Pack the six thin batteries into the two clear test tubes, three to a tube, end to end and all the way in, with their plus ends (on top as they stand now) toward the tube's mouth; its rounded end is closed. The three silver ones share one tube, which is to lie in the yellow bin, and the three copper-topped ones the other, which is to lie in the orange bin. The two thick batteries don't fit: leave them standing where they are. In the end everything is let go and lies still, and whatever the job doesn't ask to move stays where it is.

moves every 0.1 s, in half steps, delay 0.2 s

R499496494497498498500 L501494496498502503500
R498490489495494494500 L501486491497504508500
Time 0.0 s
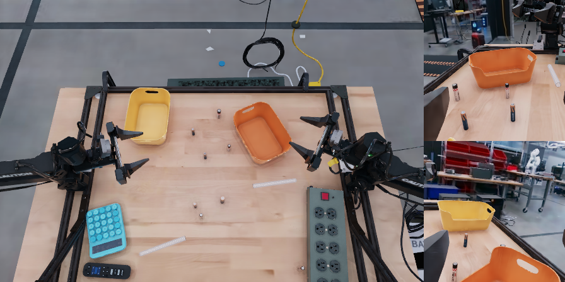C566 R554706350410494543544484589080 L445711341596505528527509404080

R493478475489488488500 L502470480494508515500
R491470467485486483500 L503458471492512521500
R489462456483482479500 L504450466489514526500
R489462456482482473500 L505448465488514531500
R489460453482482473500 L505444462490516532500
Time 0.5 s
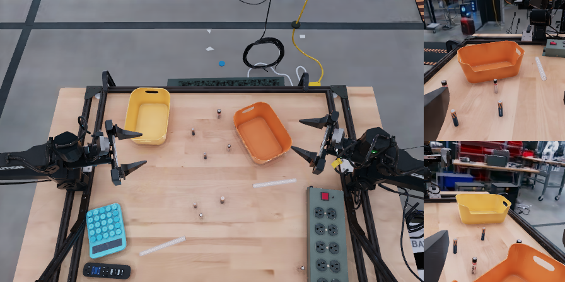C566 R553700344406509534532488594080 L445703336596520521520507402080

R490460454483484471500 L505444462491516530500
R489462453486484471500 L503444463491514530500
R489460453488484472500 L503444461493514531500
R490460452490484469500 L502446462496512531500
R490458452490484469500 L502450465497512529500
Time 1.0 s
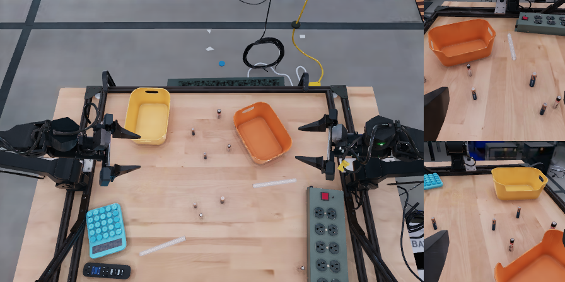C566 R550690332408536516515496599080 L446689326588546506505502400080

R493466461494488474500 L500468478496508519500
R494478474497492483500 L500484490498504510500
R497484481498494489500 L500494493
R496486485499496492500 L501494496
R496488488499496492500 L501496496500500503500
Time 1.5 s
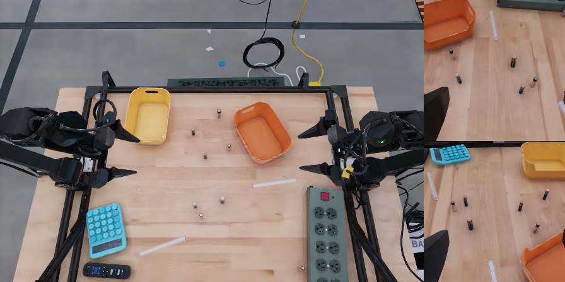C566 R549683323416554505505498600080 L447682321580561499499501400080

R499492492497498493500 L501496498
R497492493499498494500
R497494493499498494500
R499492492501498496500
R499494492499498494500
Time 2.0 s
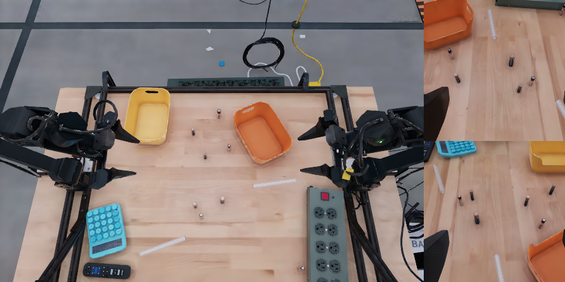C566 R548681321419559503503499600080 L447682320579561499499501400080

R497496493
hold
hold
hold
hold
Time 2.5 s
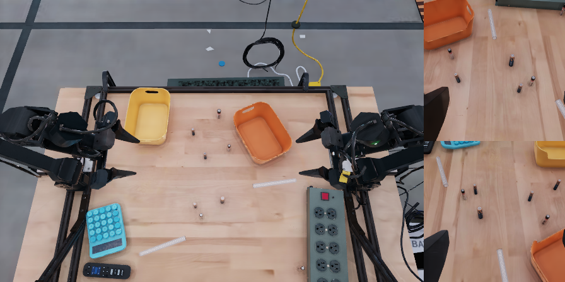C566 R547681319422562502501499600080 L447682320579562500499501400080

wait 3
R499514502502500494460 L507512497499502504460
R494526501504498491460 L512522494499502509460
R489550502506498480464 L525542488500502514460
R486568502507498473483 L534556482499502519478
R487558501506498477494 L529548486499500516490
R489558502506498477500 L527548485500502517500
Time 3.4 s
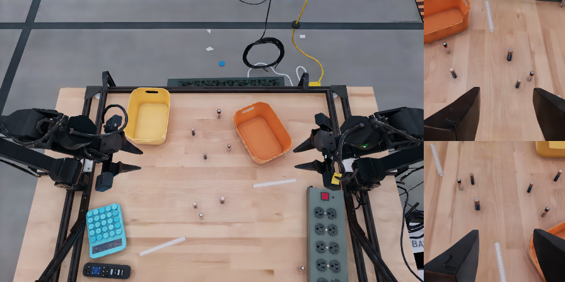C566 R546689320430571504501496600033 L451688319574568498498500400029

R487564501505498475500 L533554484499502519500
R486564502505498475500 L534558482498502520500
R486564502505498475500 L535558481500502522500
R486568502505496472500 L537560482501500520500
R486564502504498473500 L534558482501500520500
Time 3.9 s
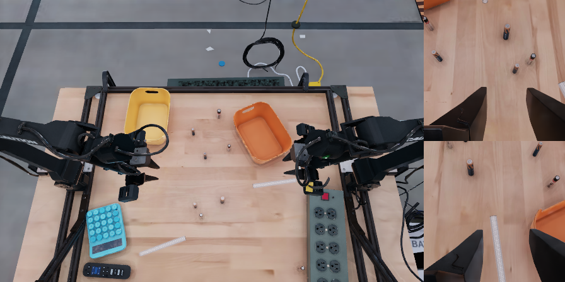C566 R543704321446584506498491600032 L459702315560580498497499400027

R486564502504498473500 L534556482501500520500
R487568501504496473500 L537558482501502520500
R489566502504496473500 L534556482499502519500
R486566502504498473500 L534556482499500519500
R486568502502498472500 L537558482501500520500
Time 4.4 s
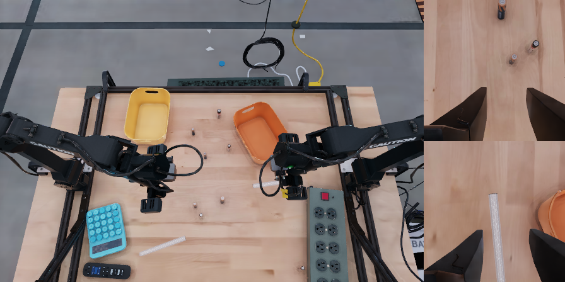C566 R540721321467594508493489599032 L467717311546589498496500400027

R487564501501498474500 L534556482501500520500
R489554502500498478500 L527548485500500517500
R492546501501498481500 L522540489500500514500
R494538501500498486500 L518534491501500513500
R496530499501498488500 L515526493500500510500
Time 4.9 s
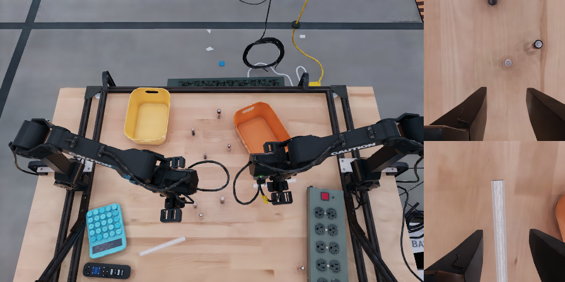C566 R537735322487599509490490599032 L474730307531595499497500400027

R497524500500498490500 L512520494500500507500
R494518501500500493500 L508516496
R497516500500500493500 L505514496499500504500
R500512500 L504512498
R503510500501500496500 L504510498500500503500
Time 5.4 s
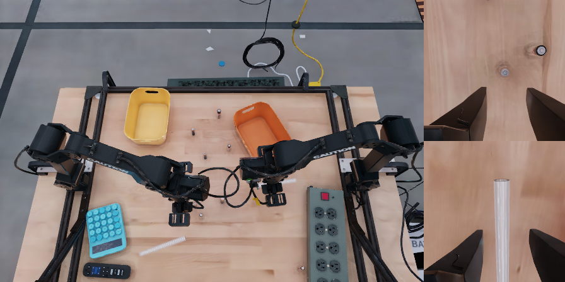C566 R536741322495599509488490599032 L477736306525597499497500400027

R501510498501498496500 L503508500500500503500
R498512499501498496500 L503510500
R500510500501500496500 L503508500500500503500
R500506500 L501508498
hold
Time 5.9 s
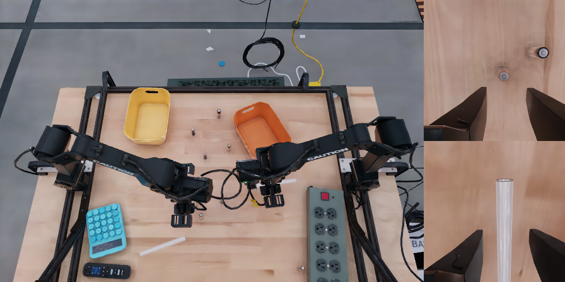C566 R536744322499600509487491599032 L477738306523597499497500400027

hold
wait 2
R503516502 L503514500
R503532507 L507526500
R505540506498498499500 L507538500
R503538507 L507540500
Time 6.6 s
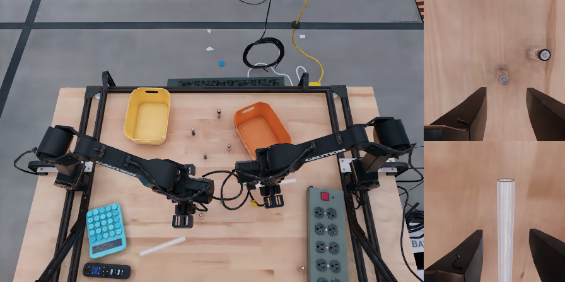C566 R536747322499600509487491599032 L478741305523597499497500400027

R504532505500498500500 L504532501
R502524504 L504522501
R500516503 L501516498
R502512501 L500512500
R502506501501498498468 L498508499500500503473
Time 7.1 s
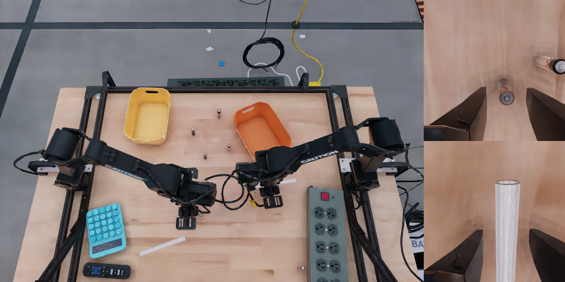C566 R537754324499600509486491599032 L479748306523597499497500400027

R502502501501498498468 L500502500500500503473
R500500500500500500480 L500500500500500500485
R500500500500500500486 L500500500500502500491
R500500500500500500486 L498500499500500500491
R500500500500500500486 L500498497500500500491
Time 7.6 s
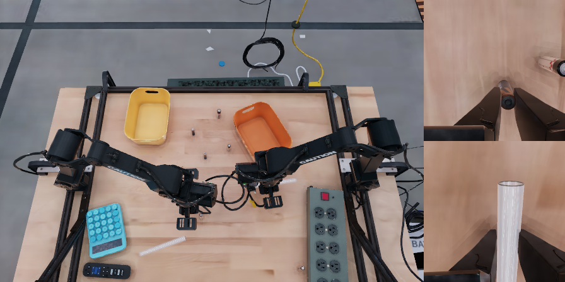C566 R537755324500600509485491598014 L479749306522598500497500400009

R500486500 L500488500499500494491
R500474500 L502474501497500491491
R500444500497502508490 L507456505497500481491
R503422500496504512490 L514444507495500472491
R503418502495506521490 L525454513494500467491
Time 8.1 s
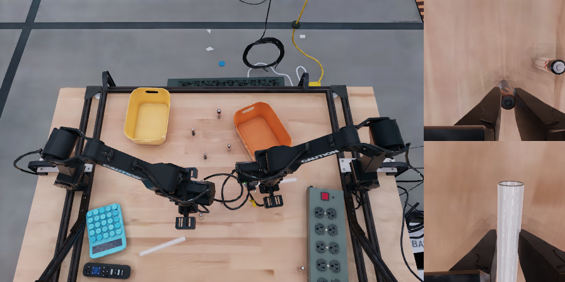C566 R537749324498600509485491598014 L480744306528596498497499400009

R508424503492508526490 L535470517494500467491
R506452502494506520490 L525486513496500478491
R506458502494506520490 L531488514497500476491
R509452504492508526490 L544486521497498469491
R509448504491508530490 L551480525499498463491
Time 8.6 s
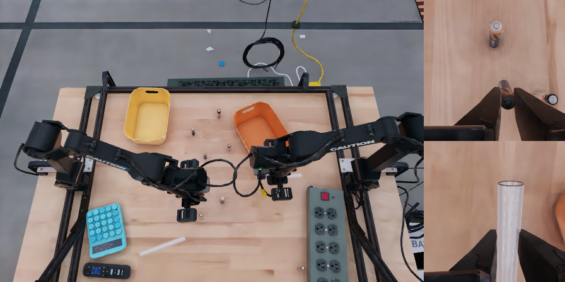C566 R538733324481598505492494599014 L487737309550586494497495400009

R508454503492508529490 L551472525500498461491
R506470502495506521490 L551468525500498461492
R503480502495504514490 L552464527499498463491
R503492500498502506490 L549462527501498464491
L548462526503498463491
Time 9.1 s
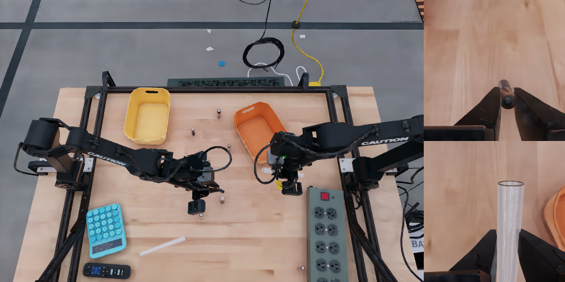C566 R540724325461592501499498600014 L501730315576565495497495400009

L548460526503498463491
L544460524502498465491
L529476515500498478491
L524480512503498482491
L524480512503498482491
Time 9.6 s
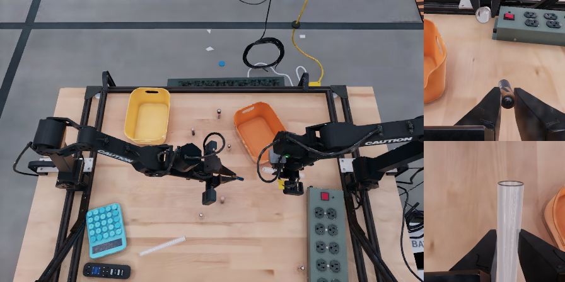C566 R540723325460592501499499600014 L512722321592540497498497400009

L525478513504498481491
L518484510502498487491
L514488507501498488491
L513490506501498491491
L511488505501500491491
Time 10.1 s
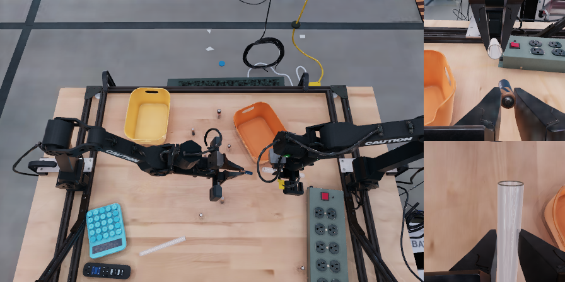C566 R540724325460592501499499600014 L517718324596529498499499400009

L508492506502500494491
L507494505502500494491
L508494503
L508494503501498496491
L508492503500498493491
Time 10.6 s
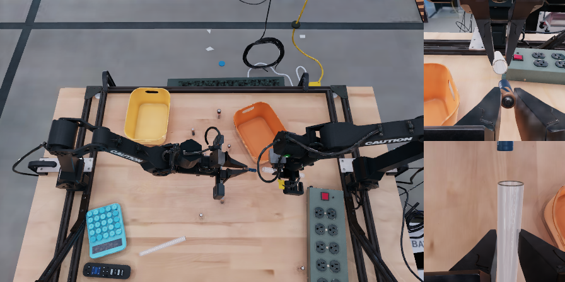C566 R540724325460592501499499600014 L519716325597523499499500400009

L505494503
L503498502
hold
hold
hold
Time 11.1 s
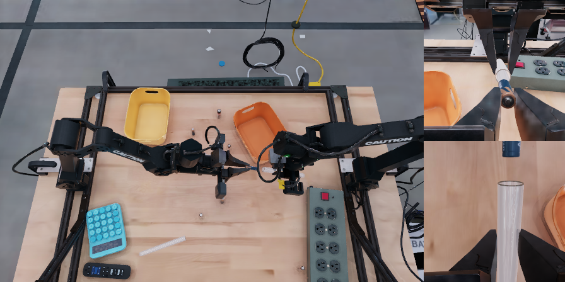C566 R540723325460592501499499600014 L520715325598520500500500400009

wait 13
L506498499
L512498501
L513496499
L512496501
L510498500
L507500500
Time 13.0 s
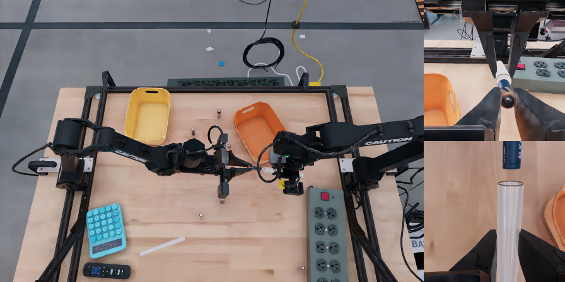C566 R540723325460592501499499600014 L523715325598520500500500400009

L507500500
L508502499
L510502500
L509502501
L506500502
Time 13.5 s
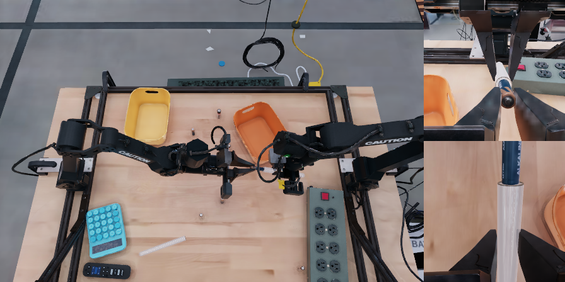C566 R540723325460592501499499600014 L525716325598520500500500400009

hold
hold
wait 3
L507502500
L514506500
L520508499
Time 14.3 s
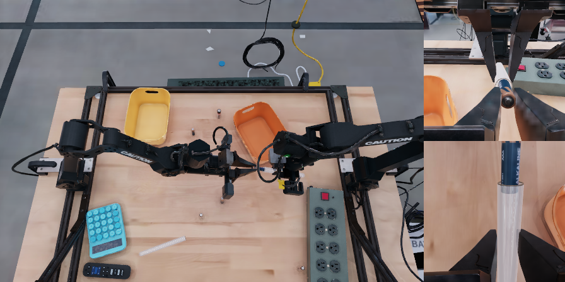C566 R540723325460592501499499600014 L526716325598520500500500400009

L520510499
L516504499
L510504500
L506502499500500500517
L501502498500500500517
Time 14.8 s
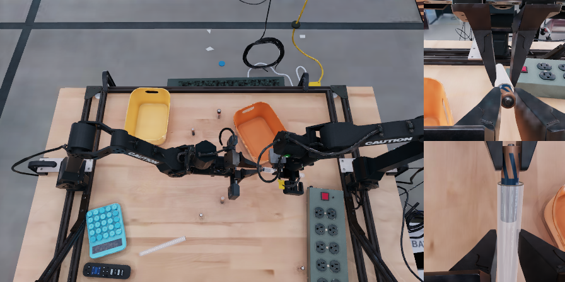C566 R540723325460592501499499600014 L530718325598520500500500400009

L500502500500500500515
hold
hold
hold
hold
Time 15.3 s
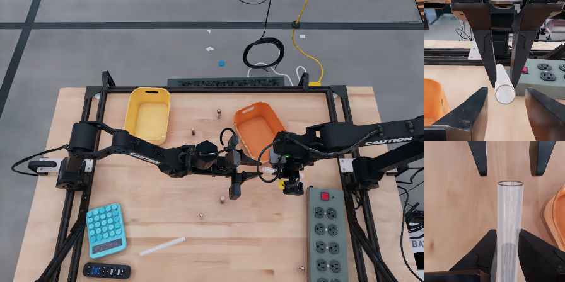C566 R540723325460592501499499600014 L530718325598520500500500400026

L486496500501500506500
L474490499502500511500
L455490505502498521500
L440494512504496529500
L437506520506496536500
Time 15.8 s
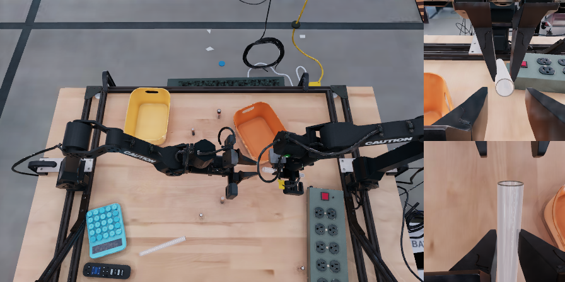C566 R540723325460592501499499600014 L525716325596527500500501400026

L442514528505496538500
L445522530505496538500
L447524531503496538500
L448526532503496538500
L451528532503496538500
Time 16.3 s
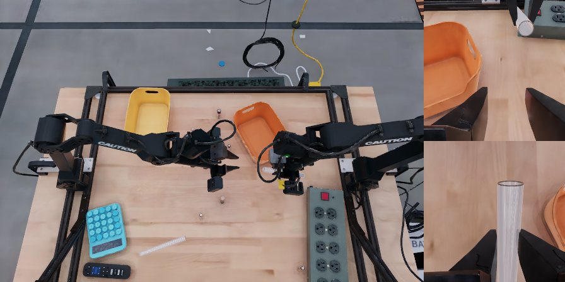C566 R540723325460592501499499600014 L510720332582557505503506400026

L450528533500498539500
L450528533498498538500
L450530533497498539500
L453532533497498539500
L456530532495498535500
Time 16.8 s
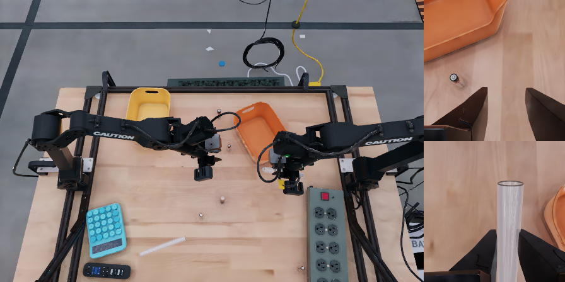C566 R540723325460592501499499600014 L497727340558581507504506400026

L460528526494498530500
L470520518496500524500
L478516514496500519500
L484514513496500517500
L486514510497500515500
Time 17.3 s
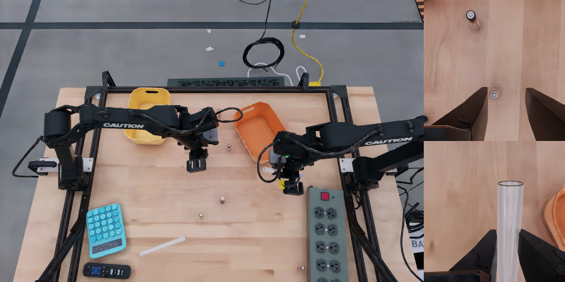C566 R540723325460592501499499600014 L488733346536593504503503400026

L488512506496500512500
L491508506499500509500
L494504505498500506500
L498506503498500506500
L500508503
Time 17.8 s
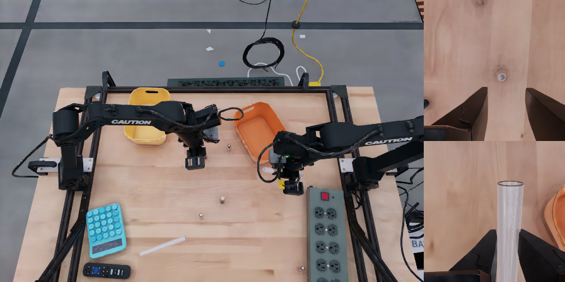C566 R540723325460592501499499600014 L485736348527596502503501400026

L503508500499500504500
L500510500498500506500
L502506501
hold
hold
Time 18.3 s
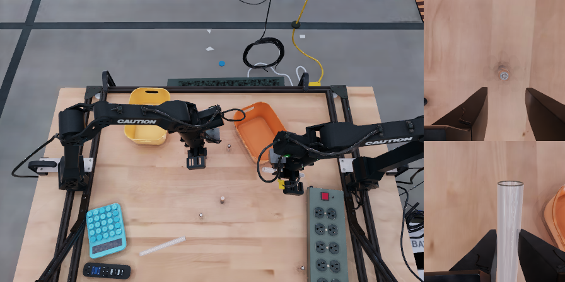C566 R540723325460592501499499600014 L484738348522598501504500400026

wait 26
L504514501
L507528500
L507536500
L508538499
L507530500
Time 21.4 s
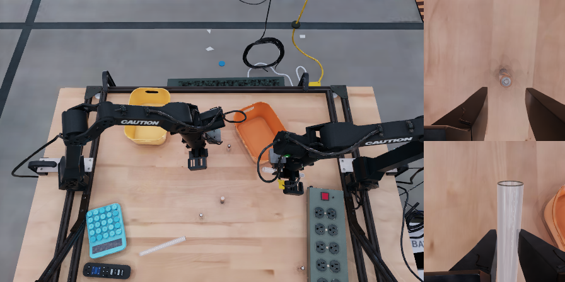C566 R540723325460592501499499600014 L486743349522597501504500400026

L506524499
L504516501
L503512500
L501506498500500500474
L501502498500500500474
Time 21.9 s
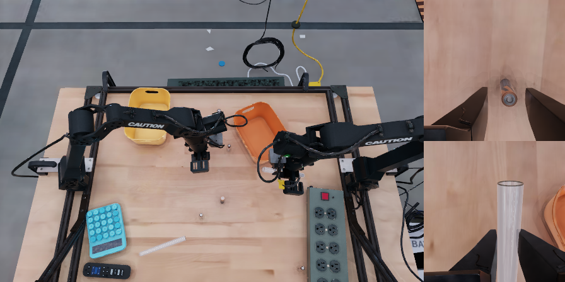C566 R540723325460592501499499600014 L487748349522597501503500400026

L500502500499500502486
L500500500500500500492
L498500499500500500492
L500500497500500500492
L500486500501500496492
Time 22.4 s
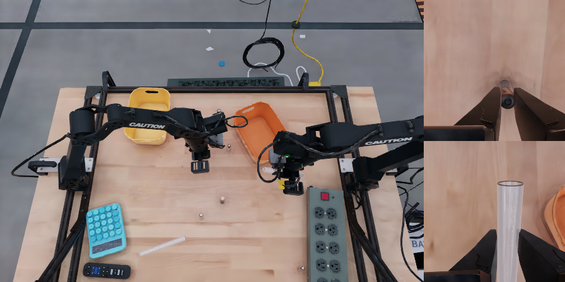C566 R540723325460592501499499600014 L487748349522598501503500400009

L500470500502500490492
L508452496506500477492
L514442490506500467492
L527452482506502460492
L537468475506502460492
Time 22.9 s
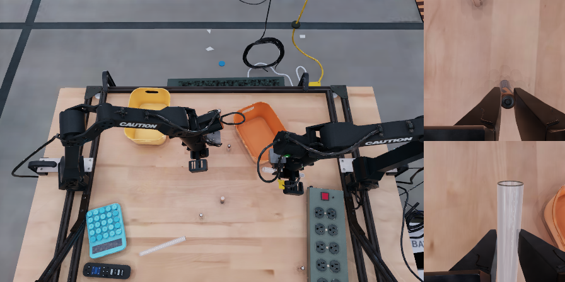C566 R540723325460592501499499600014 L489740348535594503503503400009

L543476469506502460492
L543472469504502459492
L546468469502502458492
L547464467501502460492
L546460469501502460492
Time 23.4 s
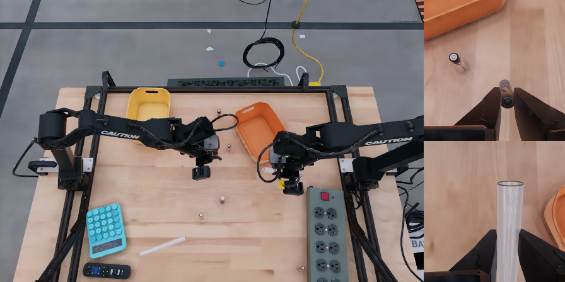C566 R540723325460592501499499600014 L499733341565575506502505400009

L546458466500502458492
L546456466498502457492
L546456466497504459492
L543458466497504462492
L542458468497504462492
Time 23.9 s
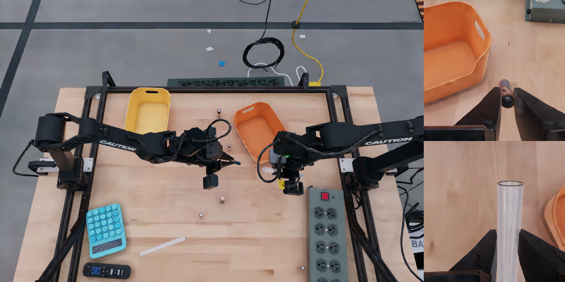C566 R540723325460592501499499600014 L513722331590544503502504400009

L537464472496504468492
L529472476495504472492
L520480485497502481492
L512486489498502489492
L505494496
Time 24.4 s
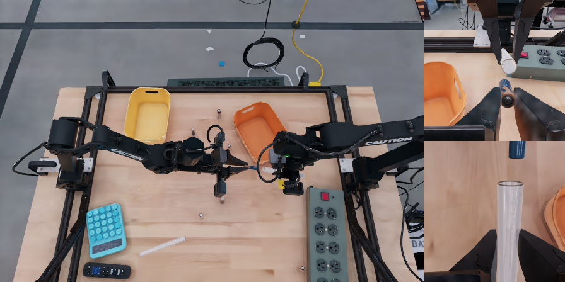C566 R540723325460592501499499600014 L521715326597523500500501400009

hold
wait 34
L506498499
L512496501
L509496501
L504502501
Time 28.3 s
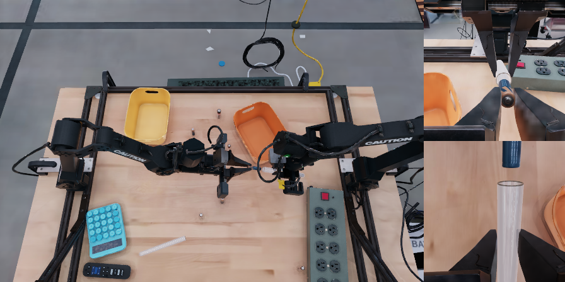C566 R540723325460592501499499600014 L522714325598521500500501400009

L506502499
L506504499
L507502500
L509504501
L510502500
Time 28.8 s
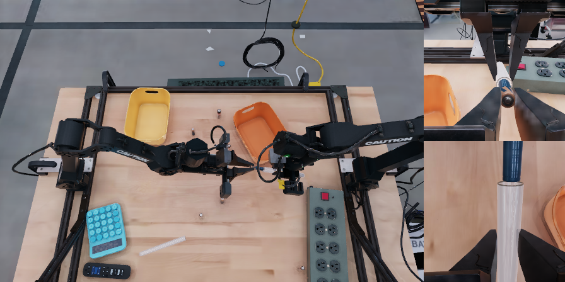C566 R540723325460592501499499600014 L524715325598521500500501400009

L506502499
hold
hold
hold
hold
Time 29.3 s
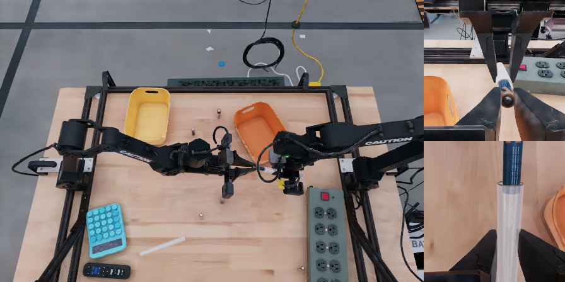C566 R540723325460592501499499600014 L525715325598521500500501400009

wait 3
L507504500
L514506500
L520506499
L520508499
L516506499
L510502500
L504500501501500498518
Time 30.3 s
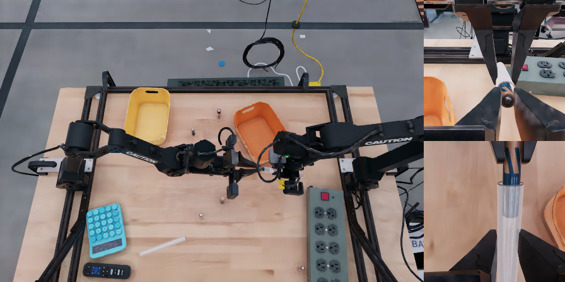C566 R540723325460592501499499600014 L529718326598521500500501400009

L502500501501500498518
L500500500500500500514
hold
hold
hold
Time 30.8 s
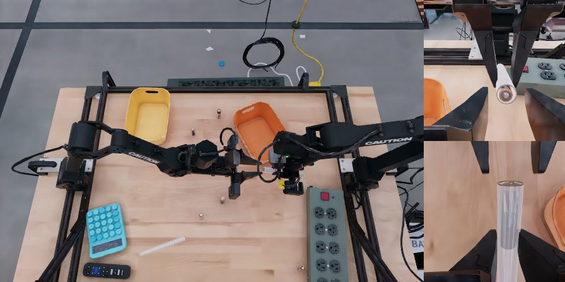C566 R540723325460592501499499600014 L530718326598521500500501400025

hold
L489498502501498506500
L479492502503498509500
L461498517510496521500
L447508531513492531500
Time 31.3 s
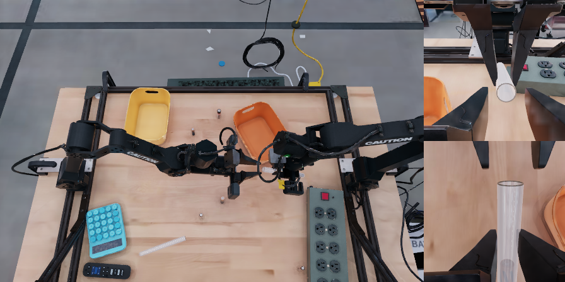C566 R540723325460592501499499600014 L528717326597524501500501400025

L442516545513492534500
L442520548513494534500
L463514533508496523500
L463516533506498523500
L454516541507496529500
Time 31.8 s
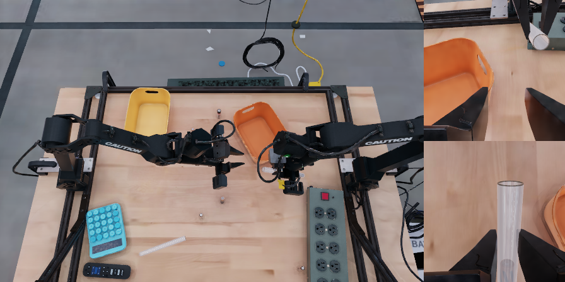C566 R540723325460592501499499600014 L515720335587548509503513401025

L460516540504496525500
L460516536504498525500
L455518544505500528500
L460516540503500524500
L458518539502500526500
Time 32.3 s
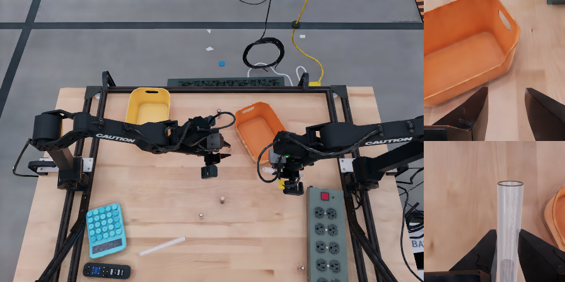C566 R540723325460592501499499600014 L504724345574566513502517401025

L451518542499498529500
L455516540499498526500
L457516541497500525500
L453520543498502528500
L454518541496500527500
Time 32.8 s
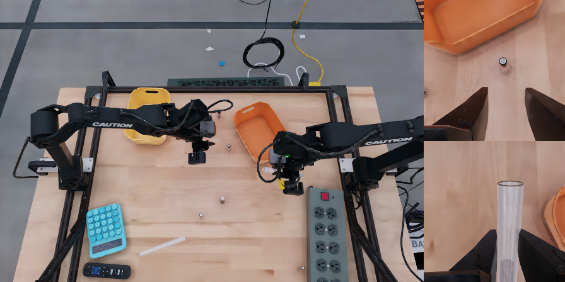C566 R540723325460592501499499600014 L493727354558580513499516401025

L454520541495500525500
L453520543492502526500
L454520541492502526500
L463518533492502521500
L473516525493502517500
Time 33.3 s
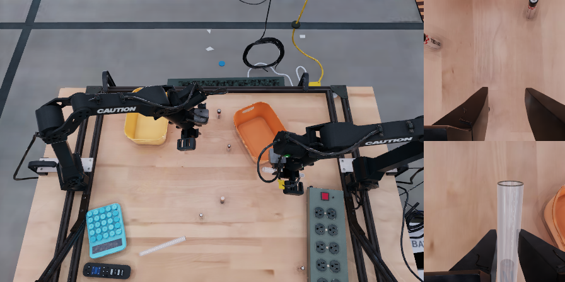C566 R540723325460592501499499600014 L481732366538592507494510401025

L479514520494500513500
L481512516495500511500
L485510514496500509500
L488508511495500507500
L494506505
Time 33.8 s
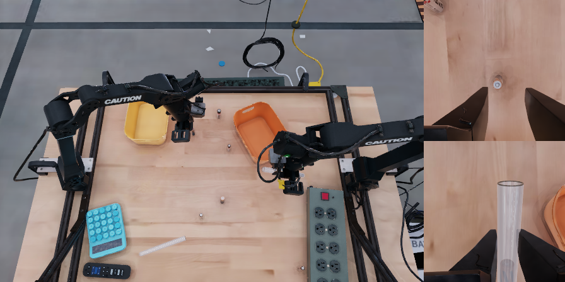C566 R540723325460592501499499600014 L475735370527596502494504400025

L496506502498502503500
L499510502498502506500
L500510503
L500510503497500505500
L498510503497500505500
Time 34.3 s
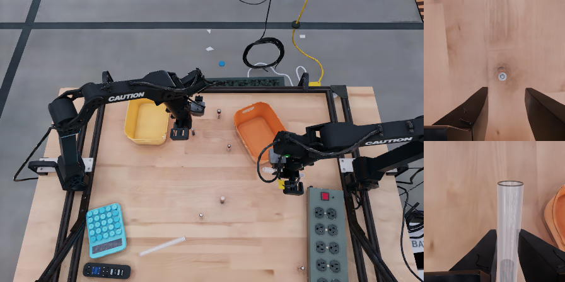C566 R540723325460592501499499600014 L474737371524597500493501400025

L499506502
L500504500
hold
hold
hold
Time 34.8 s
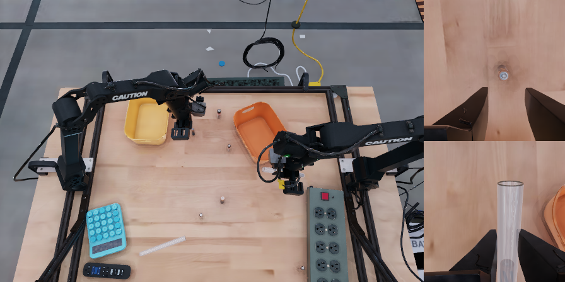C566 R540723325460592501499499600014 L474738372522598499493500400025

hold
L504516501
L507528500
L507538500
L507540500
L507532500
L506524499
L503514500
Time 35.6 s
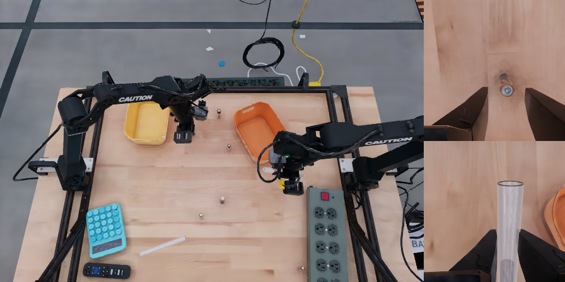C566 R540723325460592501499499600014 L476746372522598499492500400025

L503512500
L500506500500500500475
L498504499500500500475
L498502499500500500486
L500500500500500500492
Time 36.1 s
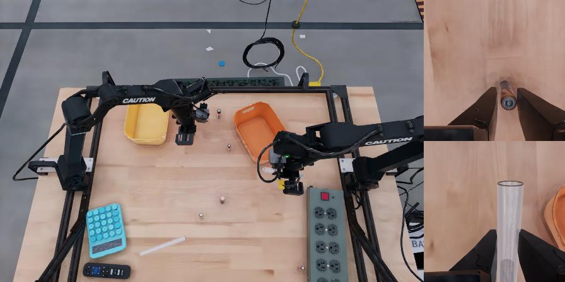C566 R540723325460592501499499600014 L476748372522598499492500400009

L500500500499500502492
L500500500500500500492
L498488499502498497492
L498474499504498491492
L511456491508498481492
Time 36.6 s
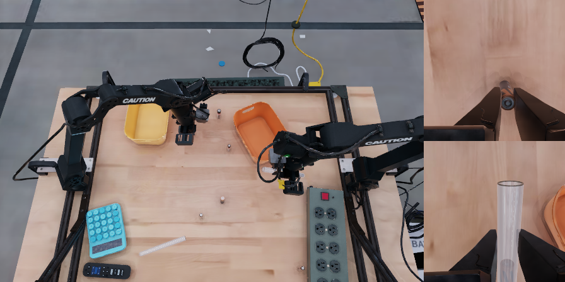C566 R540723325460592501499499600014 L476748371522597499493500400009

L522448479514498473492
L538458463513498468492
L548470453511500466492
L534484465508500479492
L534490465505498479492
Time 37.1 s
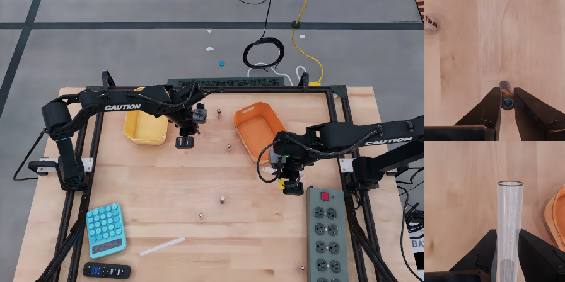C566 R540723325460592501499499600014 L483738365544590508495511401009

L544490458504498473492
L540492457504500476492
L539490459503500475492
L544488455501500471492
L537488460499500477492
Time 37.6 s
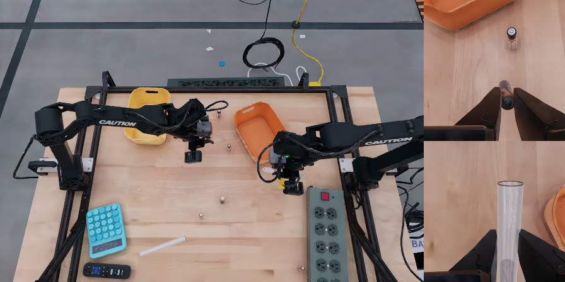C566 R540723325460592501499499600014 L492736356560579512498516401009

L536482462497500476492
L541478458496502471492
L535480464497502476492
L534476465497502476492
L539470459495502472492
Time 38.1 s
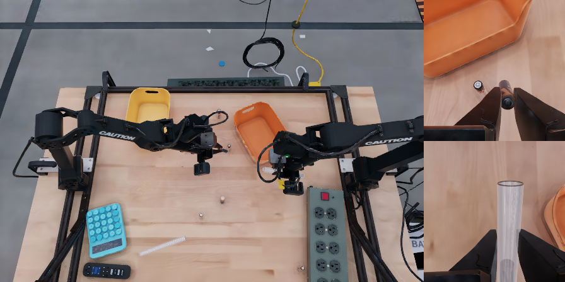C566 R540723325460592501499499600014 L503732345577562510502514401009

L531474466496502478492
L532468464494502474492
L540458457493504468492
L545450449491506464492
L544450450490506466492
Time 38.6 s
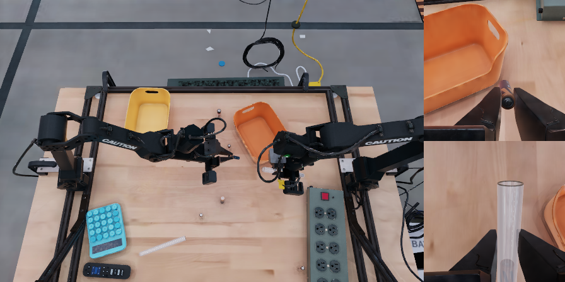C566 R540723325460592501499499600014 L512724336590543506502510400009

L537458460488504472492
L530466467490504476492
L520478478493504485492
L513486485497502491492
L507494493
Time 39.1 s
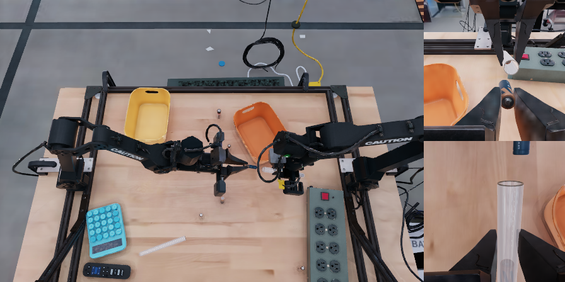C566 R540723325460592501499499600014 L520715326598522500500501400009

hold
hold
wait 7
L506500502
L511498498
L510496500
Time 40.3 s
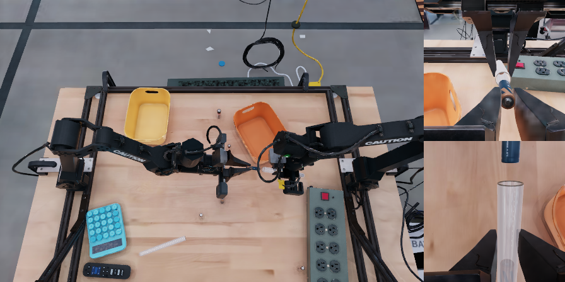C566 R540723325460592501499499600014 L522715325598521500500501400009

L507500500
L507502500
L507502500
L509502501
L509502501
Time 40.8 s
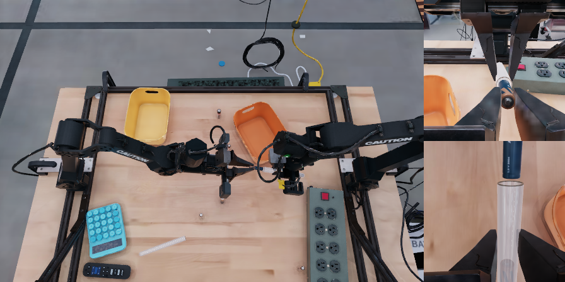C566 R540723325460592501499499600014 L524715325598521500500501400009

L509504501
L506502499
hold
hold
hold
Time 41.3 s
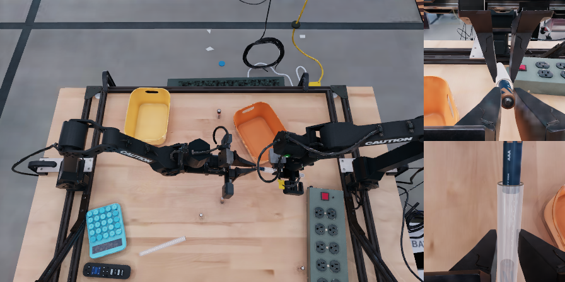C566 R540723325460592501499499600014 L525716325598521500500501400009

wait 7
L507504500
L516506499
L519508501
L519508501
L514504500
L509502501
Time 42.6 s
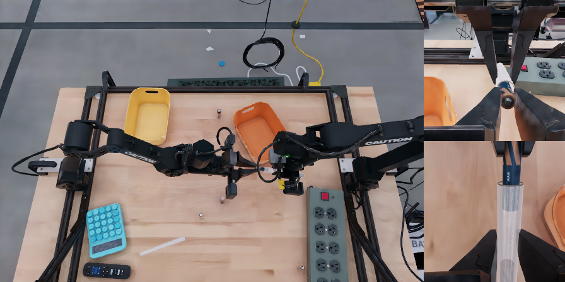C566 R540723325460592501499499600014 L529717325598521500500501400009

L504502501500500500517
L502500501500500500517
L501500498500500500514
hold
hold
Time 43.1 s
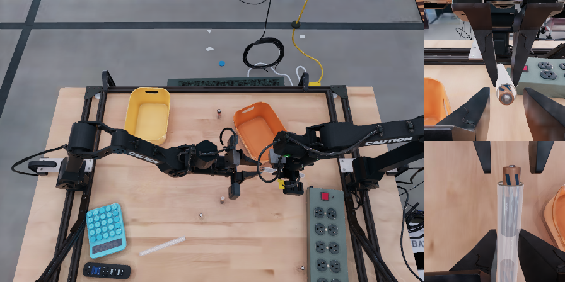C566 R540723325460592501499499600014 L530718325598521500500501400024

hold
hold
L490496500497502505507
L481494499493502510507
L463500487488504521505
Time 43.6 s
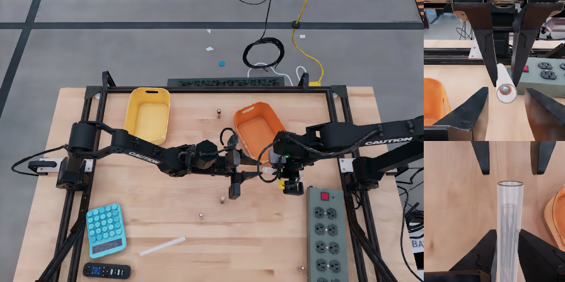C566 R540723325460592501499499600014 L529717326597523500500500400029

L449506475483506527500
L441516462482508533500
L442520457480506535500
L443524456482504536500
L442524454483504535500
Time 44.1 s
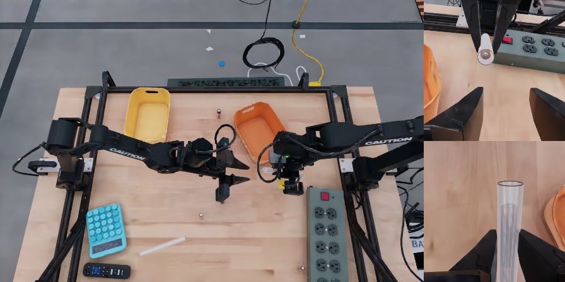C566 R540723325460592501499499600014 L517719319590543492498486401032

L463514469490502522500
R499500509498502499490 L465516470492502521500
R496500519500508497490 L456520462491500528500
R499500516500508497490 L463514469493500524500
R495500528498514496490 L461516468493498524500
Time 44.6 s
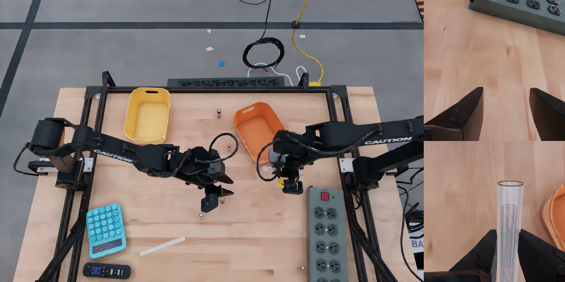C566 R540723327461592501502499600014 L505724309576563485500476403032

R490502549497522493490 L453518462494500530500
R490502542497518493490 L461516468496500524500
R491500545497520493490 L461516468496498524500
R490502554497526491490 L454520461497496529500
R491502548497522491490 L458516466497498525500
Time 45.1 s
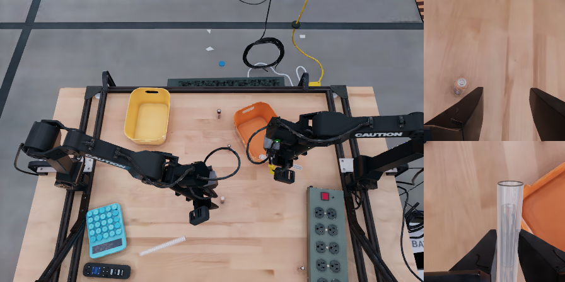C566 R538724335466594505516500599014 L496728302562576483507473404032

R491502545496520492490 L458518469499496526500
R488500555496524492490 L453520462499496529500
R490500549497522493490 L459516464500496524500
R491500548497522493490 L458520466503496524500
R488500552496526492490 L451520461505496528500
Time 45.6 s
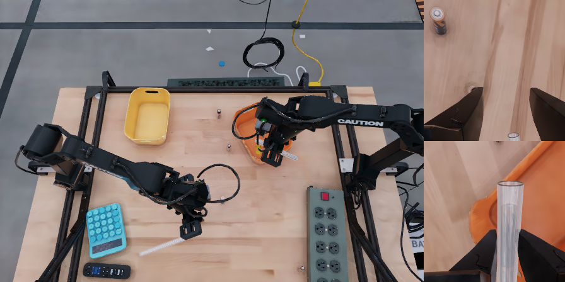C566 R535724348474596509537501593014 L483733292542589483517474405032

R491500548497522493490 L455518466504496525500
R491502548497522493490 L457518468504494525500
R492502550496524492490 L458522466506494526500
R491500548496522492490 L460520467507494525500
R493500539497518493490 L468518476509494518500
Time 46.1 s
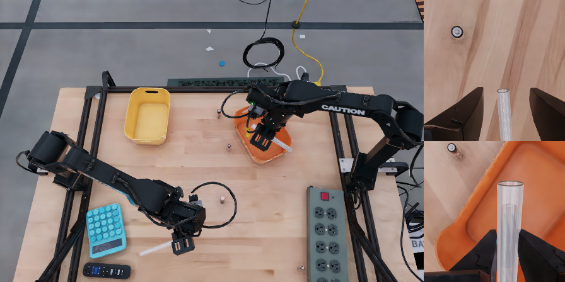C566 R533724361482598510555501584014 L472737283521597490526484405032

R493500531498516496490 L474518482509496516500
R495500528498514496490 L480518484507496515500
R496500524500512497490 L485516487504498512500
R497500518500508497490 L487510491503498509500
R496500512 L489508492503498507500
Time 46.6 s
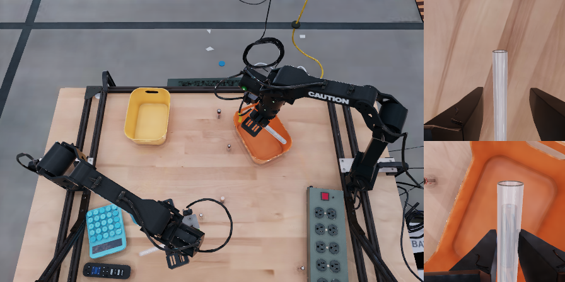C566 R531724368488599511565500576014 L466741279508600497531494405032

R498500510498504499490 L493508495504498505500
R499502509 L498510499
R499500509498504499490 L500510500502500504500
R497500508500504497490 L500510500502498504500
R497500508500504497490 L498510499502498504500
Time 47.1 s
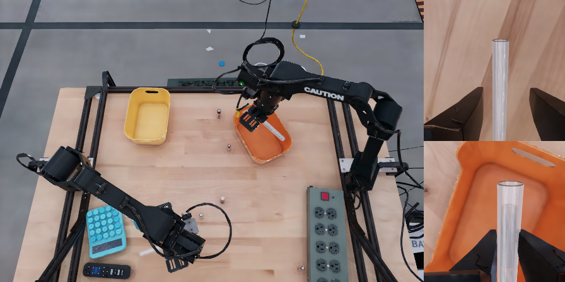C566 R531724371489599511568499573014 L464744278504600499532498405032

R500500507 L497508500
hold
hold
hold
hold
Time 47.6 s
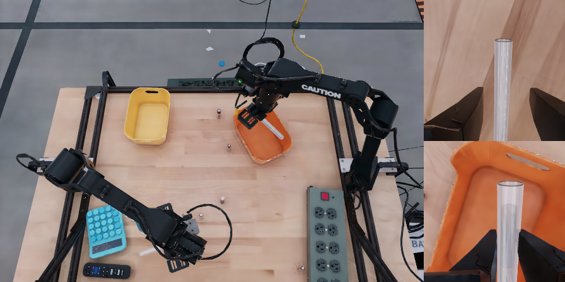C566 R530724372490599510570499572014 L464745278502600500533499406032

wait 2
R500520500497502498490
R498540499493502495490
R498560499495502494490
R500570500495502494490
R500566500495500497490
R500564500493500495490 L498516499500500503500
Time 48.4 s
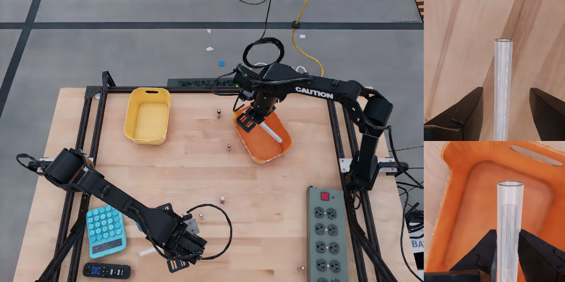C566 R530734372494600507571499571014 L464745278502600500533499406032

R497566500495500494490 L497530498
R498560499495500494490 L496540499
R500546500495502494490 L496540499
R500532500496502495490 L496532499
R500522500 L497524500
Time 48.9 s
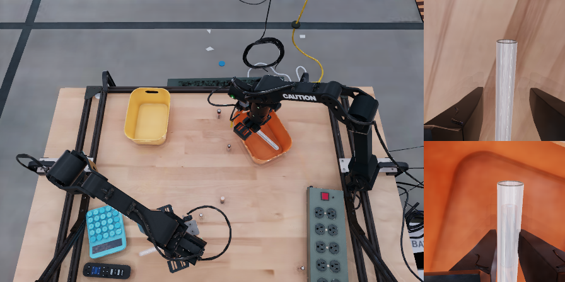C566 R530749372499600502571499571014 L463752278501600500533500406032

R500514500 L497516500
R500512500 L500512500
R500506500500500500514 L501506498500502500468
R500502500500500500513 L501504498500502500468
R500500500500500500511 L499502502500500500481
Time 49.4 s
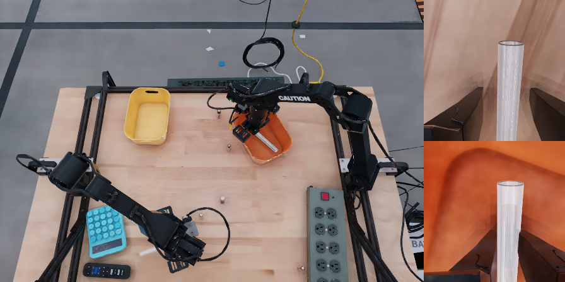C566 R530753372500600501571499570015 L463755278501600500533500406020

L500502500500500500486
L500502500502500501486
L500500500502500501486
hold
R500486500499498502500 L500488500
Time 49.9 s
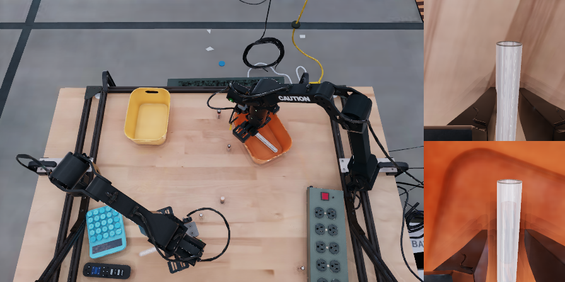C566 R530753372500600501571499570026 L463755278501600500533500405014

R500470500499496502500 L499476502
R501434498500490503500 L496446499502500494490
R501410498500486503500 L491422499504502491490
R492404490502476504500 L475414495510502482490
R484414484501466506500 L460414491514502476490
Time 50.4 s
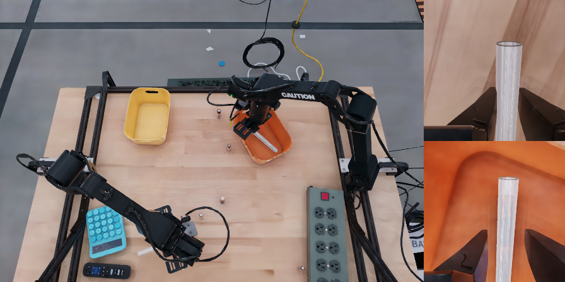C566 R530741372498600501567500574026 L462746277504600502532500405014

R477440477501462506500 L450428487513502470490
R476460476501464506500 L452440489512502469490
R483482483501478506500 L470464494506500480490
R483488483501476506500 L473470493504500481490
R477492477501468506500 L464466492503500475490
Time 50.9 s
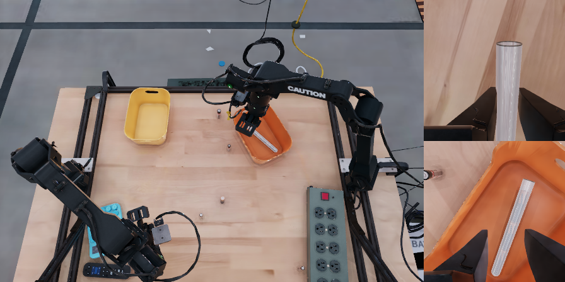C566 R525728367493600500544503590026 L452730274527596511530503405014

R469494471503460507500 L468468490502502477490
R469498471503460507500 L479478495500500486490
R468502473504462508500 L493490500
R469504474504462508500 L497496500
R469512474503462507500
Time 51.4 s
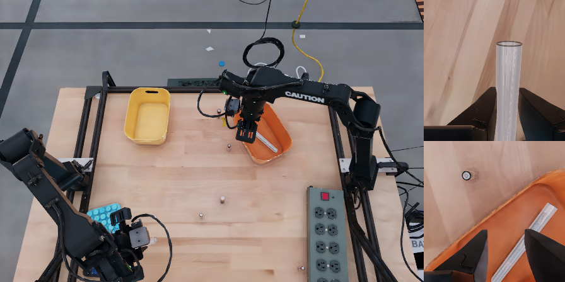C566 R519727362488599499515503599026 L446724273540591512529500404014

R472518473503462507500
R477524481503468507500
R484526489503476507500
R489526492502484504500
R489520495500488503500
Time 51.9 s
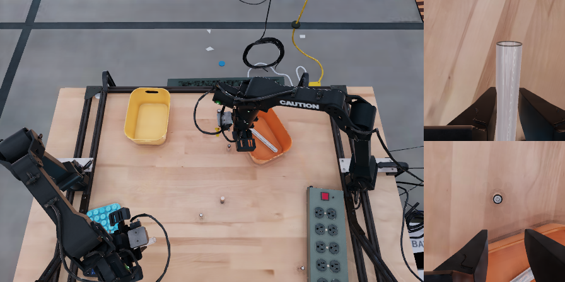C566 R512731357482598496486501599026 L447724273540591512529500404014

R493514495502492501500
R497512498502494501500
R498512499500496500500
R497510500499496502500
R498510499500496500500
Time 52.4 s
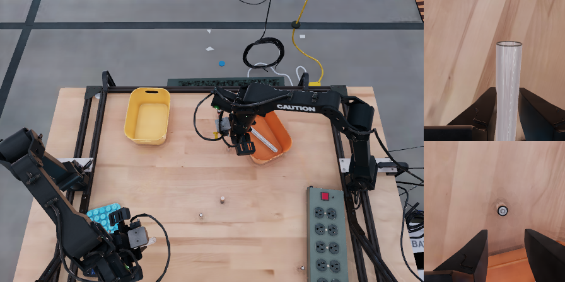C566 R511735356481598496479500598026 L447724273540591512529500404014

R498512499500496500500
R498510499502496501500
R499508502
hold
hold
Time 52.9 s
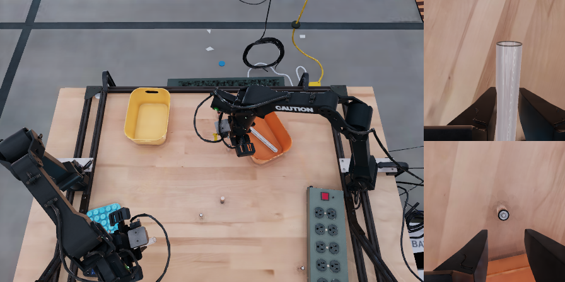C566 R510737356480598496476499597026 L447724273540591512529500404014

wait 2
R497514498
R492528497
R491538499
R491540499
R493532500
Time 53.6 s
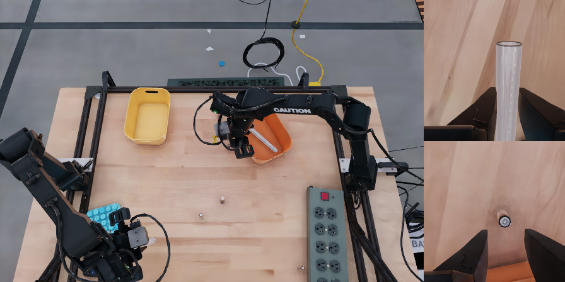C566 R509742356480598496476499597026 L447724273540591512529500404014

R496524499
R496514499
R498510499
R500506500500500500474
R499504502500500500474
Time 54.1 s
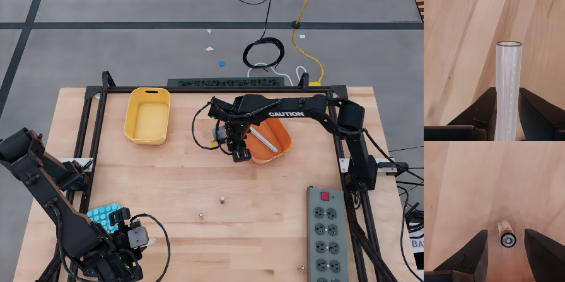C566 R508747355480598496476499597026 L447724273540591512529500404014

R500500500500500500485
R500500500500500500492
R500502500498500499492
R500500500500500500492
R500486500502500504492
R501470498501498508492
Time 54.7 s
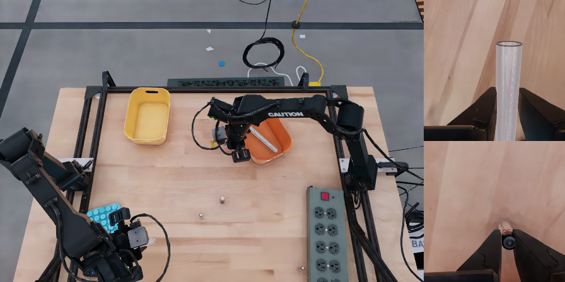C566 R508748355480598495476499597009 L447724273540591512529500404014

R490452476505498521492
R479446449510498531492
R474460433508498530492
R475480434506498526492
R475488434504498525492
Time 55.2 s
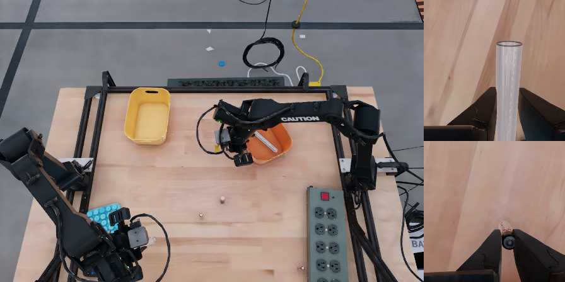C566 R504738347462593500475489596009 L447724273540591512529500404014

R485494458501498516492
R482494456500498514492
R478496444499498519492
R473494427500498524492
R484496457499500516491
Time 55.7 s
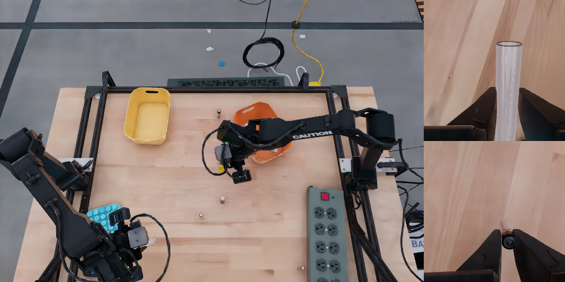C566 R499737333448585501475483595009 L447724273540591512529500404014

R484496457499498516491
R478496444496498519491
R473496427495496525491
R483496454496498517491
R484494457494498515491
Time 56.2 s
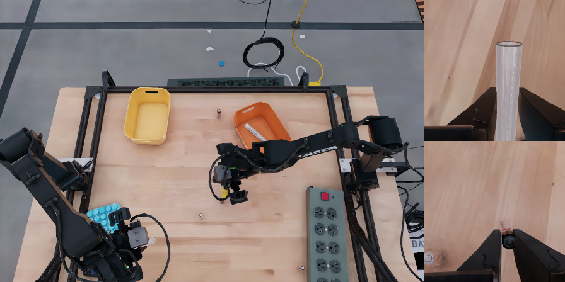C566 R494736319433575499477481595009 L447724273540591512529500404014

R476488444491498520491
R470490431488496524491
R468484434488496524491
R467480438487496522491
R470478442487496522491
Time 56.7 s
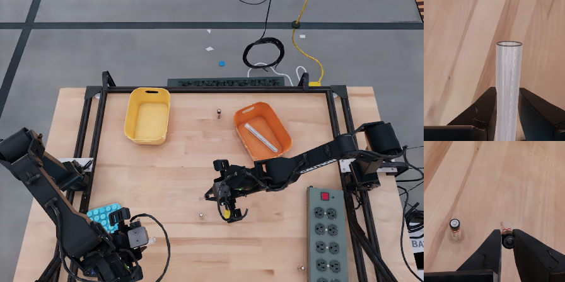C566 R488734305422562492477484596009 L447724273540591512529500404014

R464472446485494521491
R459464450484494523491
R462462454485494521491
R453452448485494526491
R442440443482492529491
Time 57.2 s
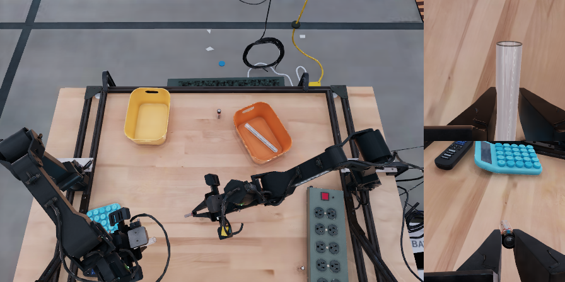C566 R478727292412544482476491597009 L447724273540591512529500404014

R449444447482492526491
R458452456485492521491
R471470472491494513491
R481480482494496508491
R491492492
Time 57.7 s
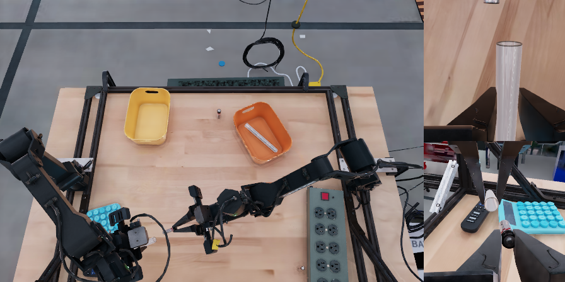C566 R466716280407523472471498596009 L447724273540591512529500404014

R497496498
hold
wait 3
R495502497
R492504490
R492504490
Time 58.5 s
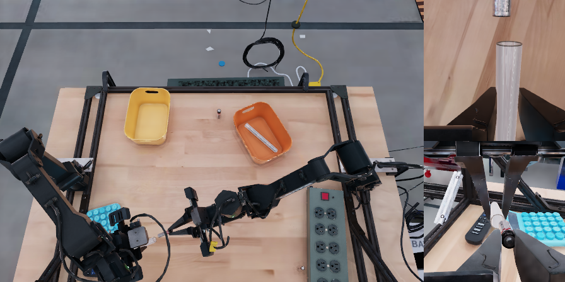C566 R465715279407521471470499595009 L447724273540591512529500404014

R492502494
R492502497
R492504497
R492504497
R491504499
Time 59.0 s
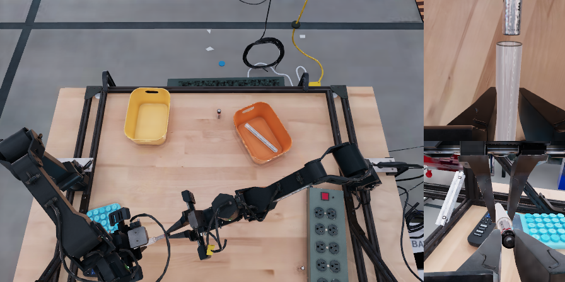C566 R463716277407521471470499595009 L447724273540591512529500404014

R492502497
R492502497
R494504498
hold
hold
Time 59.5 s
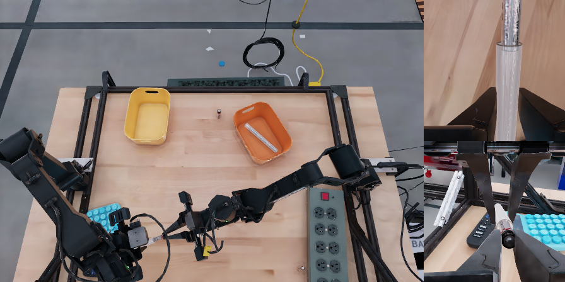C566 R461717276407521471470499595009 L447724273540591512529500404014

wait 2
R494502498
R486506495
R482508495
R480508494
R486506495
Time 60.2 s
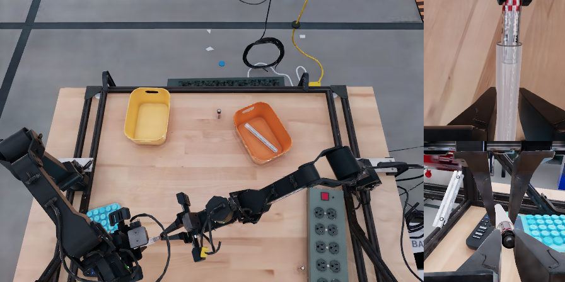C566 R459718276407521471470499595009 L447724273540591512529500404014

R491504496
R496502499500500500517
R497502500500500500517
R500500500500500500514
hold
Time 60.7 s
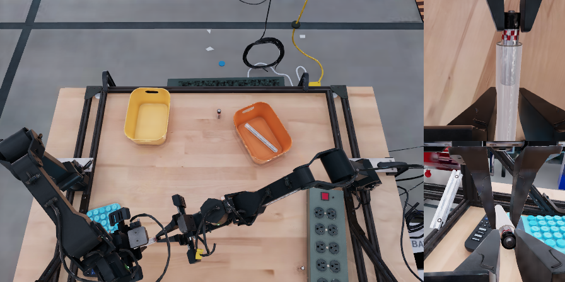C566 R457719275407521471470499595024 L447724273540591512529500404014

hold
hold
hold
R512496504502500497500
R526490508504500491500
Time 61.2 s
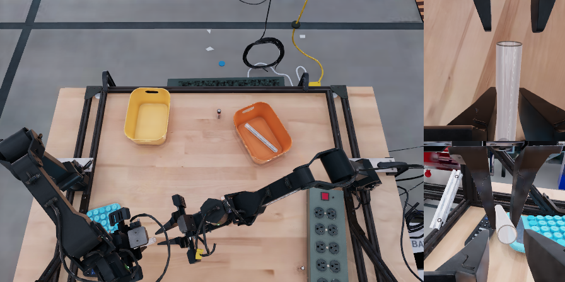C566 R457719275407521471470499595024 L447724273540591512529500404014

R542492517509500480500
R549498524515502471500
R547508528517500468500
R541516529517500465500
R537522531515500464500
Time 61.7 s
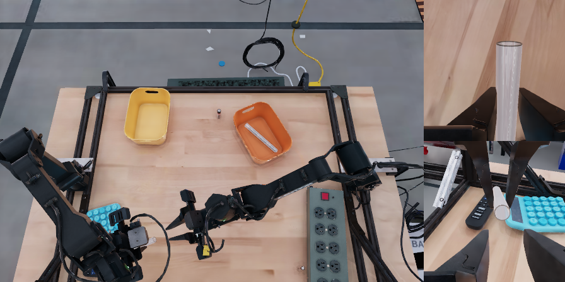C566 R467717279412540474470496595024 L447724273540591512529500404014

R534522528515500464500
R531526529515500464500
R531528529515498464500
R531528529515498464500
R529530528513498463500
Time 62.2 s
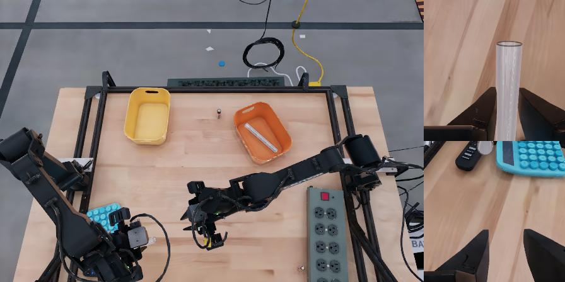C566 R475723287429568481468493594024 L447724273540591512529500404014

R529532528512498462500
R529532528512496462500
R528532527511496464500
R523528523507498469500
R516522516506500477500
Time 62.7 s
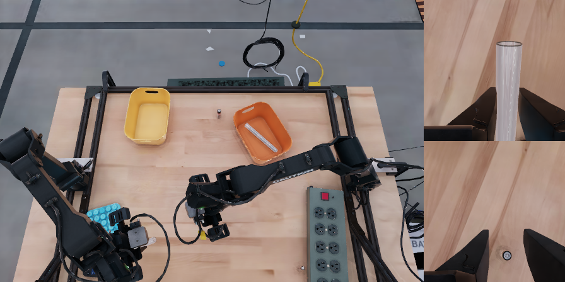C566 R483730294455589488463495593024 L447724273540591512529500404014

R512518514505500482500
R509516511505498482500
R509516508504498483500
R507512507502500487500
R505510506502500490500
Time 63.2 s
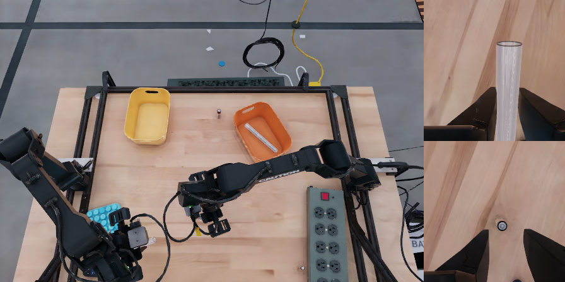C566 R486734297472596491462497592024 L447724273540591512529500404014

R503506502502498494500
R502506501501498496500
R498510499502500494500
R498510499501500491500
R500508500502500494500
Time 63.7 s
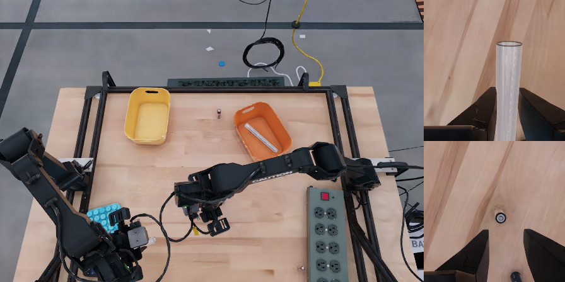C566 R487736298478597492461499592024 L447724273540591512529500404014

R500504500
hold
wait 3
R498518499
R495532497
R493542495
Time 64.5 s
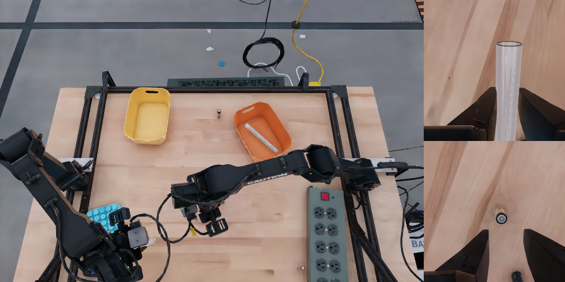C566 R486738298481598493461499592024 L447724273540591512529500404014

R493540495
R495530497
R497522498
R498514499
R498510499
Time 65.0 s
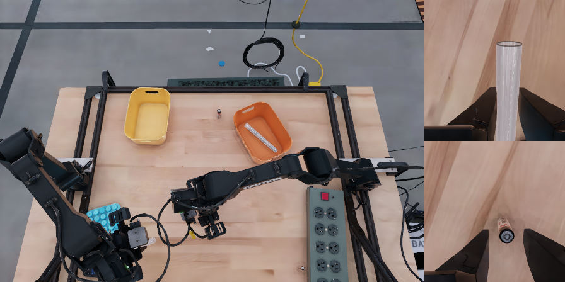C566 R485746297481598493461499592024 L447724273540591512529500404014

R500506497500500500475
R500502497500500500475
R500500500500500500486
R498500499500500500491
R500500500498500499491
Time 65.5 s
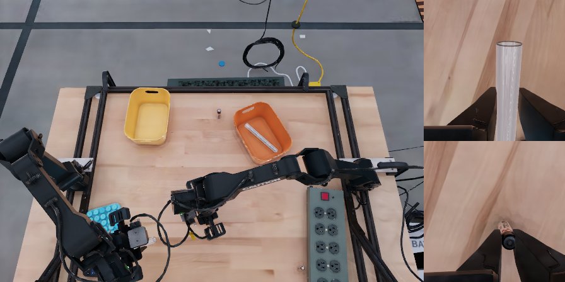C566 R485748297481598493461499592009 L447724273540591512529500404014

R498498499500500500491
R500484500498500506491
R500470500498502510491
R493454493494502523491
R486444488492502533491
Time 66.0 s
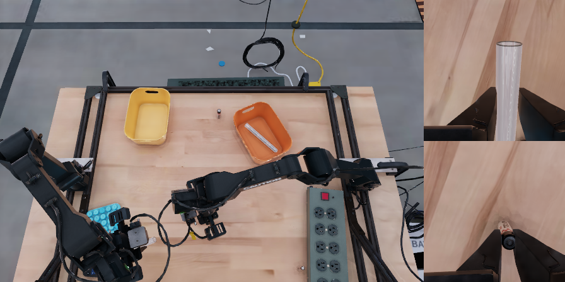C566 R485745297477597492461499592009 L447724273540591512529500404014

R479448481489502536492
R475452480488502538492
R476460476488504538492
R474462475487504540492
R474464475488502538492
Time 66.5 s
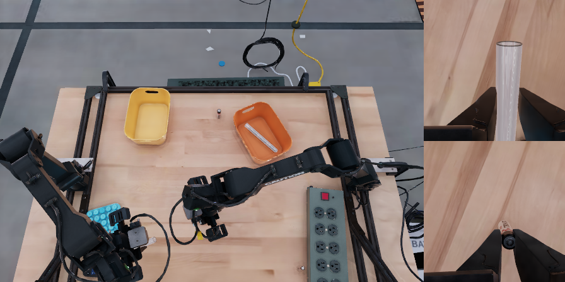C566 R479733291446583485465494594009 L447724273540591512529500404014

R474464475487502537492
R472464473485502539492
R474466475484502537492
R474466475484500537492
R474466475484500537492
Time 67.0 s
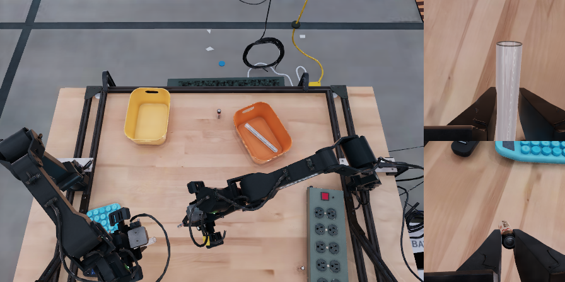C566 R473726285424561478468494595009 L447724273540591512529500404014

R474466475484500537492
R477470474483500535492
R479474478485500529492
R483478483487500525492
R489486488491498516492
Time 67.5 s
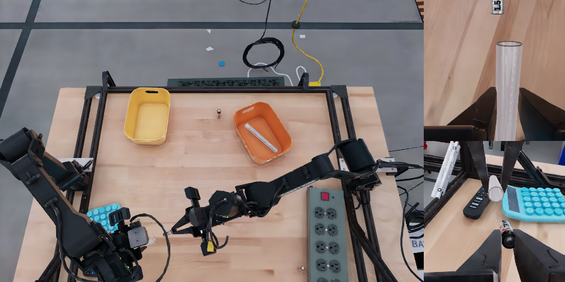C566 R466718279409531472470498595009 L447724273540591512529500404014

R493492493495498511492
R495496497
hold
hold
hold
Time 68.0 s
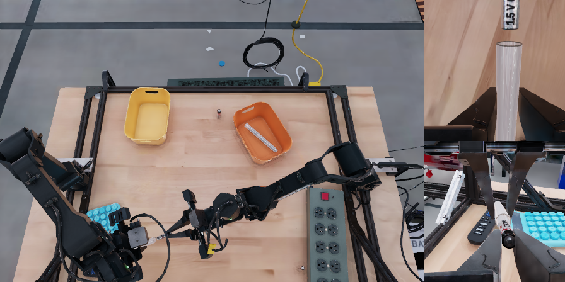C566 R464716278407522471470499595009 L447724273540591512529500404014

hold
R497498500
R495496497
R492498497
R492502497
R493502500
R492504497
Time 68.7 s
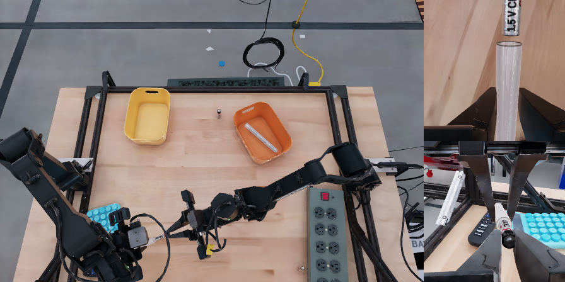C566 R463716277407522470470499595009 L447724273540591512529500404014

R492504497
R492502497
R494502498
hold
hold
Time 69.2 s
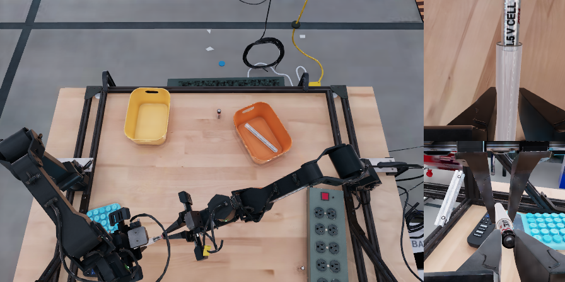C566 R461717277407522470470499595009 L447724273540591512529500404014

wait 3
R494502498
R486504495
R482508495
R480510494
R485506494
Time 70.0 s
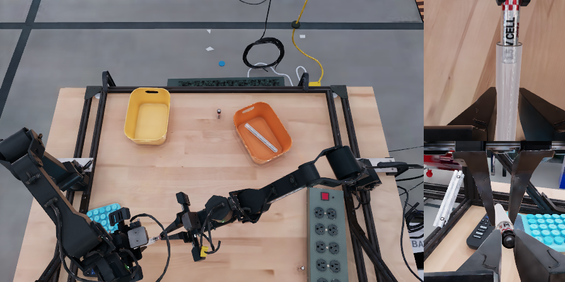C566 R459718276407522470470499595009 L447724273540591512529500404014

R491504496
R497500498500500500518
R499500502500502500518
R499500502500502500514
hold
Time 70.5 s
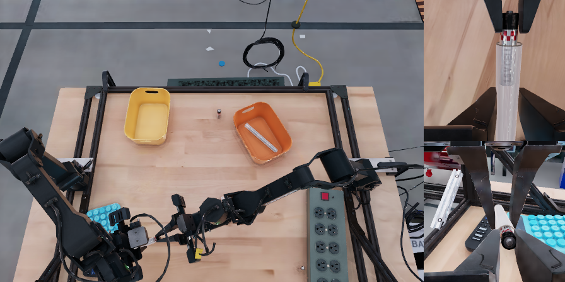C566 R457719275407522471470499595023 L447724273540591512529500404014

hold
hold
hold
R515498503501498496500
R528492505501494491500
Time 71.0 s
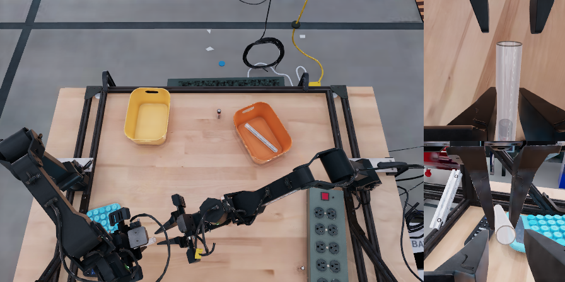C566 R457719275407522471470499595025 L447724273540591512529500404014

R550500501503492482500
R568506494503490478500
R569510492505490479500
R568512489505490479500
R570514488506490477500
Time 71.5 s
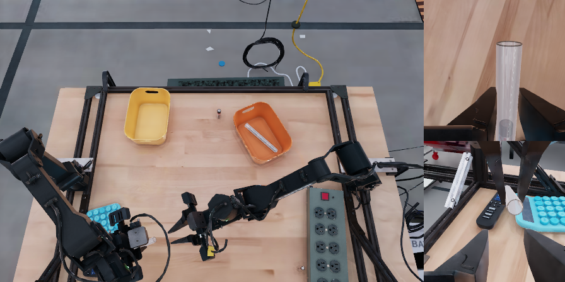C566 R470719275413535466464502593025 L447724273540591512529500404014

R574516488506490477500
R547510492505492486500
R546510490505492486500
R558512490507492483500
R574516485508490479500
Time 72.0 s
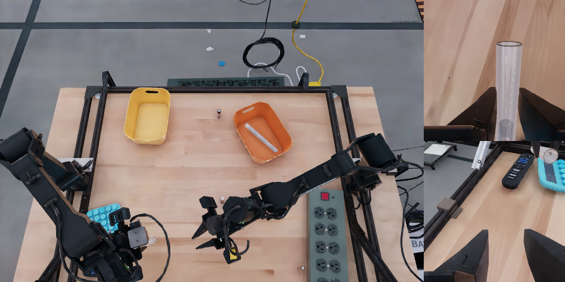C566 R484721273422549462458505591025 L447724273540591512529500404014

R548512490505494486500
R547508492506494487500
R561510489509492484500
R574516485509490480500
R547512492506494487500
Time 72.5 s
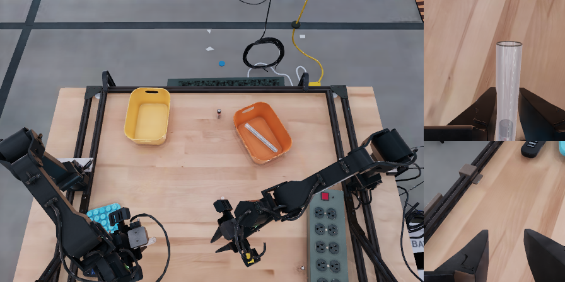C566 R499723270433563460453506588025 L447724273540591512529500404014

R546508493506494487500
R560512491509492484500
R574514485511490481500
R547510492508494489500
R547508492508496489500
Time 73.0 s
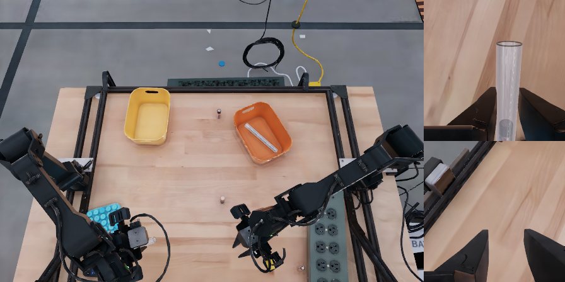C566 R515726267446574460447507585025 L447724273540591512529500404014

R560512491510494485500
R574516485514492483500
R547512492510494490500
R546508493510494490500
R559510492512494486500
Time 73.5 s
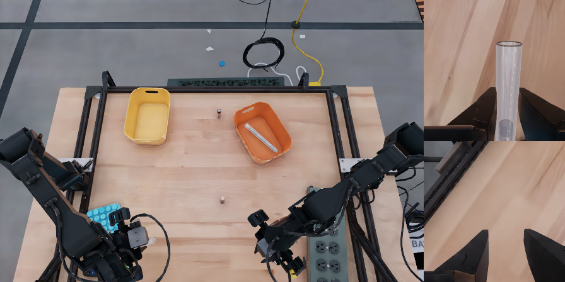C566 R528728265456583465443505582025 L447724273540591512529500404014

R575512487514490483500
R547510492510494490500
R547510492510494490500
R558510490512494489500
R572514487515492486500
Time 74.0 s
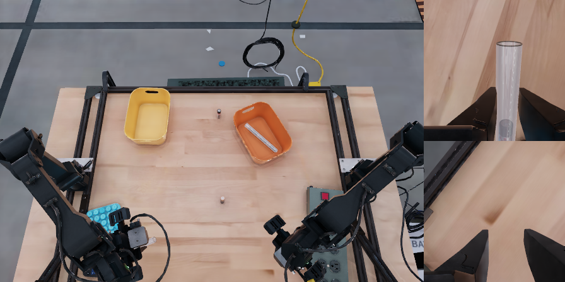C566 R541730263467590470439504579025 L447724273540591512529500404014

R546508493511494491500
R539508493510496492500
R539510493510496492500
R542514493510494492500
R531510495509496494500
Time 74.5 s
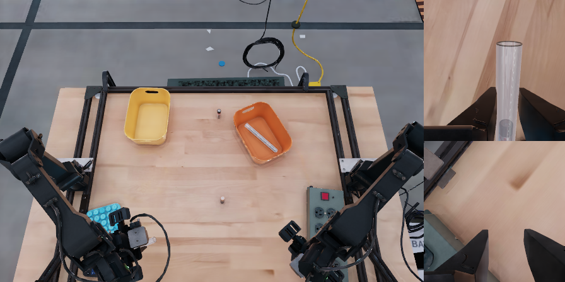C566 R555733260477595479435502576025 L447724273540591512529500404014

R525508496508496496500
R519506497506498495500
R514504498
R508508499504498498500
R506510499
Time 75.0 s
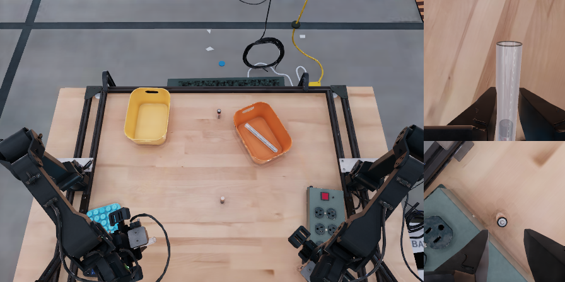C566 R561734259482597484433500574025 L447724273540591512529500404014

R504510498504498498500
R504510498
R504510498502498497500
R504510498504498498500
R503506500
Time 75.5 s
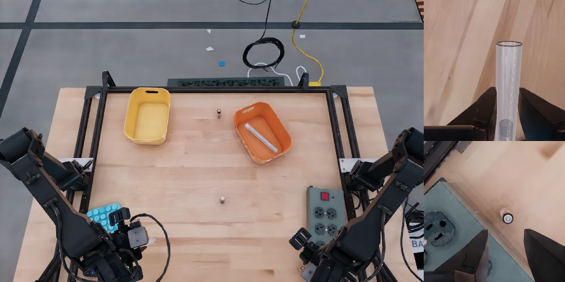C566 R562737259484598486432499574025 L447724273540591512529500404014

hold
hold
hold
R496516499500500500496
R490532500
R489540502
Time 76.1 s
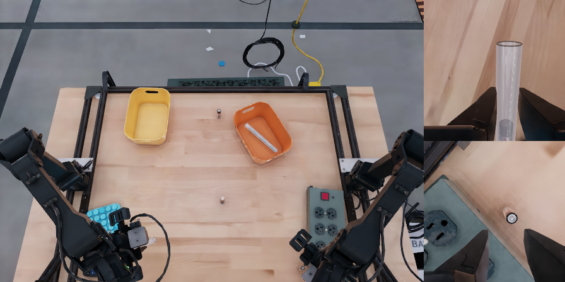C566 R562738259484598487432499573024 L447724273540591512529500404014

R490538500
R493530500
R493522500
R494516501
R498512499
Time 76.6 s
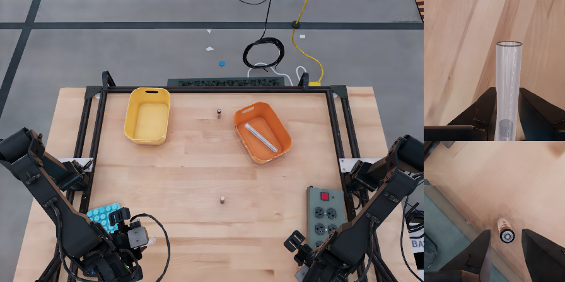C566 R560746259484598487432499573022 L447724273540591512529500404014

R501506498500500500478
R500502500500500500478
R500500500500500500489
R500500500500500500491
R500500500500500500491
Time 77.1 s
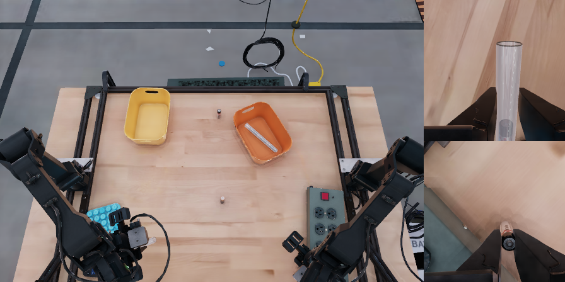C566 R559748259484598487432499573009 L447724273540591512529500404014

R500500500500500500491
R500486500496502502491
R500472500495502504491
R478456504486506510491
R457446506477512516491
R438460513477512518491
R430478512479510517491
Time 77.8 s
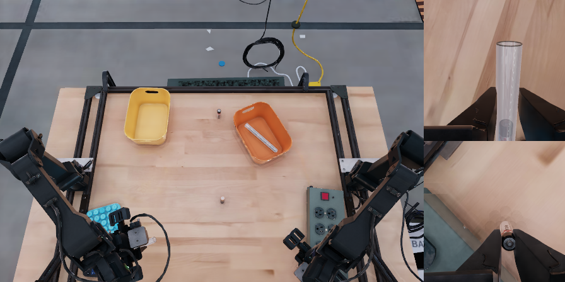C566 R555740260477595479436501577009 L447724273540591512529500404014

R432486514483508515491
R430488512484508516491
R430492512484508516491
R428496513484508516491
R426496515486508517491
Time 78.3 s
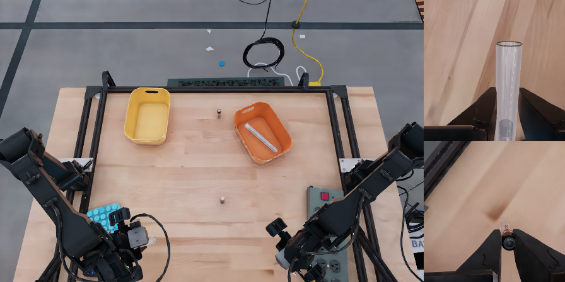C566 R538737263462587467442505581009 L447724273540591512529500404014

R426496515489508516491
R429496514489508516491
R429496514487510518491
R428496513489510519491
R426494515489508519491
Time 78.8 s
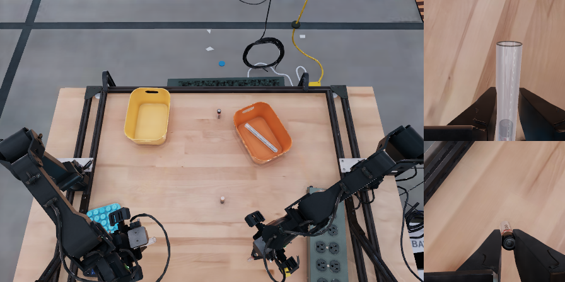C566 R520736266447576462447506585009 L447724273540591512529500404014

R426492515489508519491
R426490515490508522491
R429490514492508521491
R429484514492510521491
R429478514492510521491
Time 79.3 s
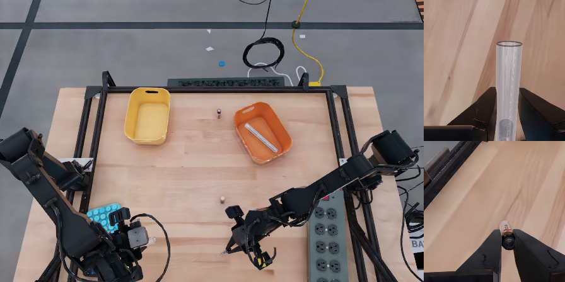C566 R502735270432562460453505588009 L447724273540591512529500404014

R429476514492510521491
R434472515494510523491
R435466513494510523491
R436464514494510523491
R431452515493510524491
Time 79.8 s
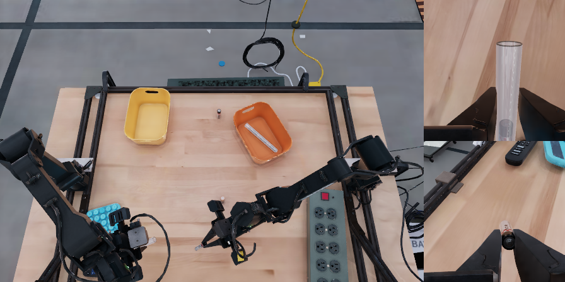C566 R484730273419546463460502592009 L447724273540591512529500404014

R421442518493512527491
R428446516493512524491
R445456513494510520491
R465472508495506514491
R477480506498504510491
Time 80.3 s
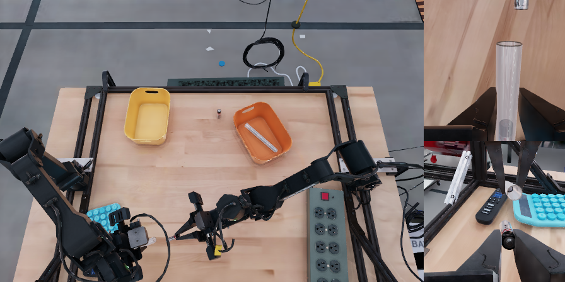C566 R467719277409526470468500595009 L447724273540591512529500404014

R489492502
R494496501
hold
hold
hold
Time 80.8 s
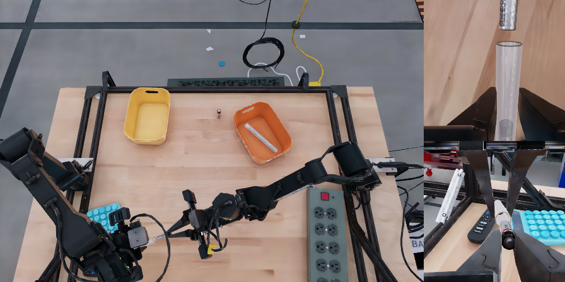C566 R464716278407522471470499595009 L447724273540591512529500404014

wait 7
R498500499
R494496498
R493498495
R494500498
R494502498
R492502497
R491504496
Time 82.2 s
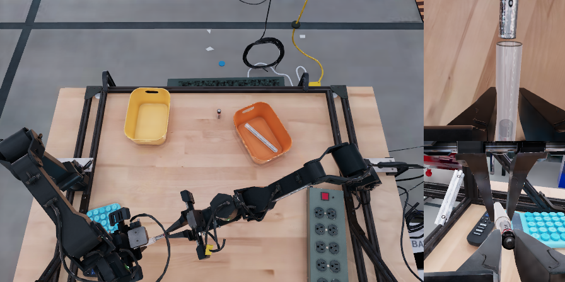C566 R463716277407522471470499595009 L447724273540591512529500404014

R491502496
R494502498
hold
hold
hold
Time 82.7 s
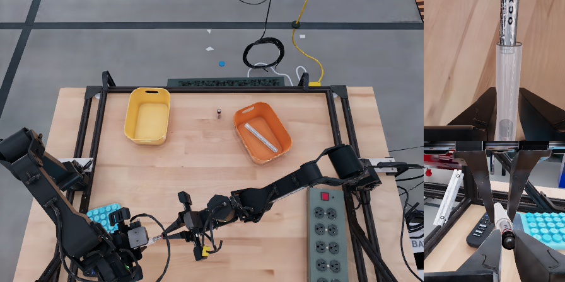C566 R461717277407522471470499595009 L447724273540591512529500404014

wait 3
R493502495
R486506495
R482506495
R482508495
R486506495
R492504494
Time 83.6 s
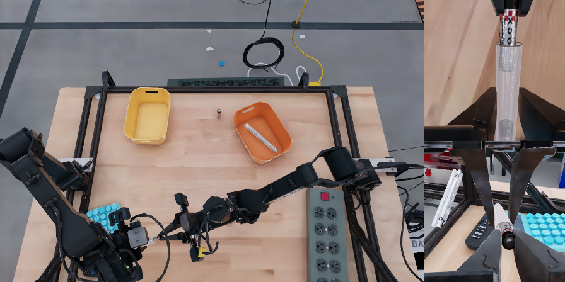C566 R458718276407522471470499595009 L447724273540591512529500404014

R497502498500500500517
R500500500500500500517
R500498500500500500515
hold
hold
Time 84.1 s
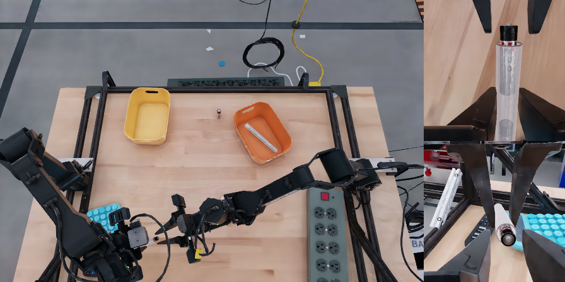C566 R457719275407522471470499595025 L447724273540591512529500404014

hold
hold
R509496504
R517494507
R540484513 L500500517500494500490
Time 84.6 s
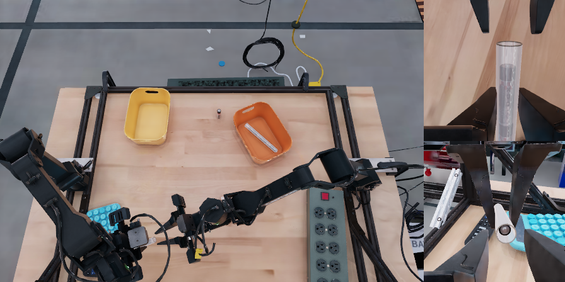C566 R457719275407522471470499595025 L447724273540591512529500404014

R555476519 L498502535500488503490
R560476519 L494502557499480504490
R553476515 L494502569501476506490
R542482512 L493502563499480504490
R528490509 L494502564499480504490
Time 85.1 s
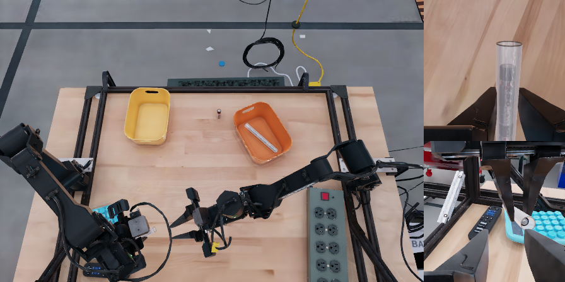C566 R469713279407522471470499595025 L446724283536592517541501409014

R517492507 L495504570498476506490
R515494503 L494504576498474506490
R509498504 L494502547499484504490
R504498501 L494500547499484502490
L493500559498480503490
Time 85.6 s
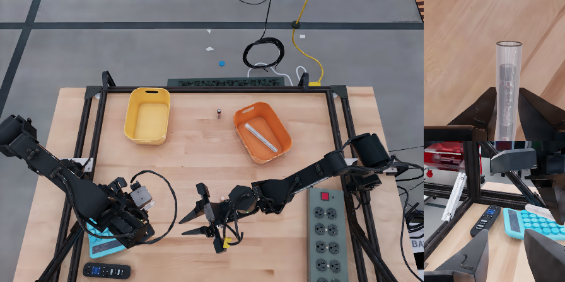C566 R474711281407522471470499595025 L445724299529593522557502418014

L495502574497476505490
L494502547498484503490
L494502547499486502490
L494502561498480503490
L495502574497474505490
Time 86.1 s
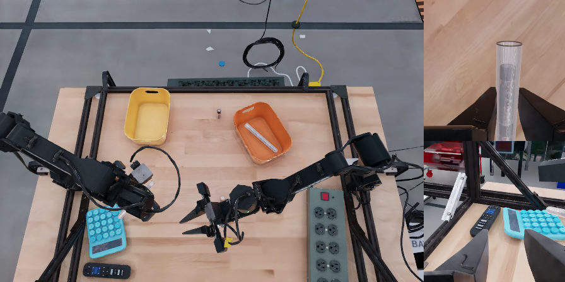C566 R474711281407522471470499595025 L443724312524594524569501428014

L495502545498486503490
L494502547499486502490
L494502561498480503490
L494500576498474503490
L495500545499484502490
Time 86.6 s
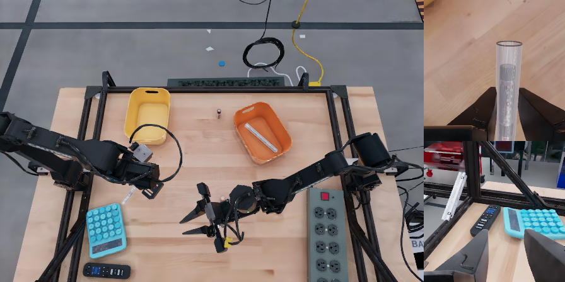C566 R474711281407522471470499595025 L442724327517595526581502442014

L495500545496484502490
L495500560496480502490
L494500576496476502490
L495500545499486502490
L497500547497484500490
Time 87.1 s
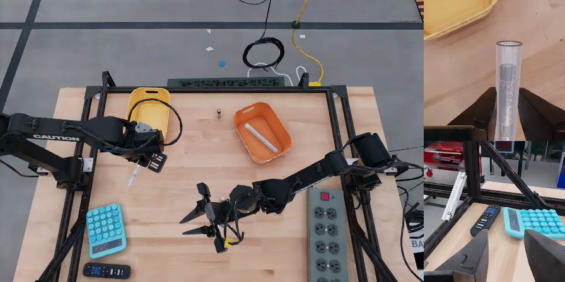C566 R474711281407522471470499595025 L440724342510596526590502457014

L496500558496480502490
L494500576494474501490
L497500547497486500490
L495502545497486500490
L495500560497480500490
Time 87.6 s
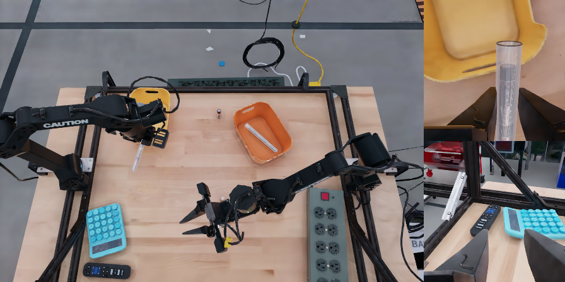C566 R474711281407522471470499595025 L439724356505597524596501472014

L492498575494474501490
L497500547497484500490
L497500547497486500490
L495500560496480499490
L493498573496476499490
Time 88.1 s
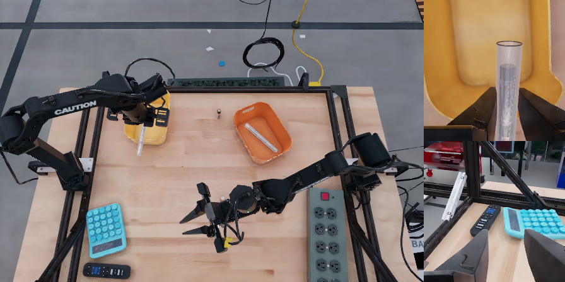C566 R474711281407522471470499595025 L438725368502598522599501487014

L497500547497484500490
L497502539497486500490
L496500541497486498490
L495500543497486498490
L496500534497488500490
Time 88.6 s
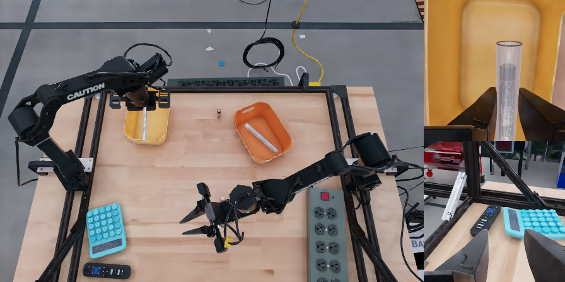C566 R474711281407522471470499595025 L437725382499598519600500504014

L498498528497490500490
L499500516
L501500513500496500490
L499502512
L499500512498496499490
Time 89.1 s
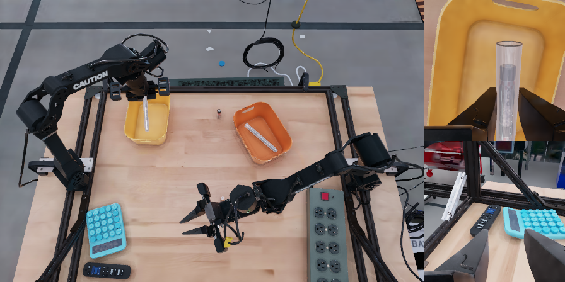C566 R474711281407522471470499595025 L436725388498598517599500511014

L499500512
L500500510498496499490
L500500510
L499500509500496500490
L500500507
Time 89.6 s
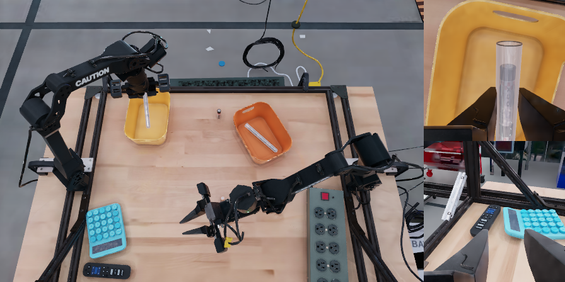C566 R474711281407522471470499595025 L436725391498599517599500514014

hold
hold
hold
hold
L498524499496498499490
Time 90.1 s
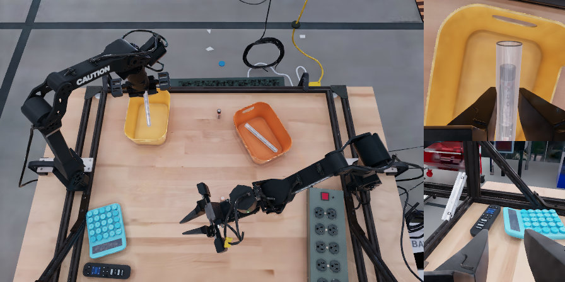C566 R474711281407522471470499595025 L436725392498599517599500515014

L500544500491498499490
L498566499491500499490
L500572500493500500490
L500566500494500498490
L500564500492500497490
L498568499491500499490
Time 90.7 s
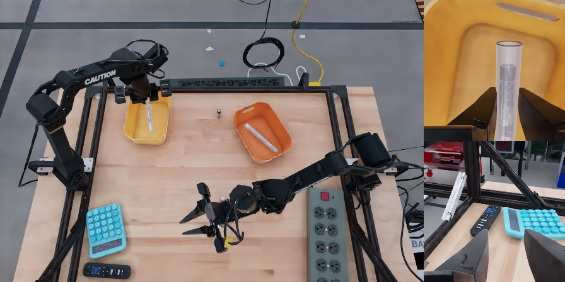C566 R474711281407522471470499595025 L436739392497599511599501517014

L500560497491500499490
L498548496491500499490
L500532497494500498490
L501524498
L502514501
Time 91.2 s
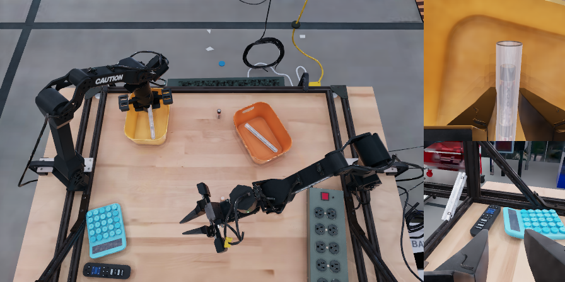C566 R474711281407522471470499595025 L435752391499600504599500517014

L500512500
L500504500500502500514
L500502497499502502513
L500500497499500502511
L500500500
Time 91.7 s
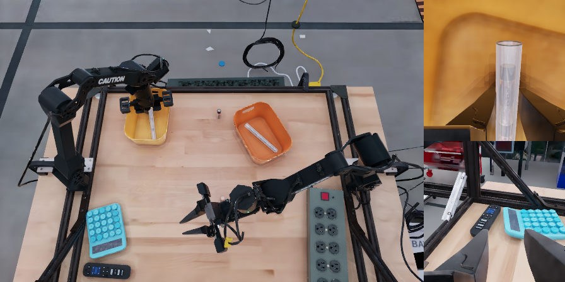C566 R474711281407522471470499595025 L435754391500600504599500516025

hold
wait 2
L500490500
L501478498
L500448500
L498428499
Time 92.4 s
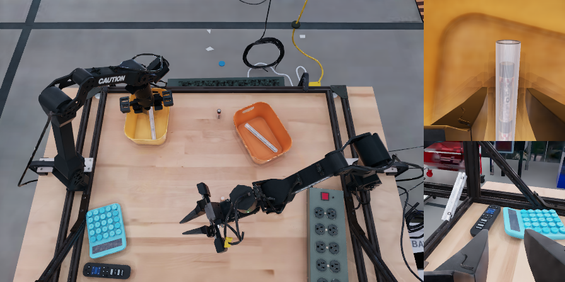C566 R474711281407522471470499595025 L435752391499600503599500516026

L500410500
L498404499
L500408497
L498414499
L498440499
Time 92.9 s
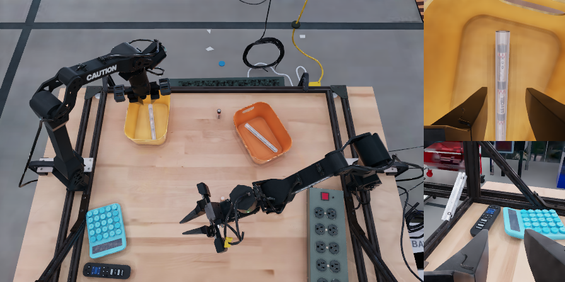C566 R474711281407522471470499595025 L435731391499600503599500516026

L498460499
L501484498
L500494500
hold
hold
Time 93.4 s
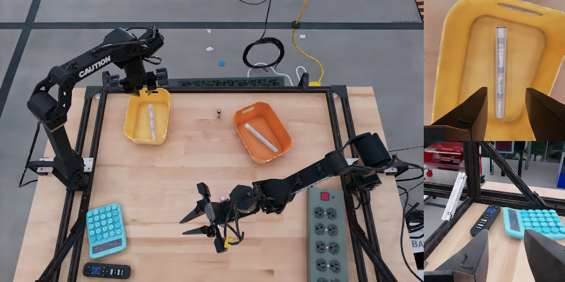C566 R474711281407522471470499595025 L435722391499600503599500516026

hold
hold
hold
hold
hold
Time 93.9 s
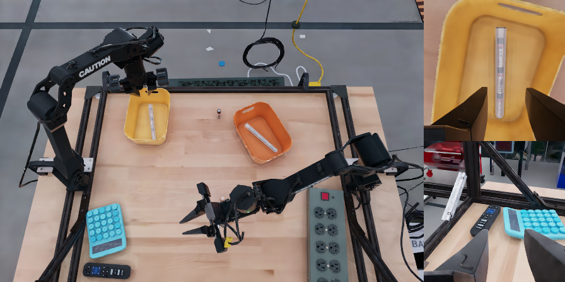C566 R474711281407522471470499595025 L435722391499600503599500516026

hold
hold
hold
hold
hold
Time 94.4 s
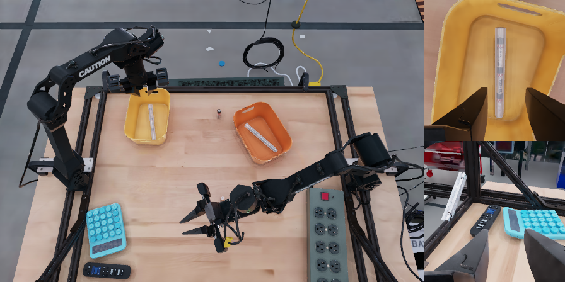C566 R474711281407522471470499595025 L436722391499600503599500516026

hold
hold
hold
hold
hold
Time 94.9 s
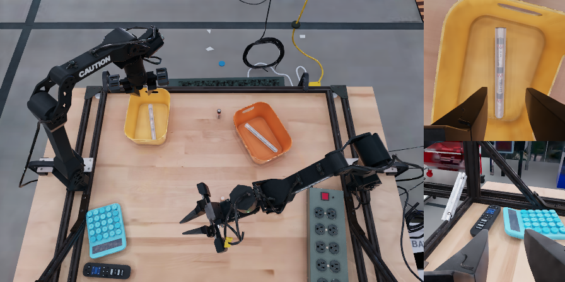C566 R474711281407522471470499595025 L436722391499600503599500516026

done
